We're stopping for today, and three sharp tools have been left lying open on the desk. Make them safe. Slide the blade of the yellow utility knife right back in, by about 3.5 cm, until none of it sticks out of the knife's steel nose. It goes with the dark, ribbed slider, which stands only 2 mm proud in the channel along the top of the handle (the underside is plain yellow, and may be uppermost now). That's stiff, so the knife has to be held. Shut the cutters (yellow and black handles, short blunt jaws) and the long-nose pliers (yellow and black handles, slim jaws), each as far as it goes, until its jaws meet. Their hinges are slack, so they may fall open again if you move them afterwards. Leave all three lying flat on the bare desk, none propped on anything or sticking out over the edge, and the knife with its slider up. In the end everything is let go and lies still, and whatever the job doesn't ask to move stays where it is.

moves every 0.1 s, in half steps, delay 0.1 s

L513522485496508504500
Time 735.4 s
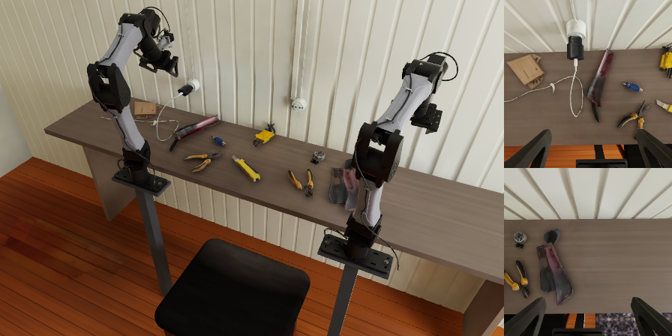C539 R625657490524588542589497455092 L426657587523586545591498458092

L526544468491514509500
L533562456489518511500
L539556450493522512494
L535546454497520510494
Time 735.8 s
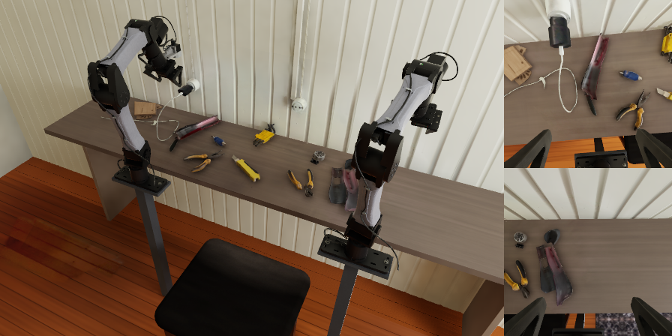C539 R625657490524588542589497455092 L430667581522591534587498451091

L535544458499518510500
L535548458497518510500
L535552458497516510500
L533550458497516510500
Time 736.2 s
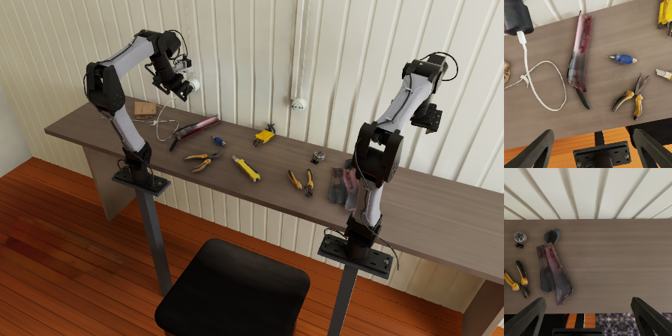C539 R625657490524588542589497455092 L437678572519595524579500438087

L533550458497516510495
L533552458497516510495
L535552460497516508500
L535554460495516510500
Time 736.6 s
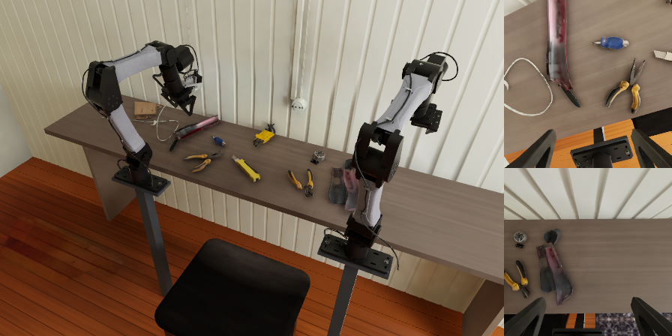C539 R625657490524588542589497455092 L443689564515598517571502429082

L537556460493516510500
L537560460493516512500
L537568458491516513494
L537570458491516513494
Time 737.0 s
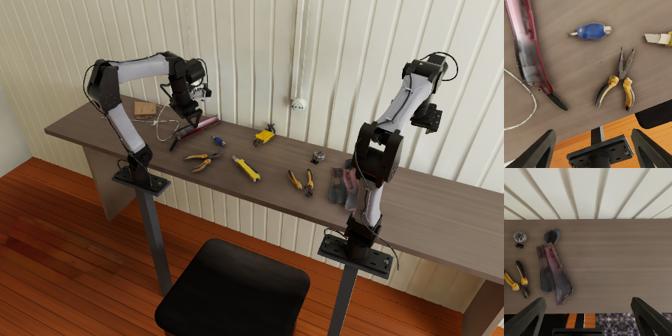C539 R625657490524588542589497455092 L448696557511599511563502422081

L535564462491514511500
L524546476493510508500
L519538479493508508500
L518532477496506506500
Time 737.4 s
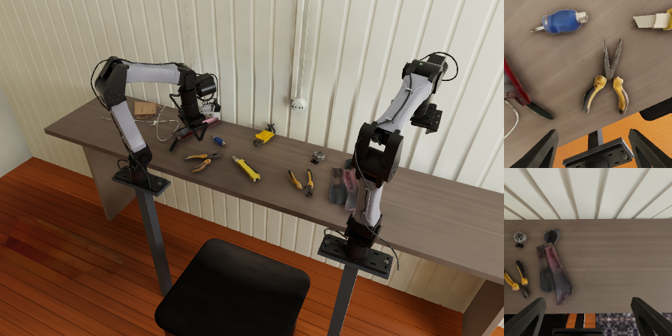C539 R625657490524588542589497455092 L453705552506600506555501417077

L516534473493508508500
L512534475493506508500
L507528478493504508500
L505524480494504506500
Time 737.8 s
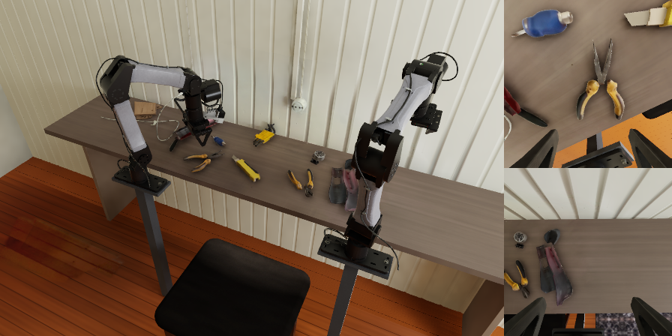C539 R625657490524588542589497455092 L456710549504600504552501414077

L503522480494504506500
L503522480494504506500
L501522478493504508500
L501522478493504508500
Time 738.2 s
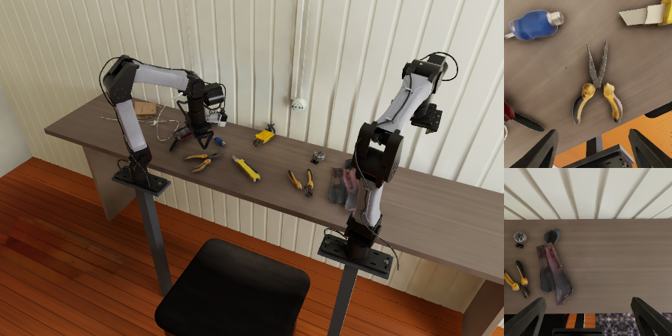C539 R625657490524588542589497455092 L457712548502600503549501413077

L499516482494502506500
L495512486494500504500
L493510487494500504500
L493508486494500504500
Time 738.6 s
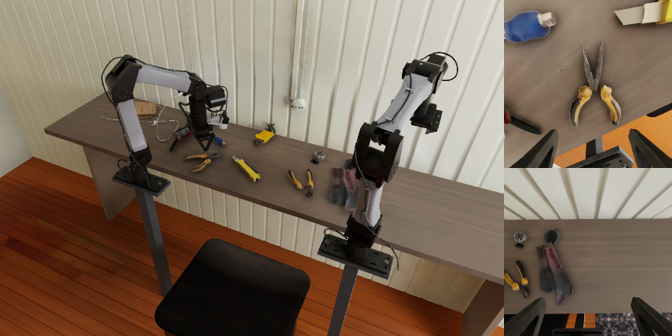C539 R625657490524588542589497455092 L458713547502600503548501412077

L493508486494500504500
L493508486494500504500
L495506488496500504500
L497504490
L498502494
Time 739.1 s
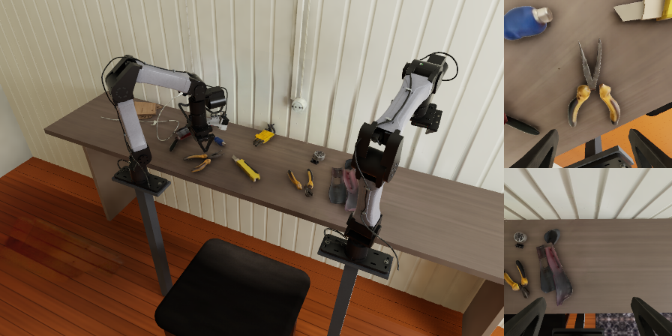C539 R625657490524588542589497455092 L458714546501600501548500412077

L498502496
hold
hold
hold
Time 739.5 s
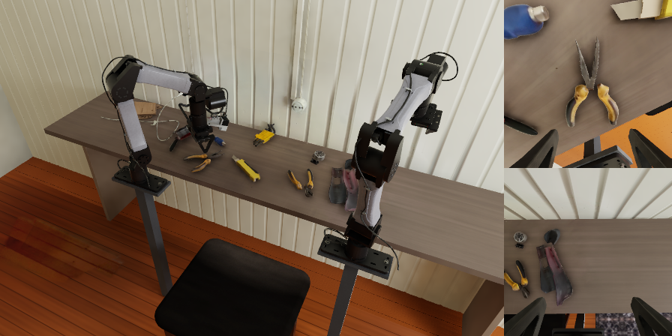C539 R625657490524588542589497455092 L458714546501600501548500412077

hold
L502526504
L508548507
L511554509500498500500
L517548511
L519536513505498492500
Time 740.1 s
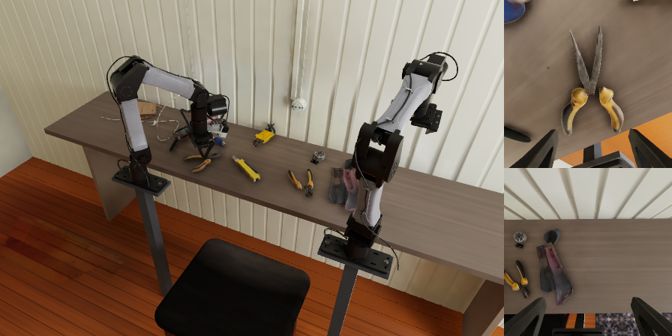C539 R625657490524588542589497455092 L457722545497600499548500412077

L517532511505500492500
L515528511503500492500
L515518511503500492500
L513514509502500494500
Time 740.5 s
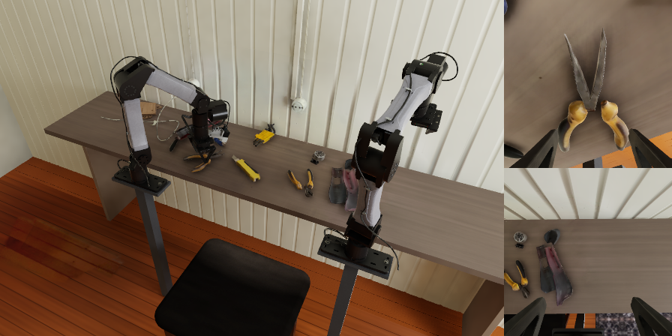C539 R625657490524588542589497455092 L457727545498600499549500413077

L511512509502500494500
L509516509
L508518507
L507518509
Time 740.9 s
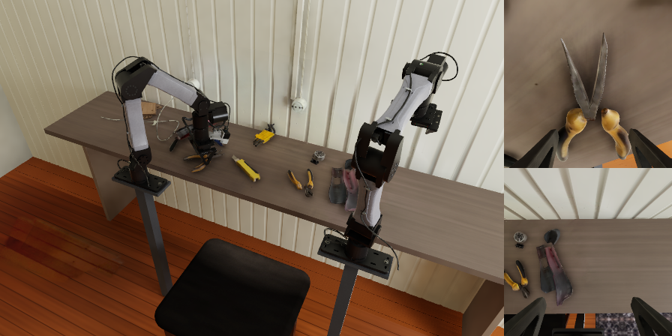C539 R625657490524588542589497455092 L458730546498600499549500413077

L509512509
L506512506
L506510504
L506510504
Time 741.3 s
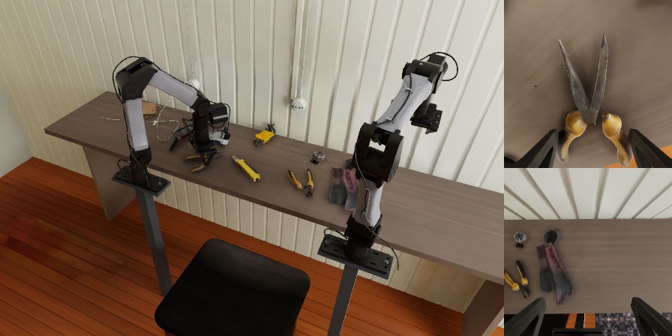C539 R625657490524588542589497455092 L458730546499600500549501413077

L506510504
L506510504
L506510504
L506510504
L506510504500500496495
L506510504500500496495
L506510502500500496490
L508510501498500496490
L508510499496500496490
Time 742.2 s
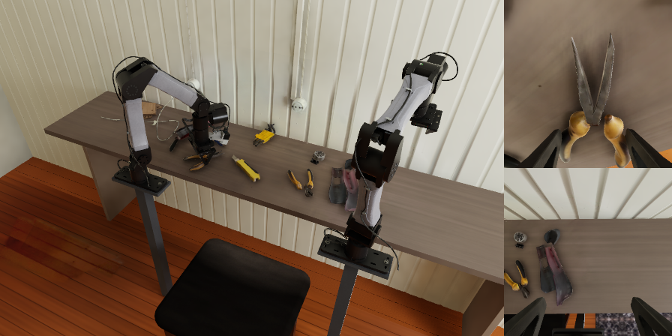C539 R625657490524588542589497455092 L457730547497600503548504413065

L510508495494500494490
L513508493494500494490
L513508491492500493490
L515508489491498491490
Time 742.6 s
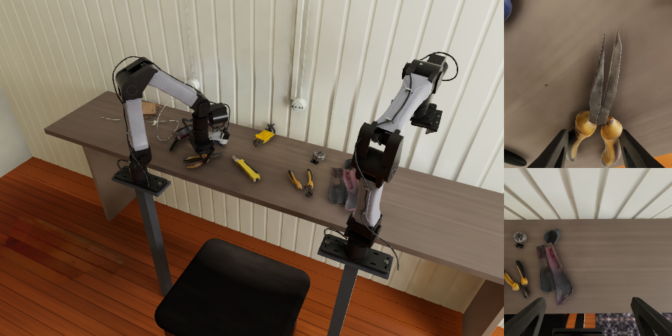C539 R625657490524588542589497455092 L456730548496600504548506413052

L515508489491498491490
L515508489491498491490
L515508489491498491495
L515508489491498491495
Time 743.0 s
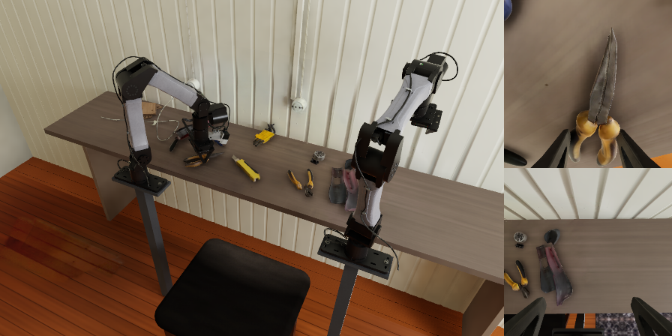C539 R625657490524588542589497455092 L457730548496600504548506413051

L515508489491498491495
L515508489491498491505
L515508489491498491500
L515508489491498491500
L515508489491498491500
L515508489491498491500
L515508489491498491500
L515508489491498491500
L515504489491498491500
L515502489491498491500
L515502489491498491500
L515502489491498491500
L515502489491498491526
L515502489491498491526
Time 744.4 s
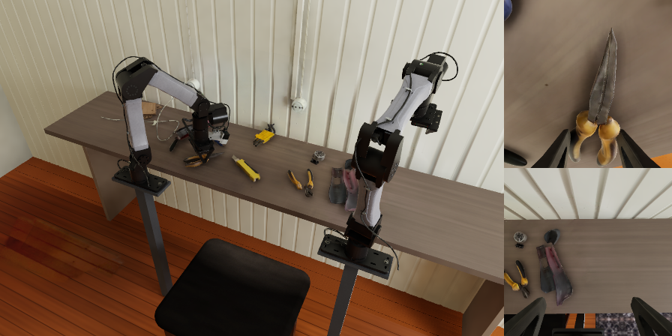C539 R625657490524588542589497455092 L457730548497600503548504413060

L513500493492498493516
L506500500
L502500506
L502498506
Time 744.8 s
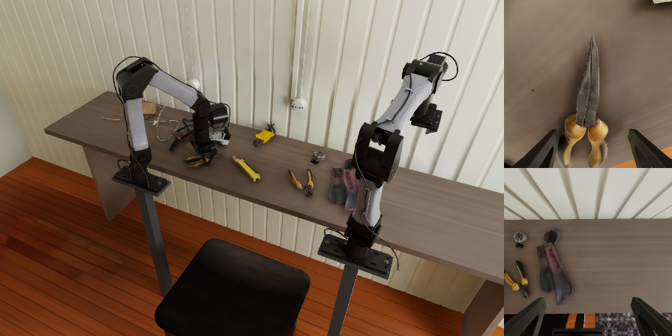C539 R625657490524588542589497455092 L459730546500600499549499413076

L502470506
L502442506
L512412503504512500500
L520390497504522498500
L523410489502536500500
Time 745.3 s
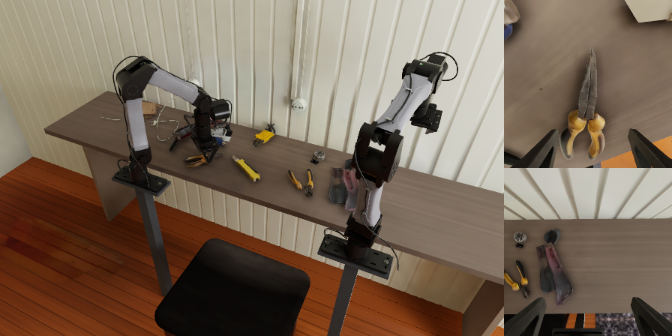C539 R625657490524588542589497455092 L462723547502600500548499412076

L521438481502548502500
L520464475502556506500
L524478478502560506500
L531482482502562506495
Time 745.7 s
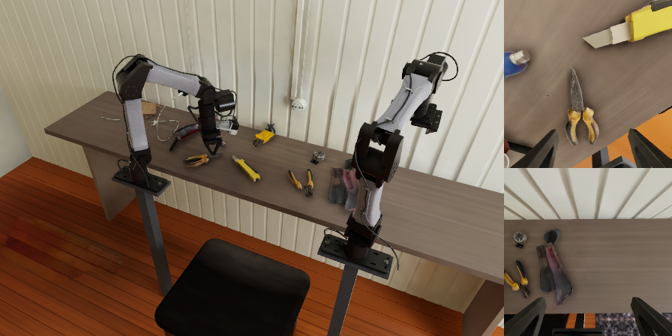C539 R625657490524588542589497455092 L468716545503600500527499404076

L535484484502562506495
L537484484502562506500
L537484484502562504500
L535484484502562504500
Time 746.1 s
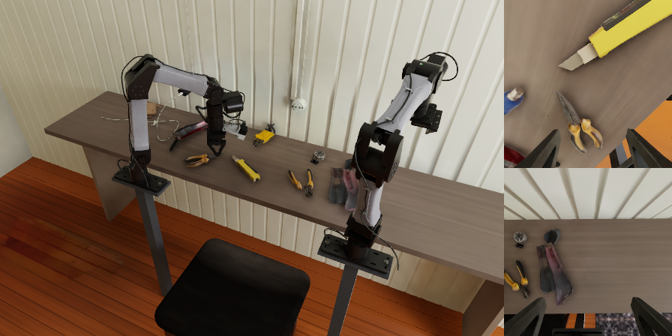C539 R625657490524588542589497455092 L474716543503600499503499400072

L535484484502562504500
L535482484502562506500
L535484484502562506500
L533484482502562506495
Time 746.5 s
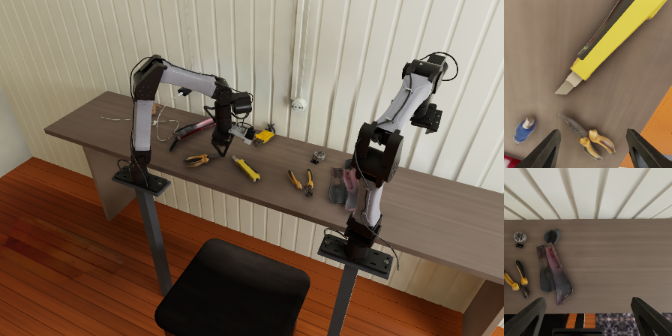C539 R625657490524588542589497455092 L483715541503600499473500404072

L533484482502564506495
L533484482502564506495
L533484482502564506500
L527486484502560506500
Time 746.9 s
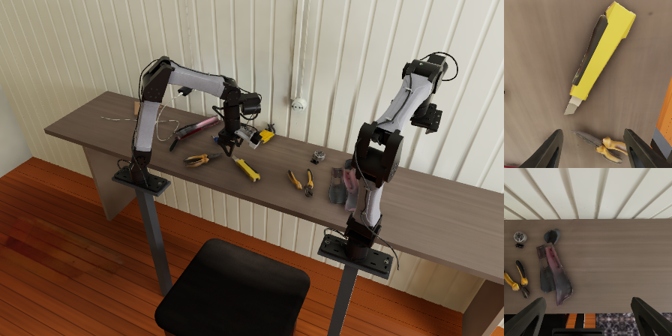C539 R625657490524588542589497455092 L490714538503600499448500415065

L521488483502554506500
L515488487502546506500
L505488490502534506500
L503488490502530506500
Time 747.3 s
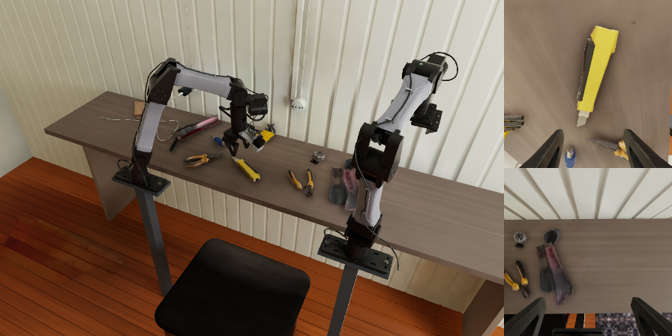C539 R625657490524588542589497455092 L495714537503600498431501427065

L503488490501528508500
L509490489501530508500
L509490489502530506500
L505490490502530506500
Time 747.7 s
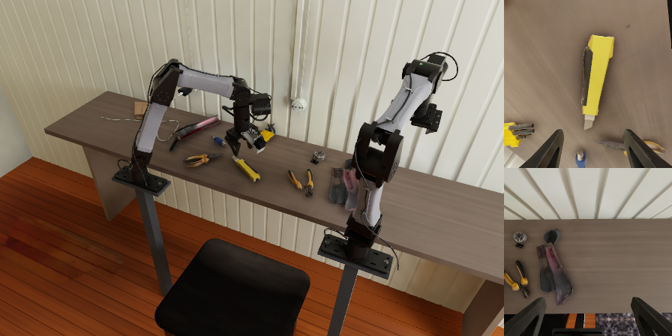C539 R625657490524588542589497455092 L498714536503600498424501435065

L499490492502524506500
L496490494502518506500
L492492493501512508500
L490492493501510508500
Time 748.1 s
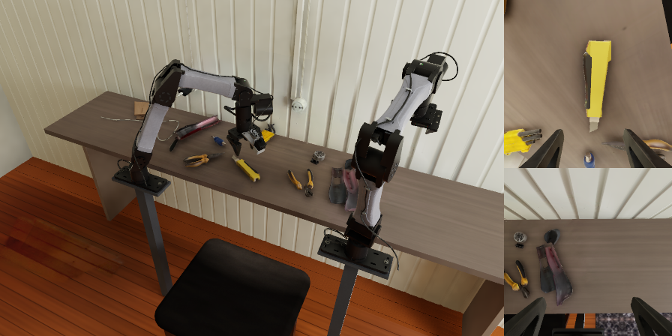C539 R625657490524588542589497455092 L499713536503600498420501440065

L490492493502510506500
L490492493502508506500
L492492495502506506500
L494494500502504504500
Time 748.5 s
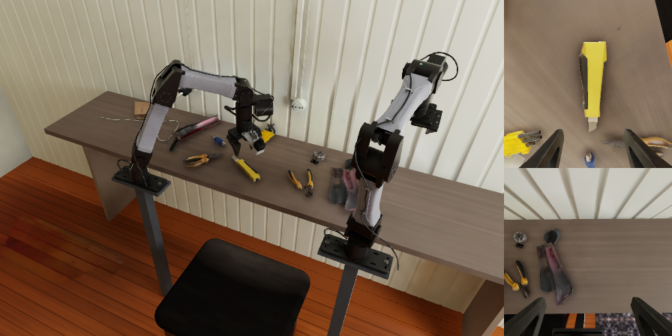C539 R625657490524588542589497455092 L498713535501600498418500442065

L496498502
L494502504
L498502504
L500502504
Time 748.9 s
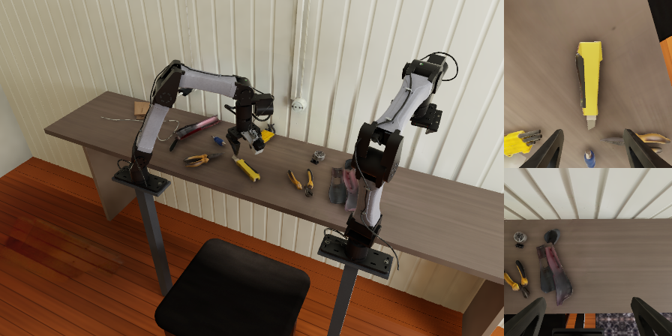C539 R625657490524588542589497455092 L498712535500600498418499443065

hold
hold
hold
hold
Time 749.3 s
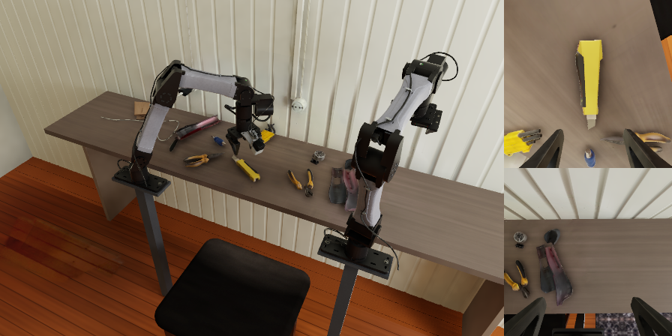C539 R625657490524588542589497455092 L497712535499600499418499443065

L500522506500502500500
L499542510500504500500
L501562516500506500500
L503572520500508498500
L509554517500506494500
L513544517501502492500
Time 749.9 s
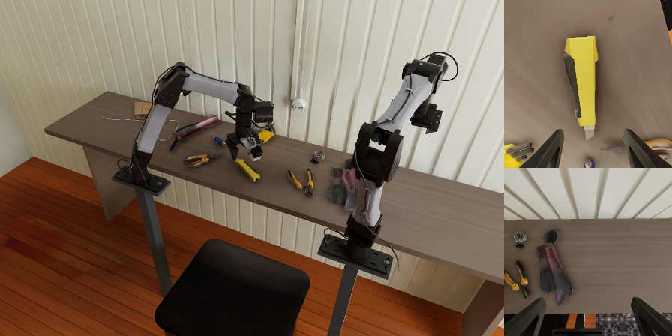C539 R625657490524588542589497455092 L496720535496600498415495447065

L515538515503500490500
L511542513501498492500
L507542511
L507532511
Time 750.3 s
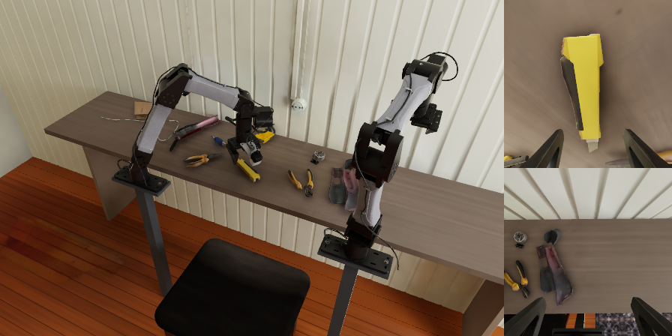C539 R625657490524588542589497455092 L496726536497600498415497448065

L507526511
L505524510
L505526510
L503530510
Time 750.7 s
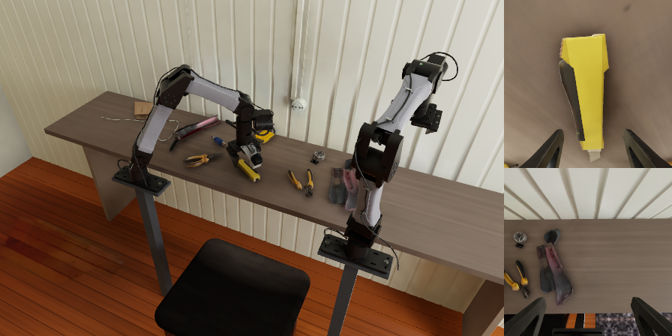C539 R625657490524588542589497455092 L497728536498600498415498448065

L503530510
L501524510
L503518510
L501512510
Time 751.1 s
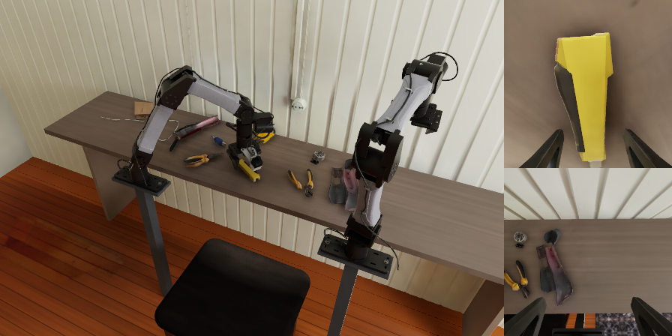C539 R625657490524588542589497455092 L497731536498600498415498448065

L501512510
L499512510
L499512510
L499508508
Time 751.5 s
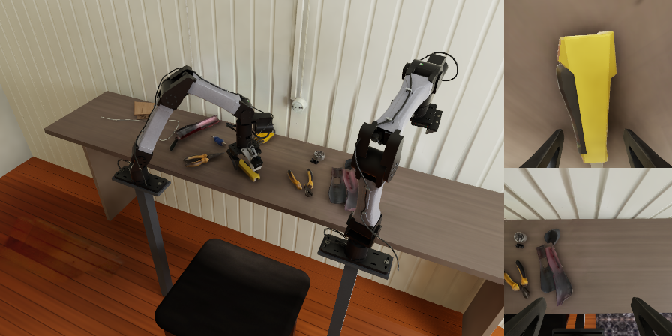C539 R625657490524588542589497455092 L497731536499600499415498448065

L504504502
hold
hold
hold
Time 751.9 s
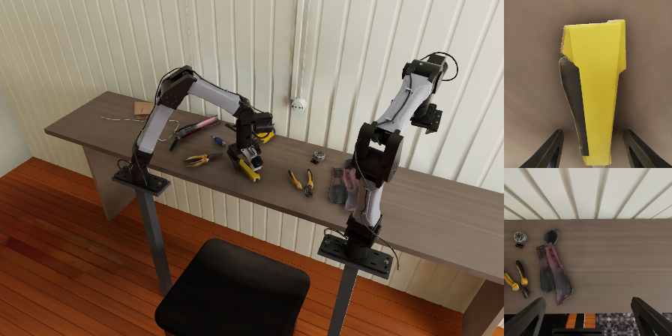C539 R625657490524588542589497455092 L497732538500600499415499447065

hold
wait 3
L498500498500500502492
L498500498500500502492
L498500500500500502484
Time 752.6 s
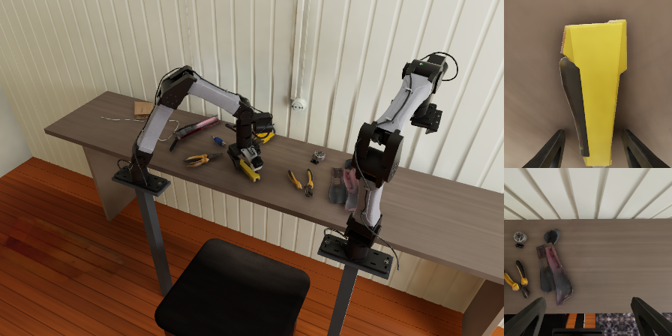C539 R625657490524588542589497455092 L497732538500600499415499447058

L498498500500500500484
L498496500500500500484
L500498500500500500484
L500498500500500500484
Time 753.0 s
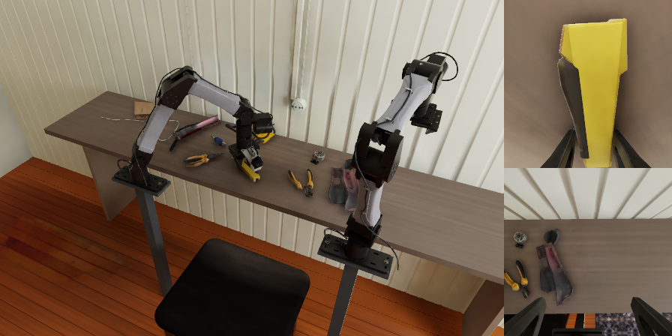C539 R625657490524588542589497455092 L497732537500600499415499447037

L500498500500500500484
L500498500500500500484
L500498500500500500492
L500498500500500500492
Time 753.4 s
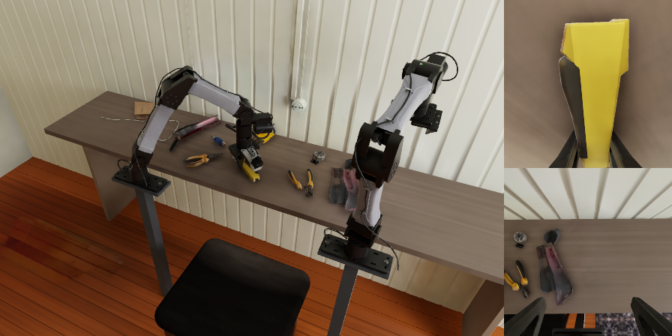C539 R625657490524588542589497455092 L497732537500600499415499447030

L500498500500500500492
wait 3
R482508507501496510500 L502468500502502494490
R465514516503494520500 L506438500503504488490
R449522521502490530500 L510410503503506484490
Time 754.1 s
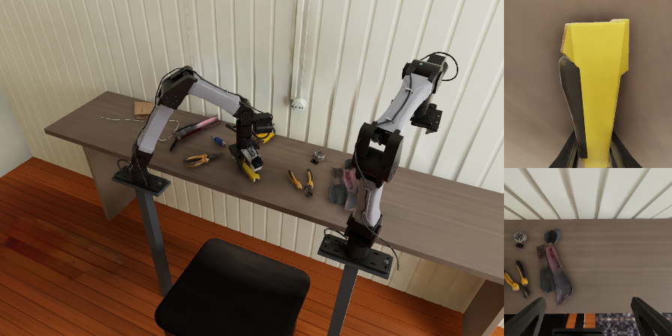C539 R625657490523588542590497456092 L497732537500600499415499447030

R453522517502492528500 L510410503503504482490
R436532522499488538500 L526392506508508466490
R422536525501486546500 L534386506511512455490
R404542532500482554495 L538378508512516445490
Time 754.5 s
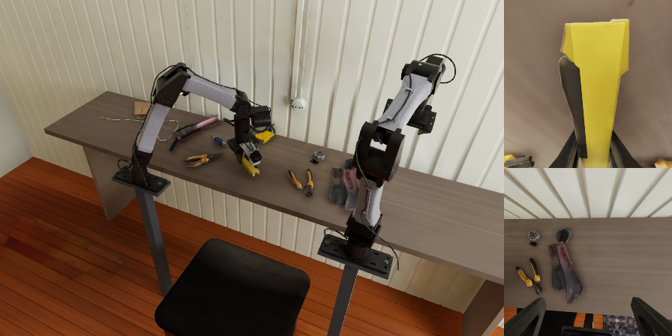C539 R618659494510589545591510460092 L498722538507600500414506449030

R396544533500482560495 L543380511514518439490
R393540535502482562495 L551386509514520435490
R393536535504484562500 L559392510514520433490
R395532537504484562500 L561408510515520431490
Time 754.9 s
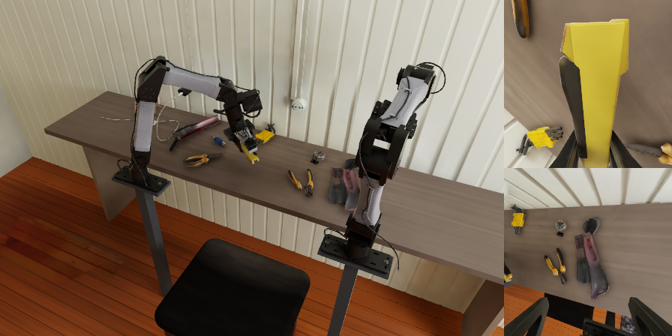C539 R605667499483588544589533468086 L500710538528596504413527458030

R397526541508484563500 L565418512515520429490
R401522546510484561500 L567426514515518425490
R401522546510484561500 L573424515515520421490
R401518548510482561495 L577416515516520417490
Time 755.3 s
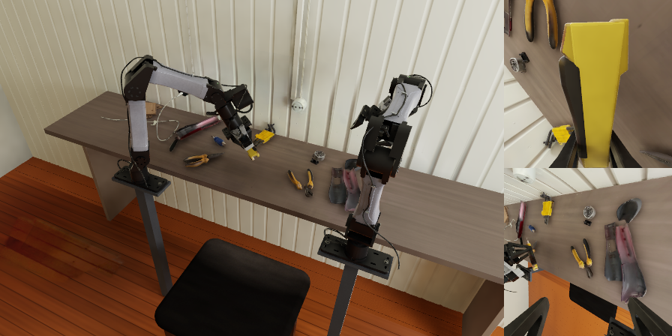C539 R591673503458580543579556475086 L503708539548588504418547467030

R403516548510482561495 L581406513516520415490
R403516546510484563495 L583398512518520411490
R403514544510484563500 L583392512518520411490
R405510544510484563500 L579386511520520409490
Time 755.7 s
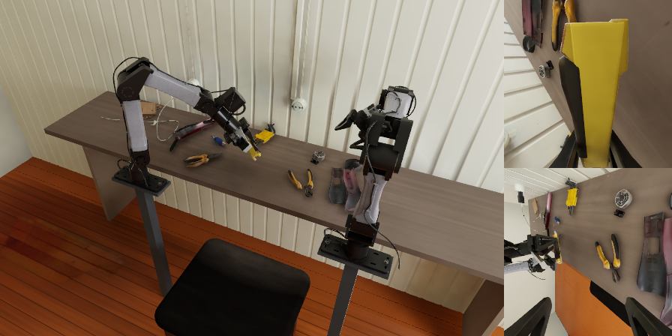C539 R577679509435565540564575482079 L508709539568574502429566475030

R407508546512484563500 L579378513520520407490
R407506546512484563500 L575374511520522405490
R409504544512482563500 L571372511520522407490
R411502544512482563495 L568380508522522409490
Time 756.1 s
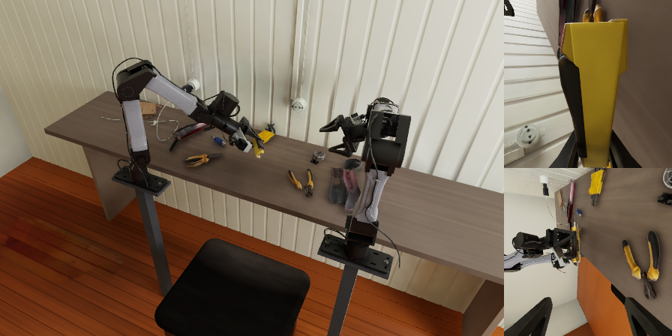C539 R563685515418545536544589487079 L515704541586551499450585483030

R413500544512482563495 L560392506522522411490
R411496542512482561500 L552394503522522413490
R415488540514482557500 L544388503522520417490
R429476537517482547500 L534384500519516423490
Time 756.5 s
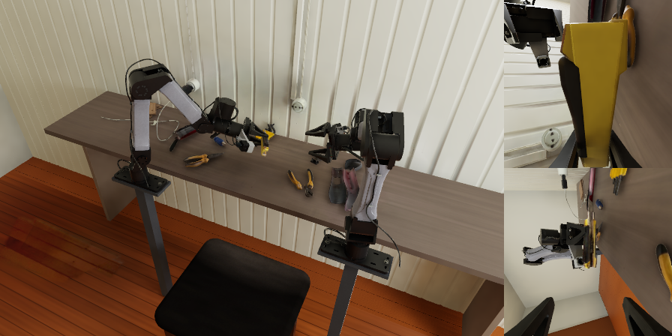C539 R552691519409526533523597488074 L521703542595531494468594489030

R428472529518484537500 L522386497516512437490
R427472517514484529500 L512398497513508451490
R431470509513486521500 L504410498511504461490
R448468505513490515500 L502424502508502466490
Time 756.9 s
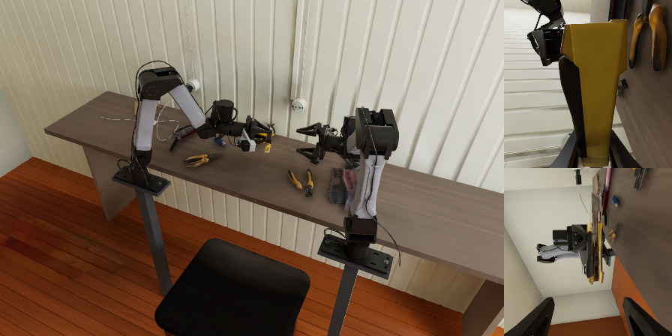C539 R541692525404510528507599491074 L525697542598514489485599495030

R468472506511496509500 L502432504506500470490
R477484509508500505500 L502436504506500472490
R477494509 L502444504506500476490
R477500511 L500452502503500480490
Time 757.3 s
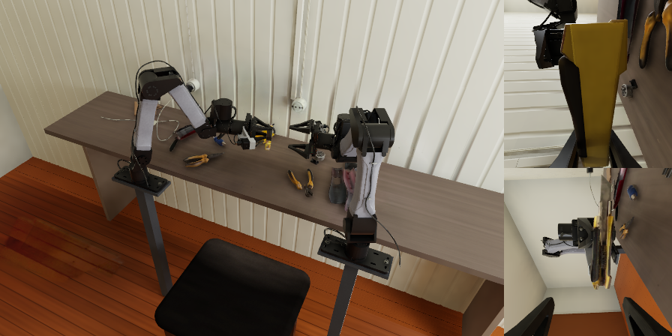C539 R537688525403505525504600496074 L525694542599510489490599497030

R477500513502502502500 L500462500503500484490
R479500515 L500468500503500488490
R485498515 L500478500503500492490
R491496515 L500486500
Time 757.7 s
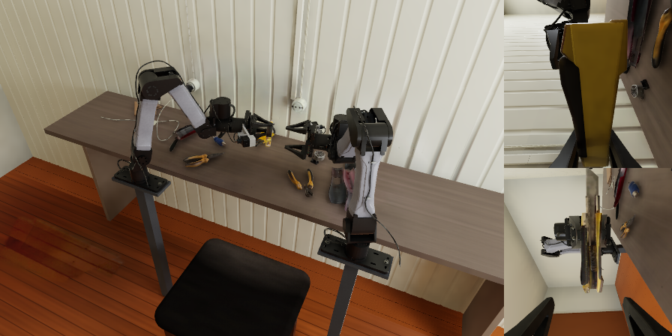C539 R534689524403505524504600494074 L525690542599504489496600497030

R495494516506504502500 L500490500
R495494514 L500494500
R495494514 L500494500
R493494512 L500494500
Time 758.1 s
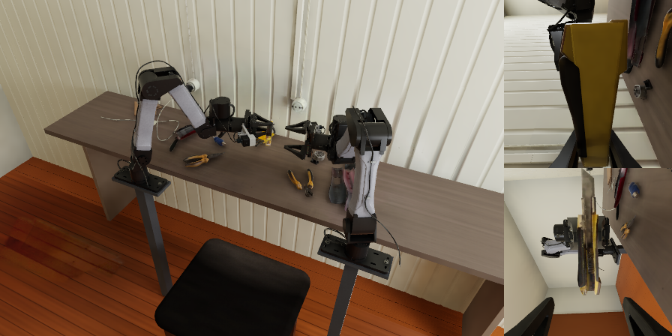C539 R534689525403504525503600495074 L525689542599503489497600498030

R495494510 L500494500
R497494508 L500496500
R500494506 L500496500
R500498504 L500496500
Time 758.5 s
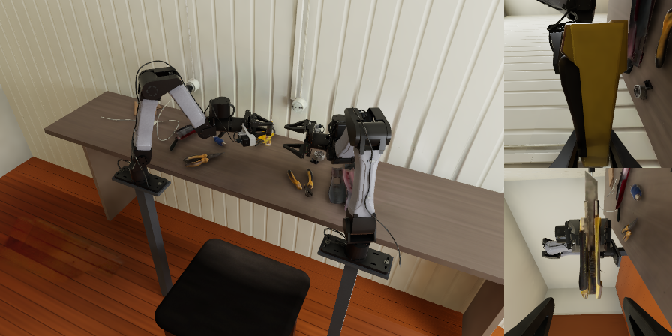C539 R534688526404504526503600497074 L525689542599503489497600498030

L500496500
L500496500
L500496500
L500496500
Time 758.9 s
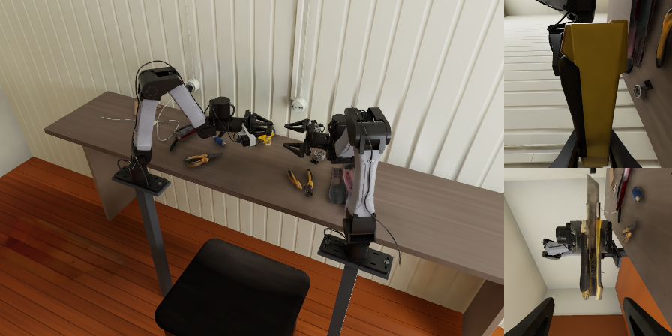C539 R533688527404503526503600497074 L525689542599502489497600498030

hold
hold
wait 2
R478500505498500500492
R461500507498500500492
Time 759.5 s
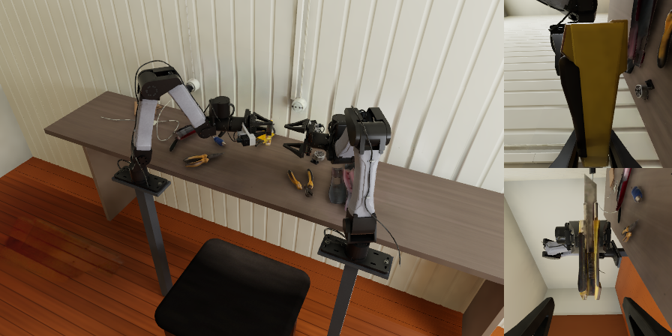C539 R533688527404503526503600497071 L525688542599502489498600498030

R451500511498500500491
R459504513498502500495
R479506513
R485506513496504500500
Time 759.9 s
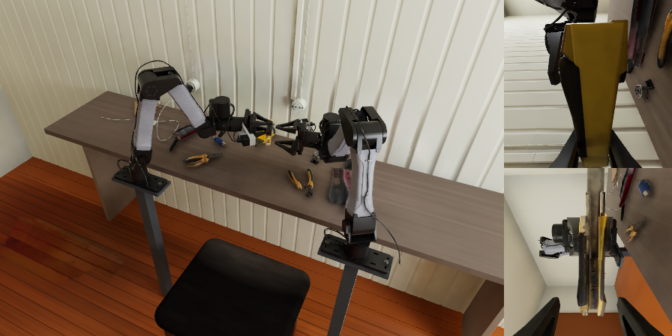C539 R525688527403503524503600498062 L525689542599502489498600498030

R487504511
R483502511
R483504509
R487504507
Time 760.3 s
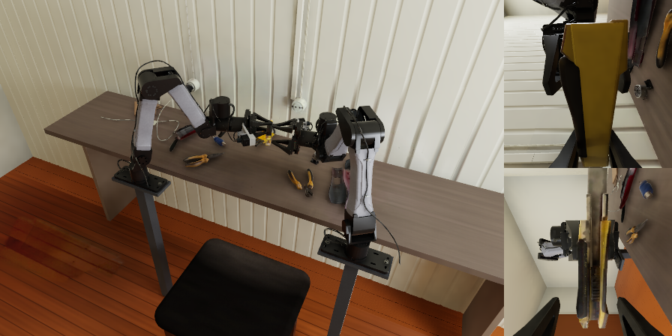C539 R522688529403503525503600498062 L525689542599503489497600498030

R489506507
R487506507
R489508507
R494508506494502498492
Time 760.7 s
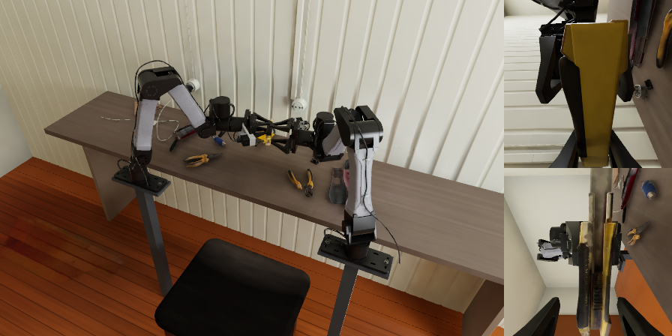C539 R520688529403503525503600499062 L525689542599503489497600498030

R500508504494502498492
R502508504494502498484
R502506502496502498484
R502506502496502498484
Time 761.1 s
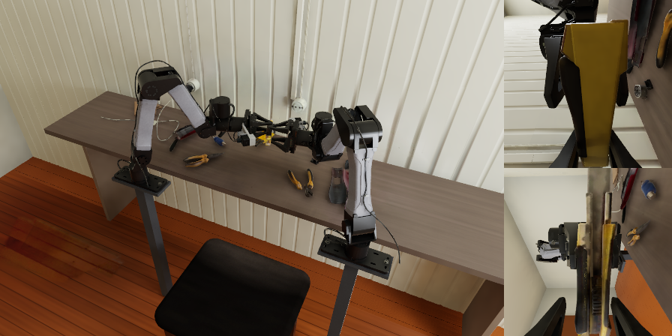C539 R520688530403504525503600497042 L525689542599502489497600498030

R502504502498502500484
R502500502500500500484
R502498500502500500484
R502498500502500500492
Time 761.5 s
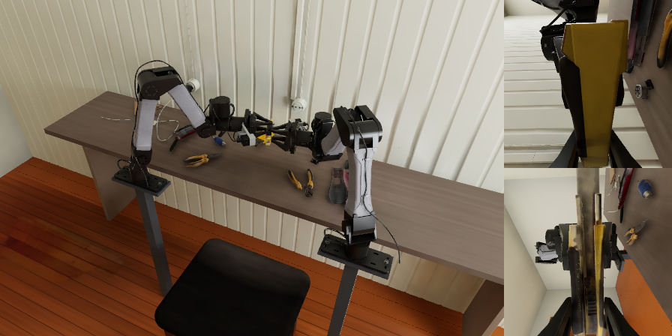C539 R520689530403504525503600496034 L525689542599502489497600498030

R500498500502500500492
R500498500502500500492
hold
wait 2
L500500500500500500532
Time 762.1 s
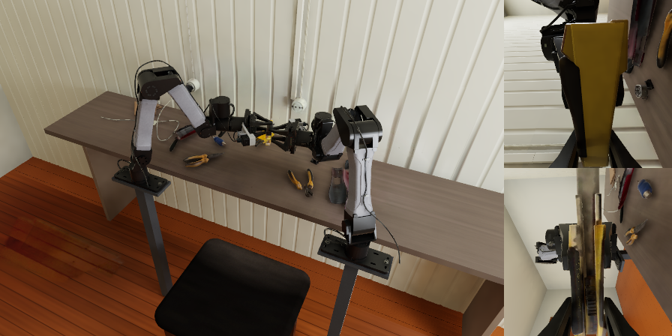C539 R520689530403504525503600496034 L525689542599502489497600498030

L500500502500500500532
L500502500500500500522
hold
hold
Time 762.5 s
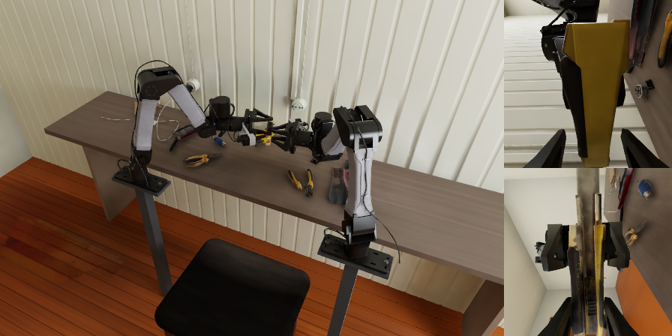C539 R520689530403504526503600496034 L525688542599502489498600498061

hold
R512502497499500492490 L470502504
R521506491499502482490 L439502506
R531508486496502476490 L411504508
R529492486499500480490 L426502503
R515494491500502472490 L430502501492494503500
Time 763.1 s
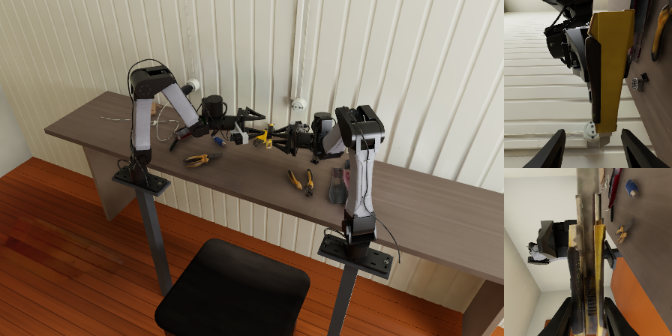C539 R521692528404512525511599494034 L517688545600502492497600498061

R496504494496500464490 L426506503485488509500
R493506491496500466490 L432512503483486511500
R485510485495500460490 L441520518475476518500
R479518479491498455490 L448536527464468526500
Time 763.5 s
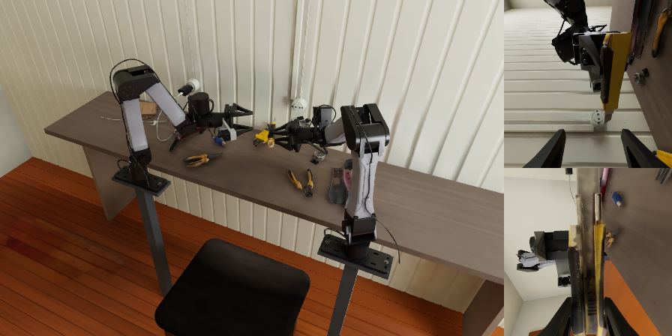C539 R522693530409529528528596493034 L507682545600499496500600496061

R475518478489500447490 L442550532458460533505
R477516478490500445490 L440554534454458535505
R483520477488502443490 L438562534451456537505
R487524477488502441490 L437572536449454541500
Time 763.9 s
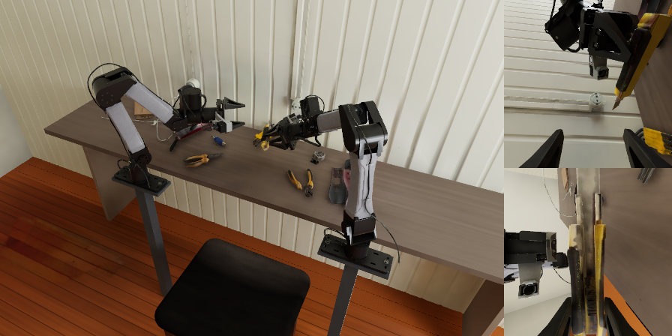C539 R517695530419552527552585491034 L499678549599506513497598482066

R489530477486504439490 L434578534449454543500
R489540479484504439490 L434578530449454543500
R493552480480506437490 L436570528451454541500
R497558478478506436490 L438556526453454537500
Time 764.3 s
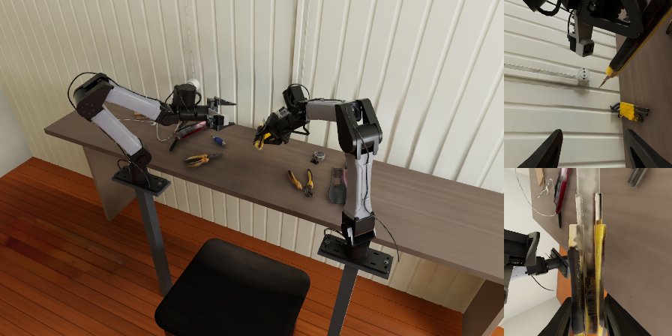C539 R512695530434570527570570491034 L490682554593521529491593464068

R502560476478506436490 L438548526454454535506
R504560476480506437490 L434546526454454533506
R508572474482508437490 L432546524454456533505
R512586473482508435490 L428544523456454533500
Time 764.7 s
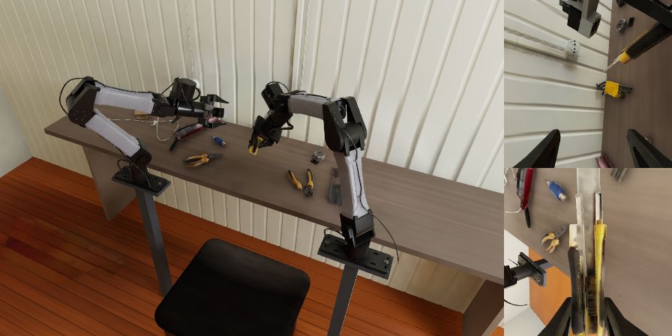C539 R508701530456587523587548487034 L483683558583538542490583445073

R518594471482510435490 L426542523456454533500
R518594475482510433490 L424540523458452531500
R522596475484512437490 L424538523460454531500
R524596478486512441490 L427540519460456529500
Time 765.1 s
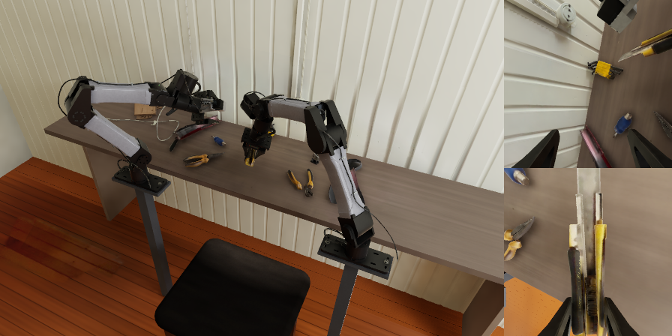C539 R504715529485597520597518486034 L474684561568555549495570429075

R532582474487514451490 L437540514466464528500
R536562476488512465490 L437546514464464530506
R536544478491512477490 L433544514462462532506
R531530484493510484490 L429538517460456531505
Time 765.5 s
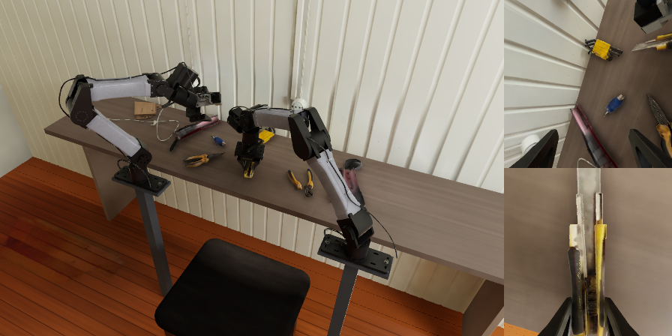C539 R504725528500598517599502485034 L466685565554567551502559419080

R527532482493510487490 L425536517458454531500
R527538480491508487490 L423538513456454533500
R528544478491508487490 L419540509456456535500
R525540480491508487490 L420538505454456533505
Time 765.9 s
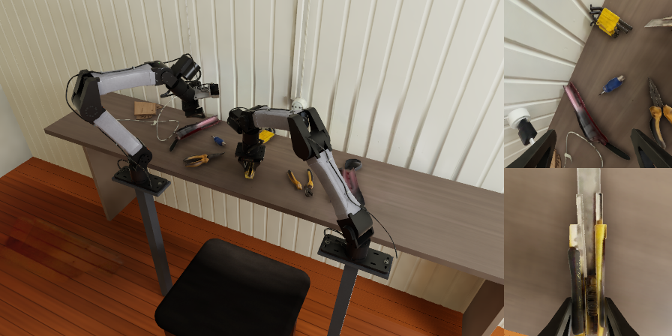C539 R505726528502598517599501484034 L458684570537579549515546413081

R523536481493508487490 L420538501454458533505
R523530483493508489490 L422536499454458533500
R523528483493508489490 L422536495452458533500
R523526481493508489490 L426534491452460531500
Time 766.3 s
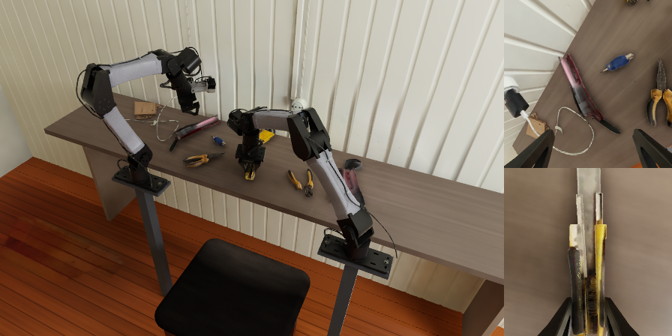C539 R505727528502598517599501484034 L450685574520588543528537411086

R523526481493508489490 L433532486454464527500
R521524483493508489490 L443530480458470523500
R515516487494504494490 L458528473465480520500
R511508491496502496490 L464526474469484518505
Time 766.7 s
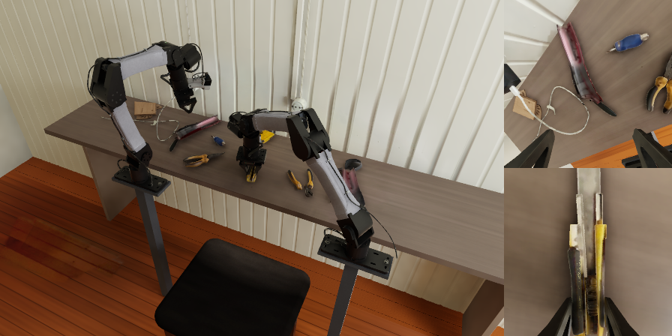C539 R507730527505599516598498481034 L441686577505595532542527413086

R509508491 L466524474469484516505
R509508491 L465524478469484516500
R509508491 L465524480469482516500
R509508491 L465524478469484516500
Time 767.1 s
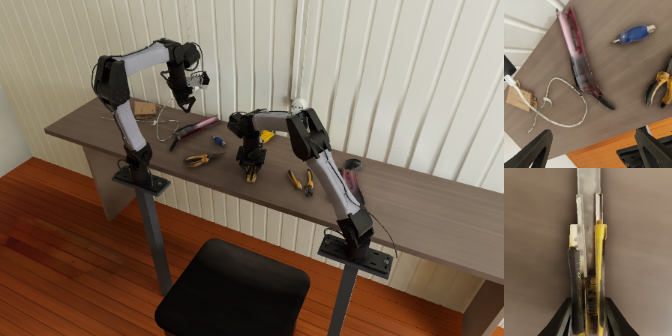C539 R507730527505599516598498481034 L439686578501596528546525414090

R509508491 L467522478469484516500
R507508490 L474522474473488514500
R507508490 L480522473475492510500
R507508490 L482522471477494511500
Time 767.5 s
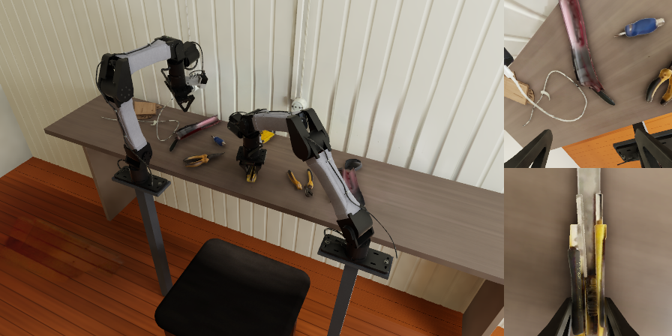C539 R507730527505599516598498480034 L437686578497597523550522416090

R507508490 L484522471479496511500
R507508490 L484522473479496511500
R507508490 L486520473479496509500
R507508490 L488518475481496509500
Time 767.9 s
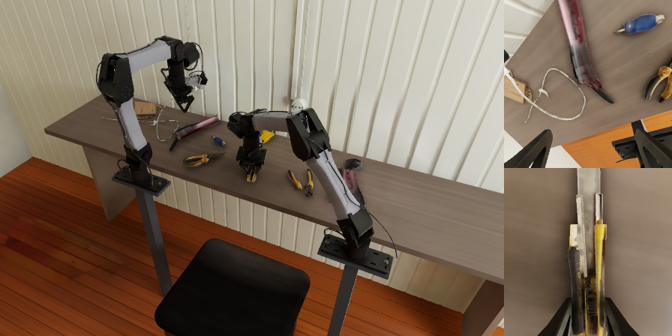C539 R507730527505599516598498480034 L436687577495598520550520416090

R507508490 L489512481488496505500
R507508490 L493506487492498503500
R507508490 L494502494
R507508490 L496502496
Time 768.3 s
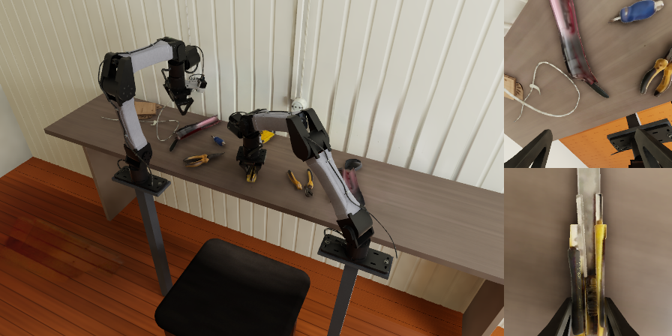C539 R507730527505599516598498480034 L435688575493599515551516416090

R507508490
R507508490
R507508490
R507504490
R507500490
R507500490
R507500490
R507500490494500498523
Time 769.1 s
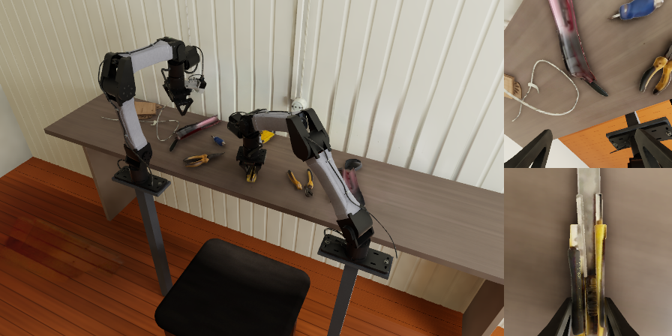C539 R507730527505599516598498480034 L434688575492599514551516416090

R507500490494500498523
R507500490496500498515
R504500494
R502498496
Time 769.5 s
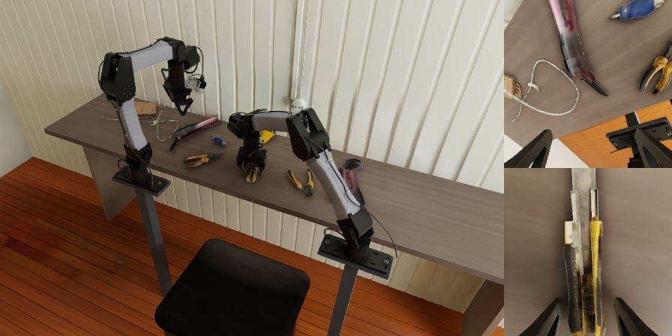C539 R508730526507599515598496480055 L434688575492599514551516416090

R500494500
R498466502
R498438502
R496440504500484500500
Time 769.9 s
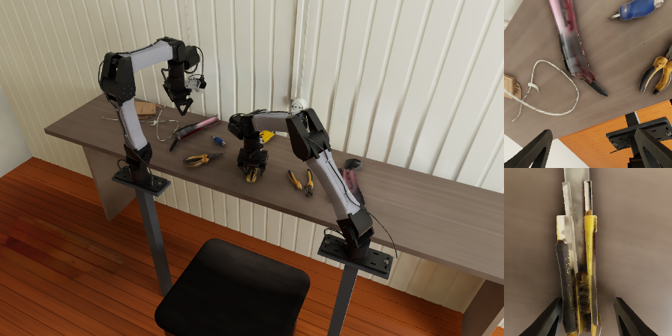C539 R509729525509599513598494480055 L434688575492599514551516416090

R492450505502468498500
R494468500500452496507
R494474500500444494507
R490472501502440496507
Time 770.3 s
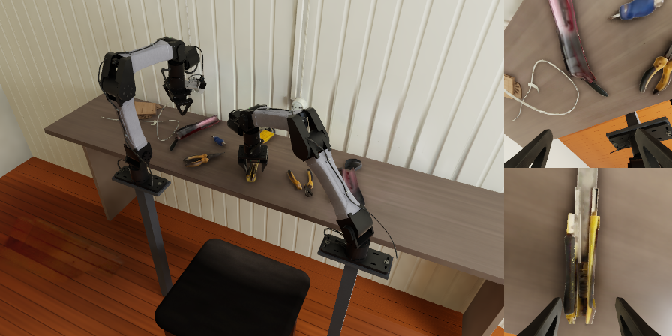C539 R509726525510599512599491495062 L434688575492599514551516416090

R490472503502438496500
R488472501502436496506
R488472499502434496500
R488472499502434496505
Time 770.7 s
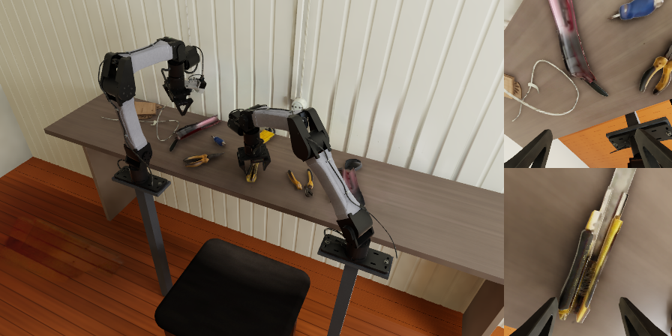C539 R509726525510599513597487522069 L434688575492599514551516416090

R488470497502434496500
R488470497502434496505
R488470495502434496500
R490470495502434496506
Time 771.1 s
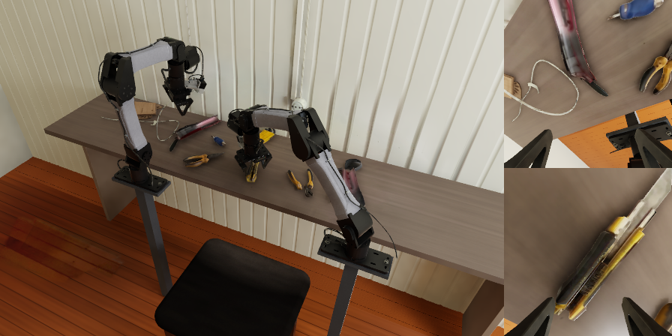C539 R509726525510599514586485548074 L434689574492599514551516416090

R490470493502434496500
R490470493500434496506
R490470493502434496500
R490470493502434496505
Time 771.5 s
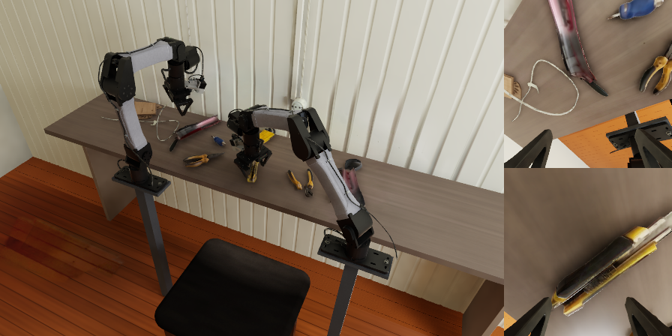C539 R509725525509598515571483568081 L434689574492599514551516416090

R490470493500434496500
R490468495502434496505
R488466497502434498500
R488466497502434498506
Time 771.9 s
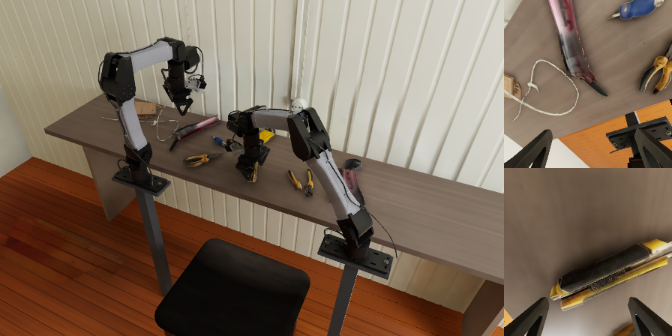C539 R509726524509598515545483587087 L434689574492599514551516416090

R486464497504434498500
R486462497504452500500
R488462499506468504500
R488458503508480507500
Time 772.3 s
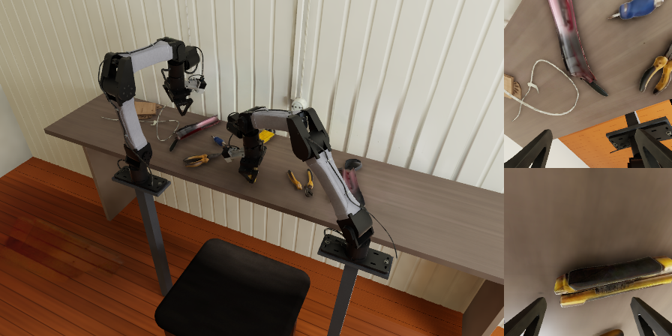C539 R509726523509599514524484596091 L434689574492599514551516416090

R488458503508488507500
R488458505507490509500
R487456507507492509500
R488460505507494509500
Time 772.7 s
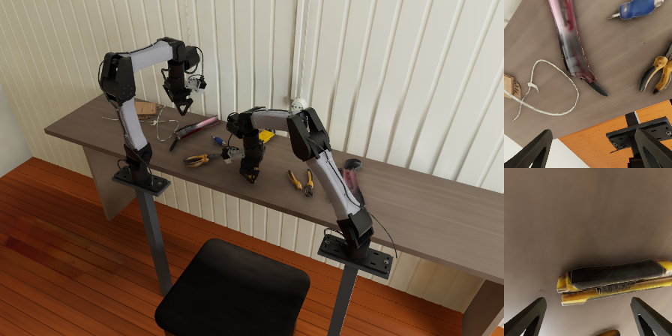C539 R509725524508598515520483597091 L434689574492599514551516416090

R490472503506496506500
R492488501
R494500502
R496506502
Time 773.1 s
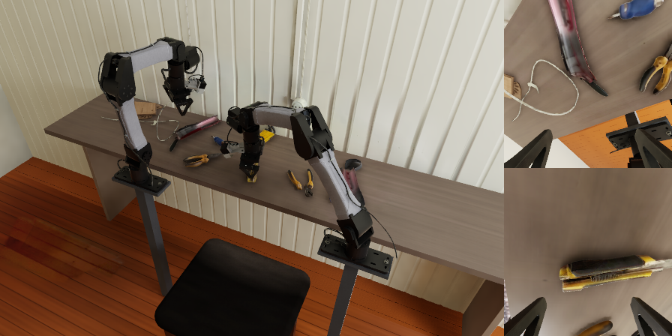C539 R508720524506598518518481596091 L434689574492599514551516416090

R496506502
R496506502
R496506502
R498504502
R496504502
R496504502
R496504502
R498504502
R498504502
R498504502
R498504502
R498504502
R498504502
R500504502
R500504500
R502506500
R502506500
R498518504498492500500
R495526508498486500500
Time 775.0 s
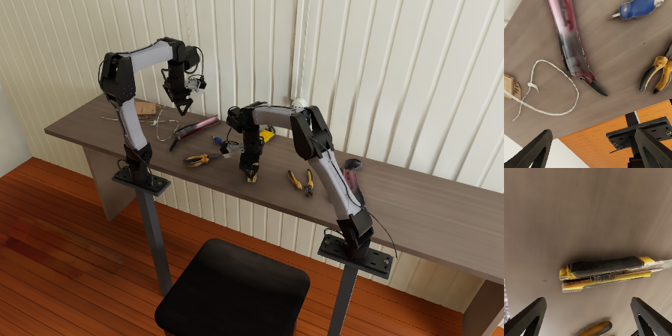C539 R508721524506598518518481596091 L434689574492599514551516416090

R495524508498486500500
R498524506498490500500
R500522506500494502500
R500520504
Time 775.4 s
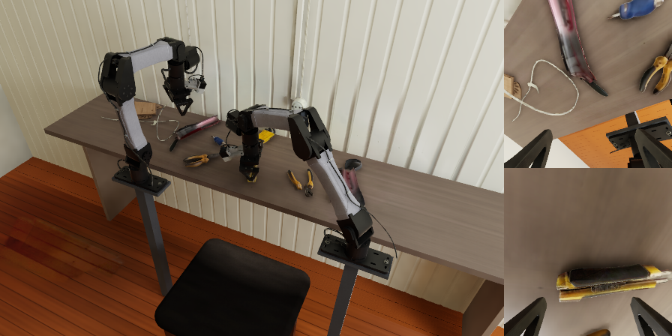C539 R507724525506598518513481597091 L434689574492599514551516416090

R504522506
R508528505
R512530507494498498500
R512530503494498498500
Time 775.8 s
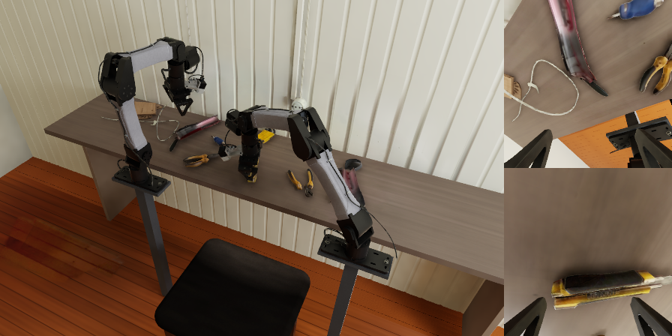C539 R506725526504598520513480597091 L434689574492599514551516416090

R510520503
R508508505
R508504505
R508504505
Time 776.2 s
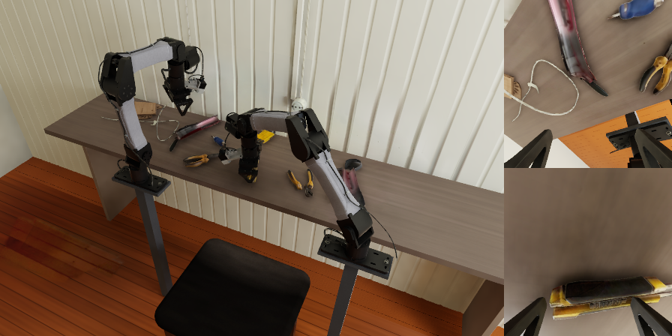C539 R506727526505598519511481597091 L434689574492599514551516416090

R508504505
R508504503
R508504501
R506504498
R504504494
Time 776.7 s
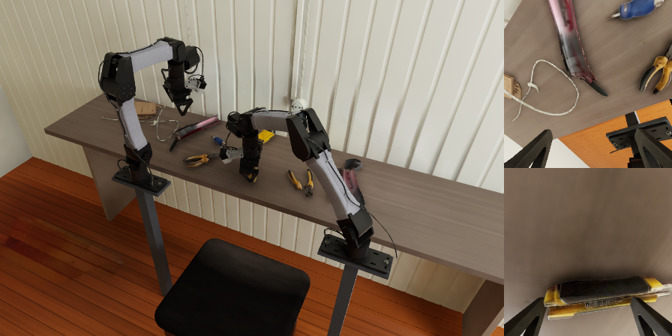C539 R506728527504598519512481597091 L434689574492599514551516416090

R502504494
R502502494
hold
hold
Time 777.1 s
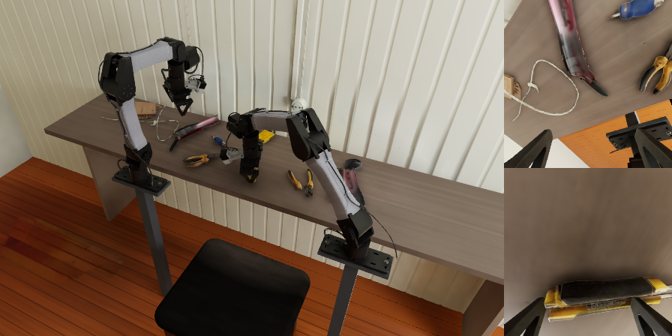C539 R507728527504598518511482598091 L434689574492599514551516416090

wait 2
R500502498
R500510498
R500510498
R500510496
R500508494500500500494
R501506490500500500494
R499506484498500498489
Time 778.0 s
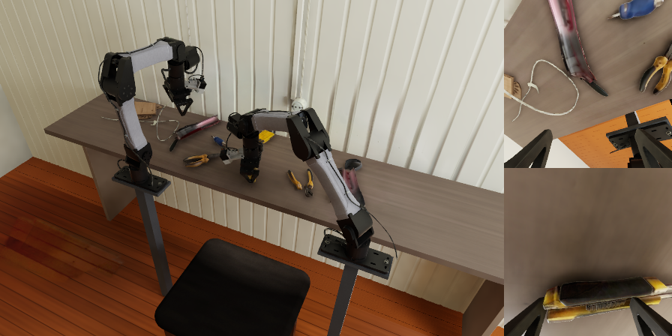C539 R507728527504598520512480597086 L434689574492599514551516416090

R499504480496500498489
R499504478496500498489
R500504474496500498489
R500502470496500498489
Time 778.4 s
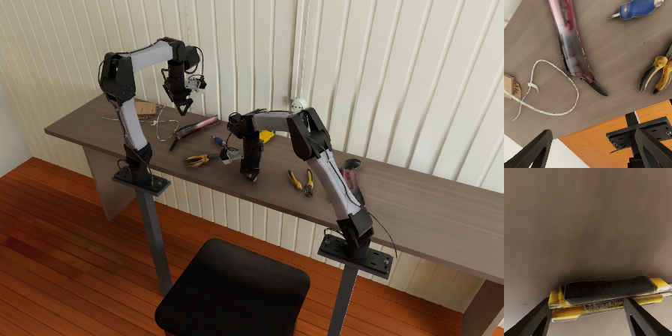C539 R507728527503598520511480597073 L434689574492599514551516416090

R500502468496502498489
R500504472496502498489
R500504476496502498489
R499504480494502498489
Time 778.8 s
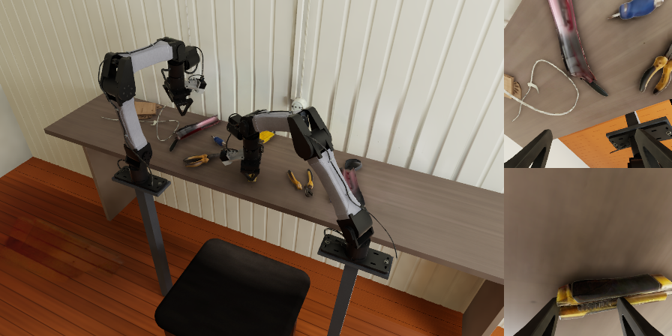C539 R507728525503598520511479597060 L434689574492599514551516416090

R501504484494502498489
R501504484494502498489
R501506484496502498489
R501506486496502498489
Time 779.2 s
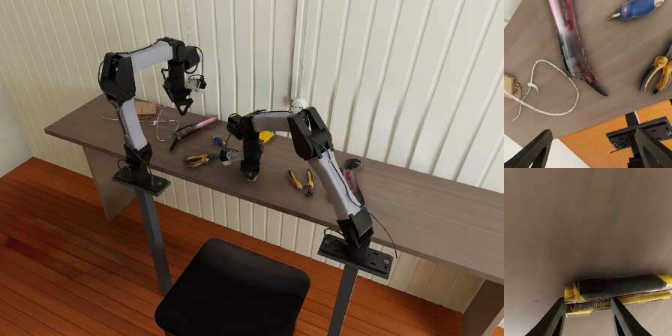C539 R506728524503598520511480597046 L434689574492599514551516416090

R503506486496502498489
R503506486496502498494
R503506486496502498494
R503506486496502498494
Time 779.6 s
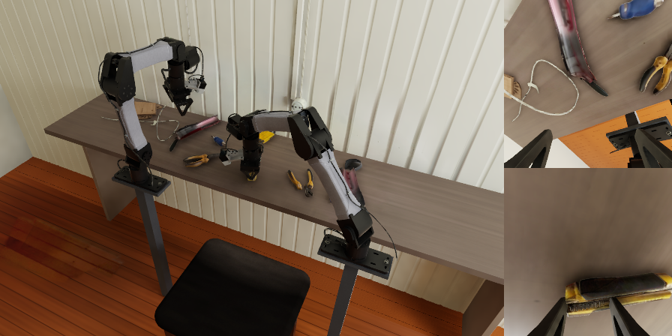C539 R506728524503598520511479597046 L434689574492599514551516416090

R503506486496502498504
R503506486
R503506486
R500500500500500500500
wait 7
R500500500500500500514
R500500500500500500511
R500500500500500500507
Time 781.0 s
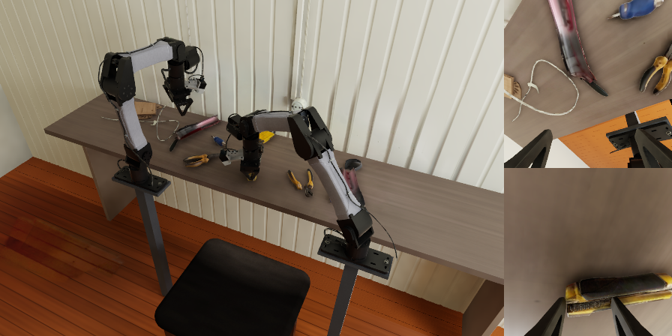C539 R506728524503598520512480597057 L434689574492599514551516416090

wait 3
R500466502
R500434502
R512404497500510502500
R522382499502520504500
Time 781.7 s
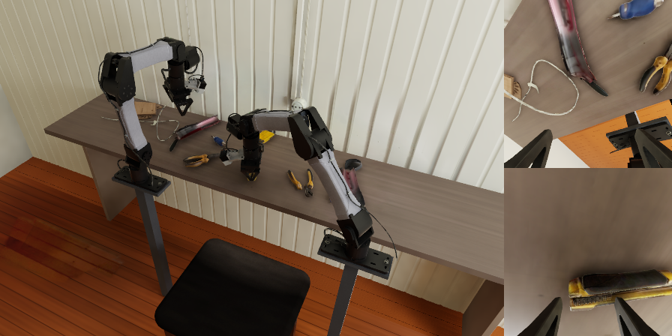C539 R507726524504598519512481597057 L434689574492599514551516415090

R543404491500534506505
R557418488499544508505
R565434490499552508507
R573454489497556508500
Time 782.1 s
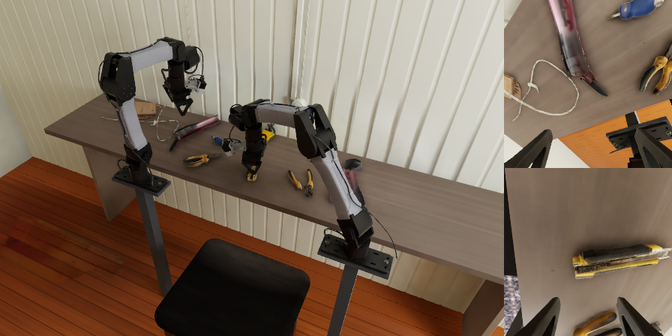C539 R512716521506599516528483595063 L434689574492599514551516415090

R573466489497558508506
R571468487499558508500
R565462492501558510506
R560458496503558510500
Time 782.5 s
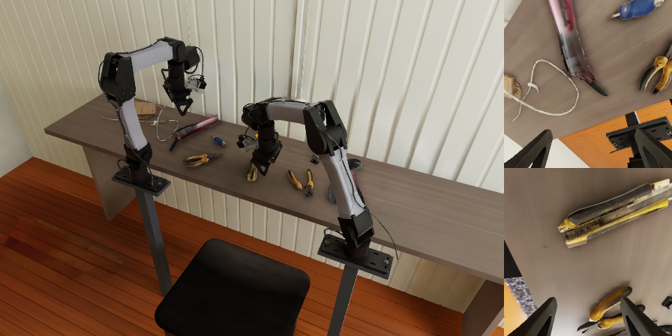C539 R524715517509599509552488584071 L434689574492599514551516415090

R560460498505556510506
R561464494503556510500
R561470494503556510506
R560472496505556510505
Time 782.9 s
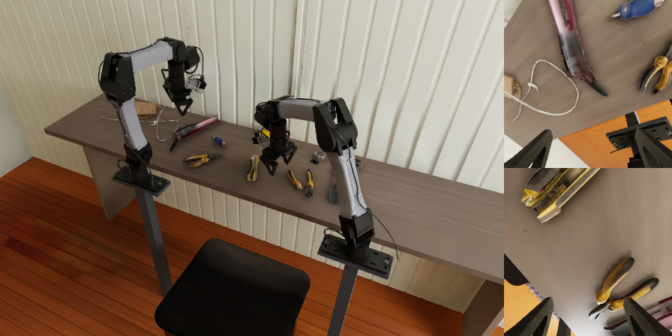C539 R533714514510599504571490570077 L434689574492599514551516415090

R560476498505556510506
R558478500505556510500
R536476508509542509500
R531478510509538509505
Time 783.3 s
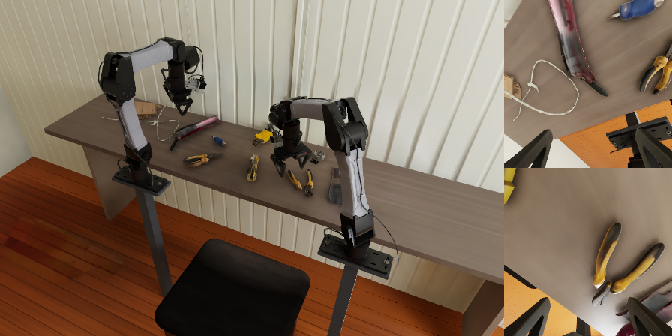C539 R543714510510600498587493549083 L434689574492599514551516415090

R527478510509536509505
R534480508509536509500
R525478514512528507500
R519476513512522507500
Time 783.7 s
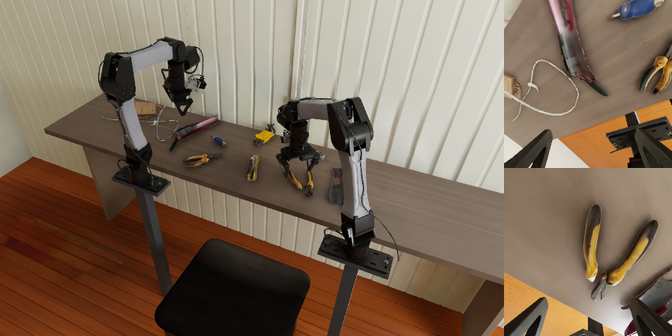C539 R549715508508600495594494533088 L434689574492599514551516415090

R515478515512520507500
R519478513512520507500
R521478513512520507500
R521478513512520507500
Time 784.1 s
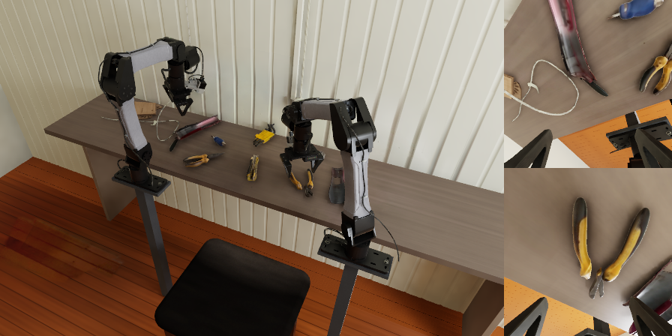C539 R551715507507600494597495525088 L434689574492599514551516415090

R519478513512520507500
R515478515512516505500
R509478517512512505500
R505478518512508505500
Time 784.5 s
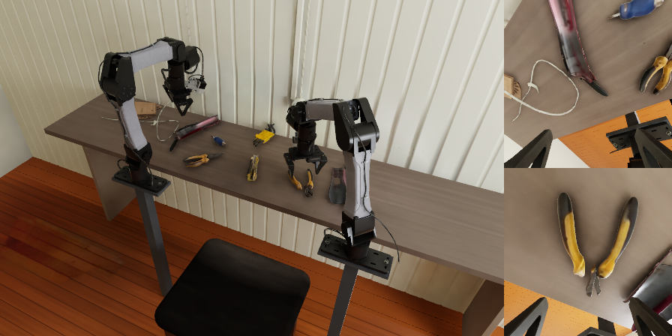C539 R553715506506600494598495519088 L434689574492599514551516415090

R505478518512506505500
R505478518512504505500
R505478518512504503500
R503480514510504503500
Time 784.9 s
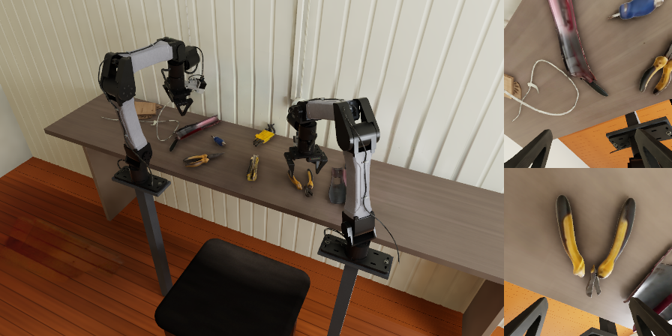C539 R553714507505600495598496517088 L434689574492599514551516415090

R501486510508502503500
R501494508
R502498506
hold
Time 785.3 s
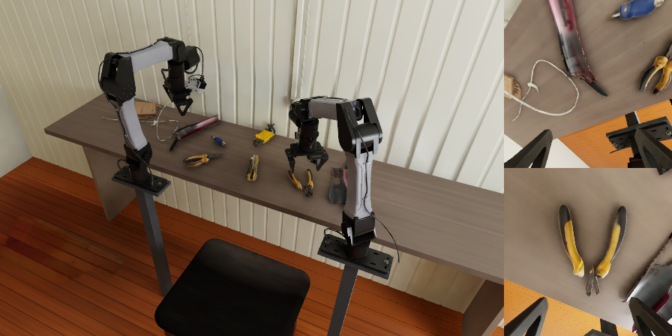C539 R553712508504600499599497516088 L434689574492599514551516415090

hold
hold
R504528502500502498500
R508552505
R510564505498504498500
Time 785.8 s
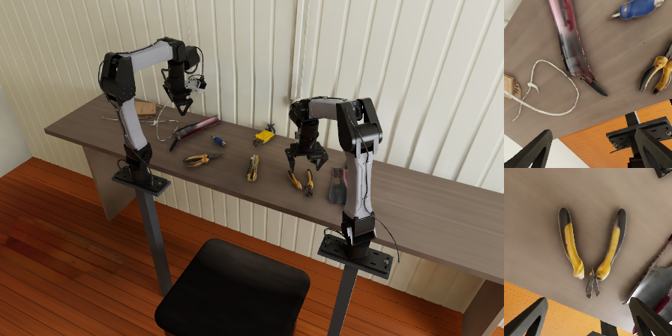C539 R554715509503600499599497515088 L434689574492599514551516415090

R506562506
R501560508
R500560504
R502558500
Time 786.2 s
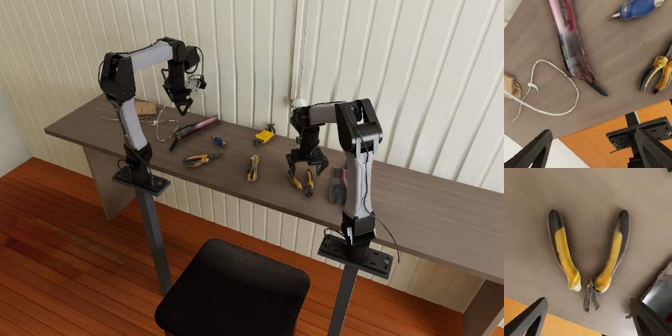C539 R554720509503600501599497514088 L434689574492599514551516415090

R502546500
R502542500
R502542498494500498500
R504544494494500498500
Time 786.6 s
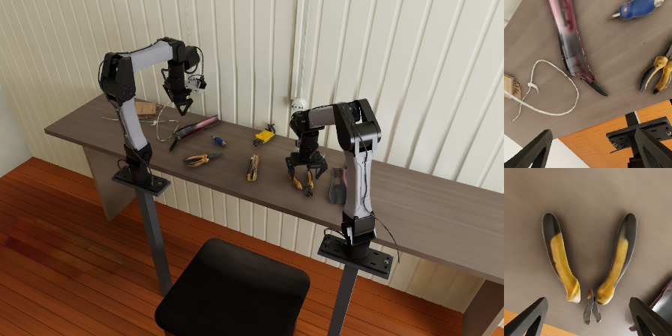C539 R554723510502600502599497514088 L434689574492599514551516415090

R505546492492500495500
R504546494492500495500
R502540494492500495500
R503534492492500497500
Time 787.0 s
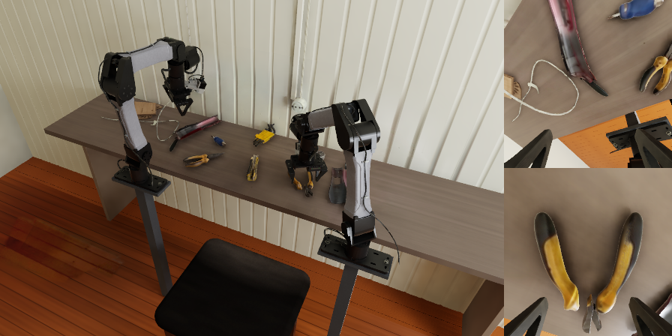C539 R554726510502600502599497514088 L434689574492599514551516415090

R503528492492500497500
R505528490492500495500
R505528490492500495500
R505528490492500495500
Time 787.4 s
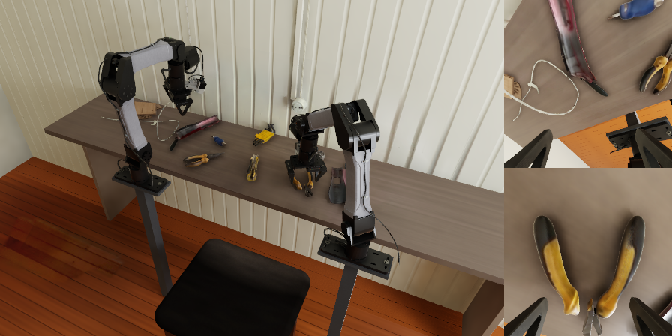C539 R554727510502600502599498514088 L434689574492599514551516415090

R505524490492500497500
R502514494
R500504498
hold
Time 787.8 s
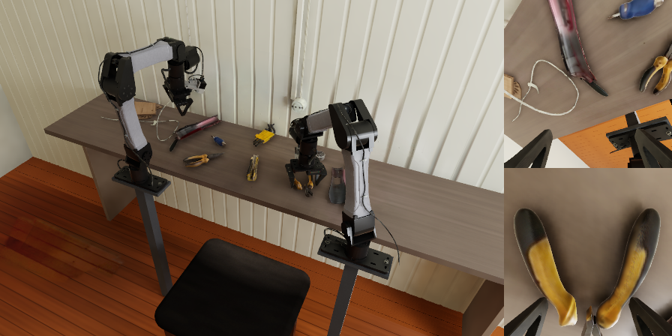C539 R554730509503600499599497514088 L434689574492599514551516415090

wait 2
R502500500500500500495
R500500500500500500495
R500500500500500500490
R500500500500500500490
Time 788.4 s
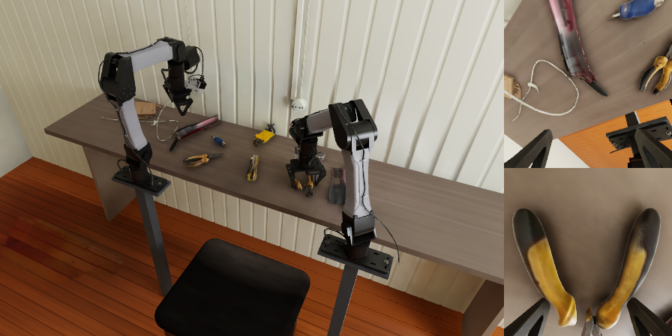C539 R554730509504600498599497514080 L434689574492599514551516415090

R500500500500500500490
R500500500500500500490
R500500500500500500490
R500500500500500500490
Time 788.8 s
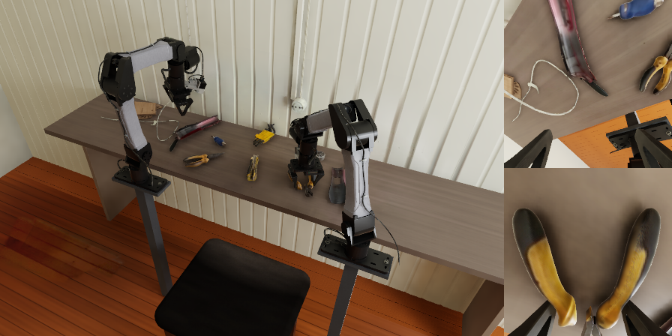C539 R554730509503600498599497514065 L434689574492599514551516415090

R500500500500500500490
R500500500500500500490
R502500500500500498490
R502500500500500498490
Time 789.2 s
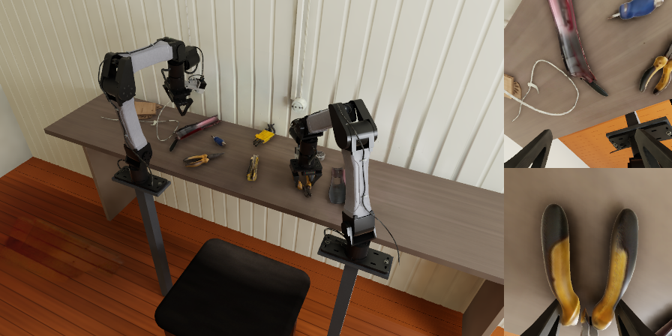C539 R554730509503600498599498514052 L434689574492599514551516415090

R502500500500500498490
R502500500500500498495
R502500500500500498495
R502500500500500498495
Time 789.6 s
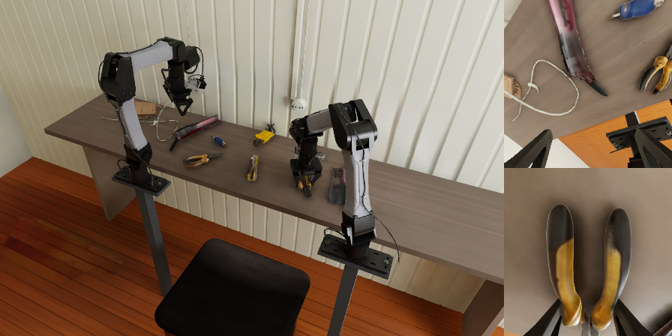C539 R554730509503600498599498514050 L434689574492599514551516415090

R502500500500500498505
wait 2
R502500500500500498536
R502500500500500498536
R500498500500500500521
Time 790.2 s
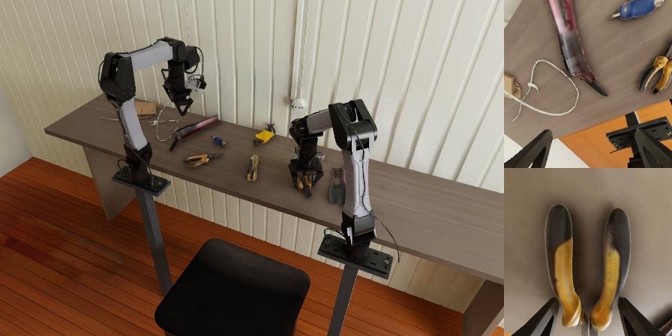C539 R554730509504600498599497514085 L434689574492599514551516415090

hold
R498496500
hold
R498464500
R498432500
R527402488500508502500
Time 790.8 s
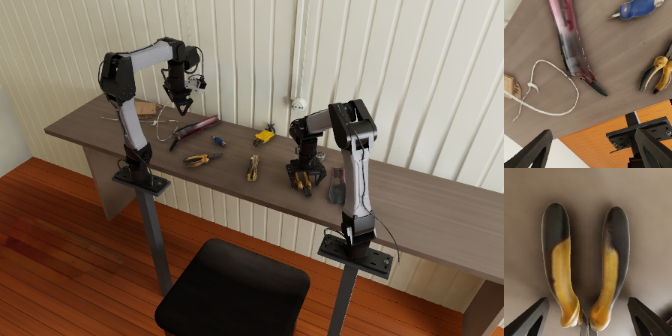C539 R555729509504600497599496514085 L434689574492599514551516415090

R554380477502518502500
R581370461502524502500
R589368456502528502500
R559406464500518500500
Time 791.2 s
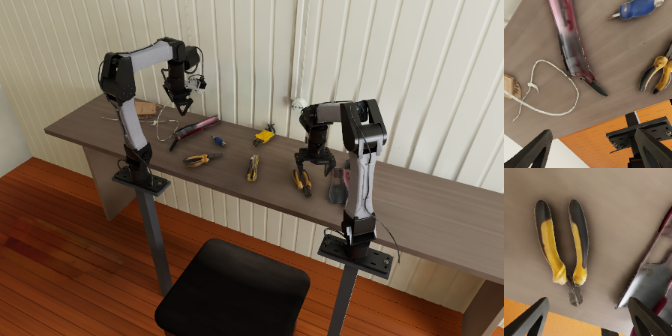C539 R565713507503600499600497502085 L434689574492599514551516415090

R528444472498508500500
R507474480
R501482488
R501482492
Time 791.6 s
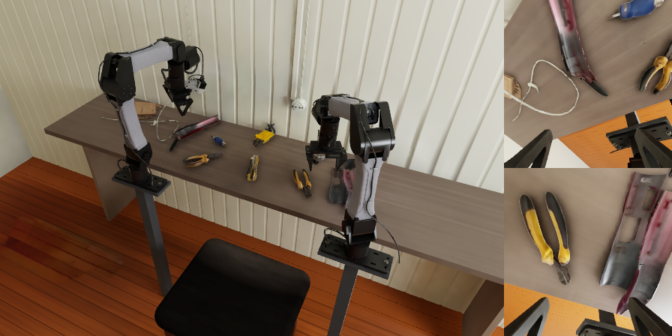C539 R568708504504600497600496498085 L434689574492599514551516415090

R500482496
R498482498
R498484500
R498486502
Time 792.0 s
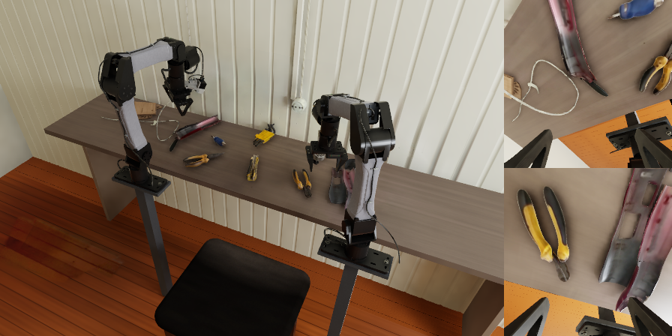C539 R569707503504600496600496498085 L434689574492599514551516415090

R498492502
hold
hold
hold
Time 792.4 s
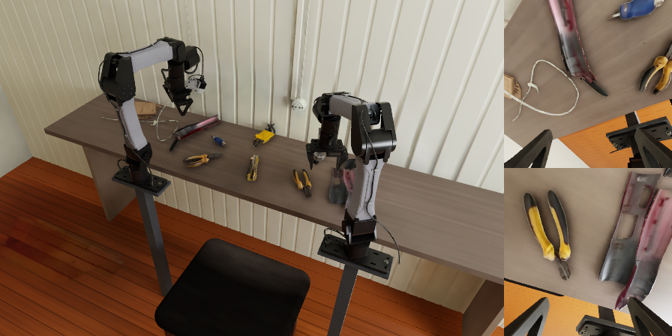C539 R569705503504600498600496498085 L434689574492599514551516415090

hold
hold
hold
hold
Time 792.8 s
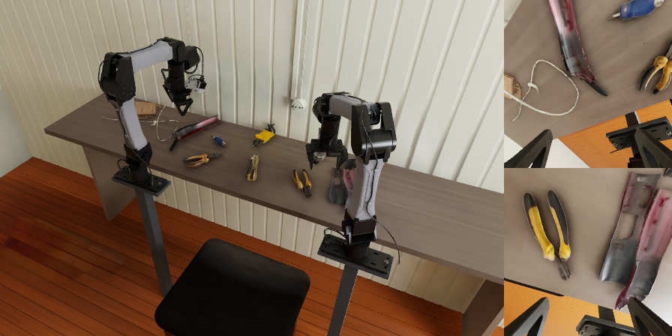C539 R569705503504600498600496498085 L434689574492599514551516415090

hold
hold
hold
hold
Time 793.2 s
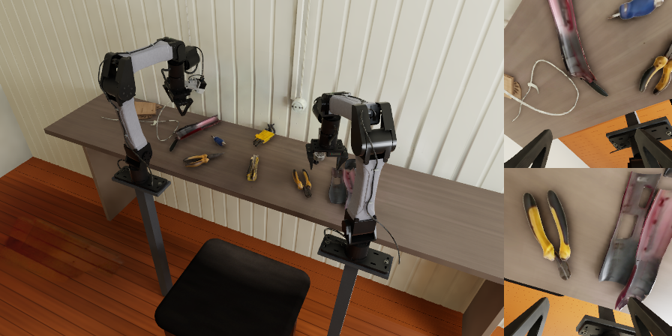C539 R569705503504600498600496498085 L434689574492599514551516415090

hold
hold
hold
hold
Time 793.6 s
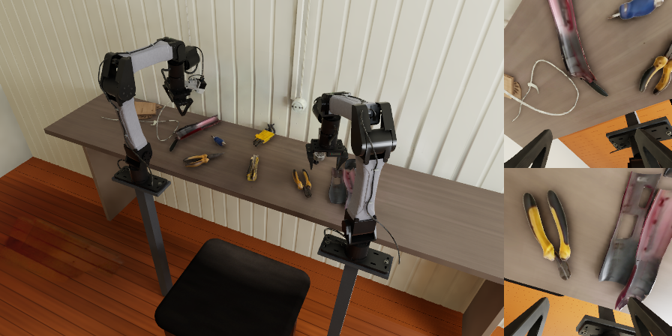C539 R569705503504600498600496498085 L434689574492599514551516415090

done
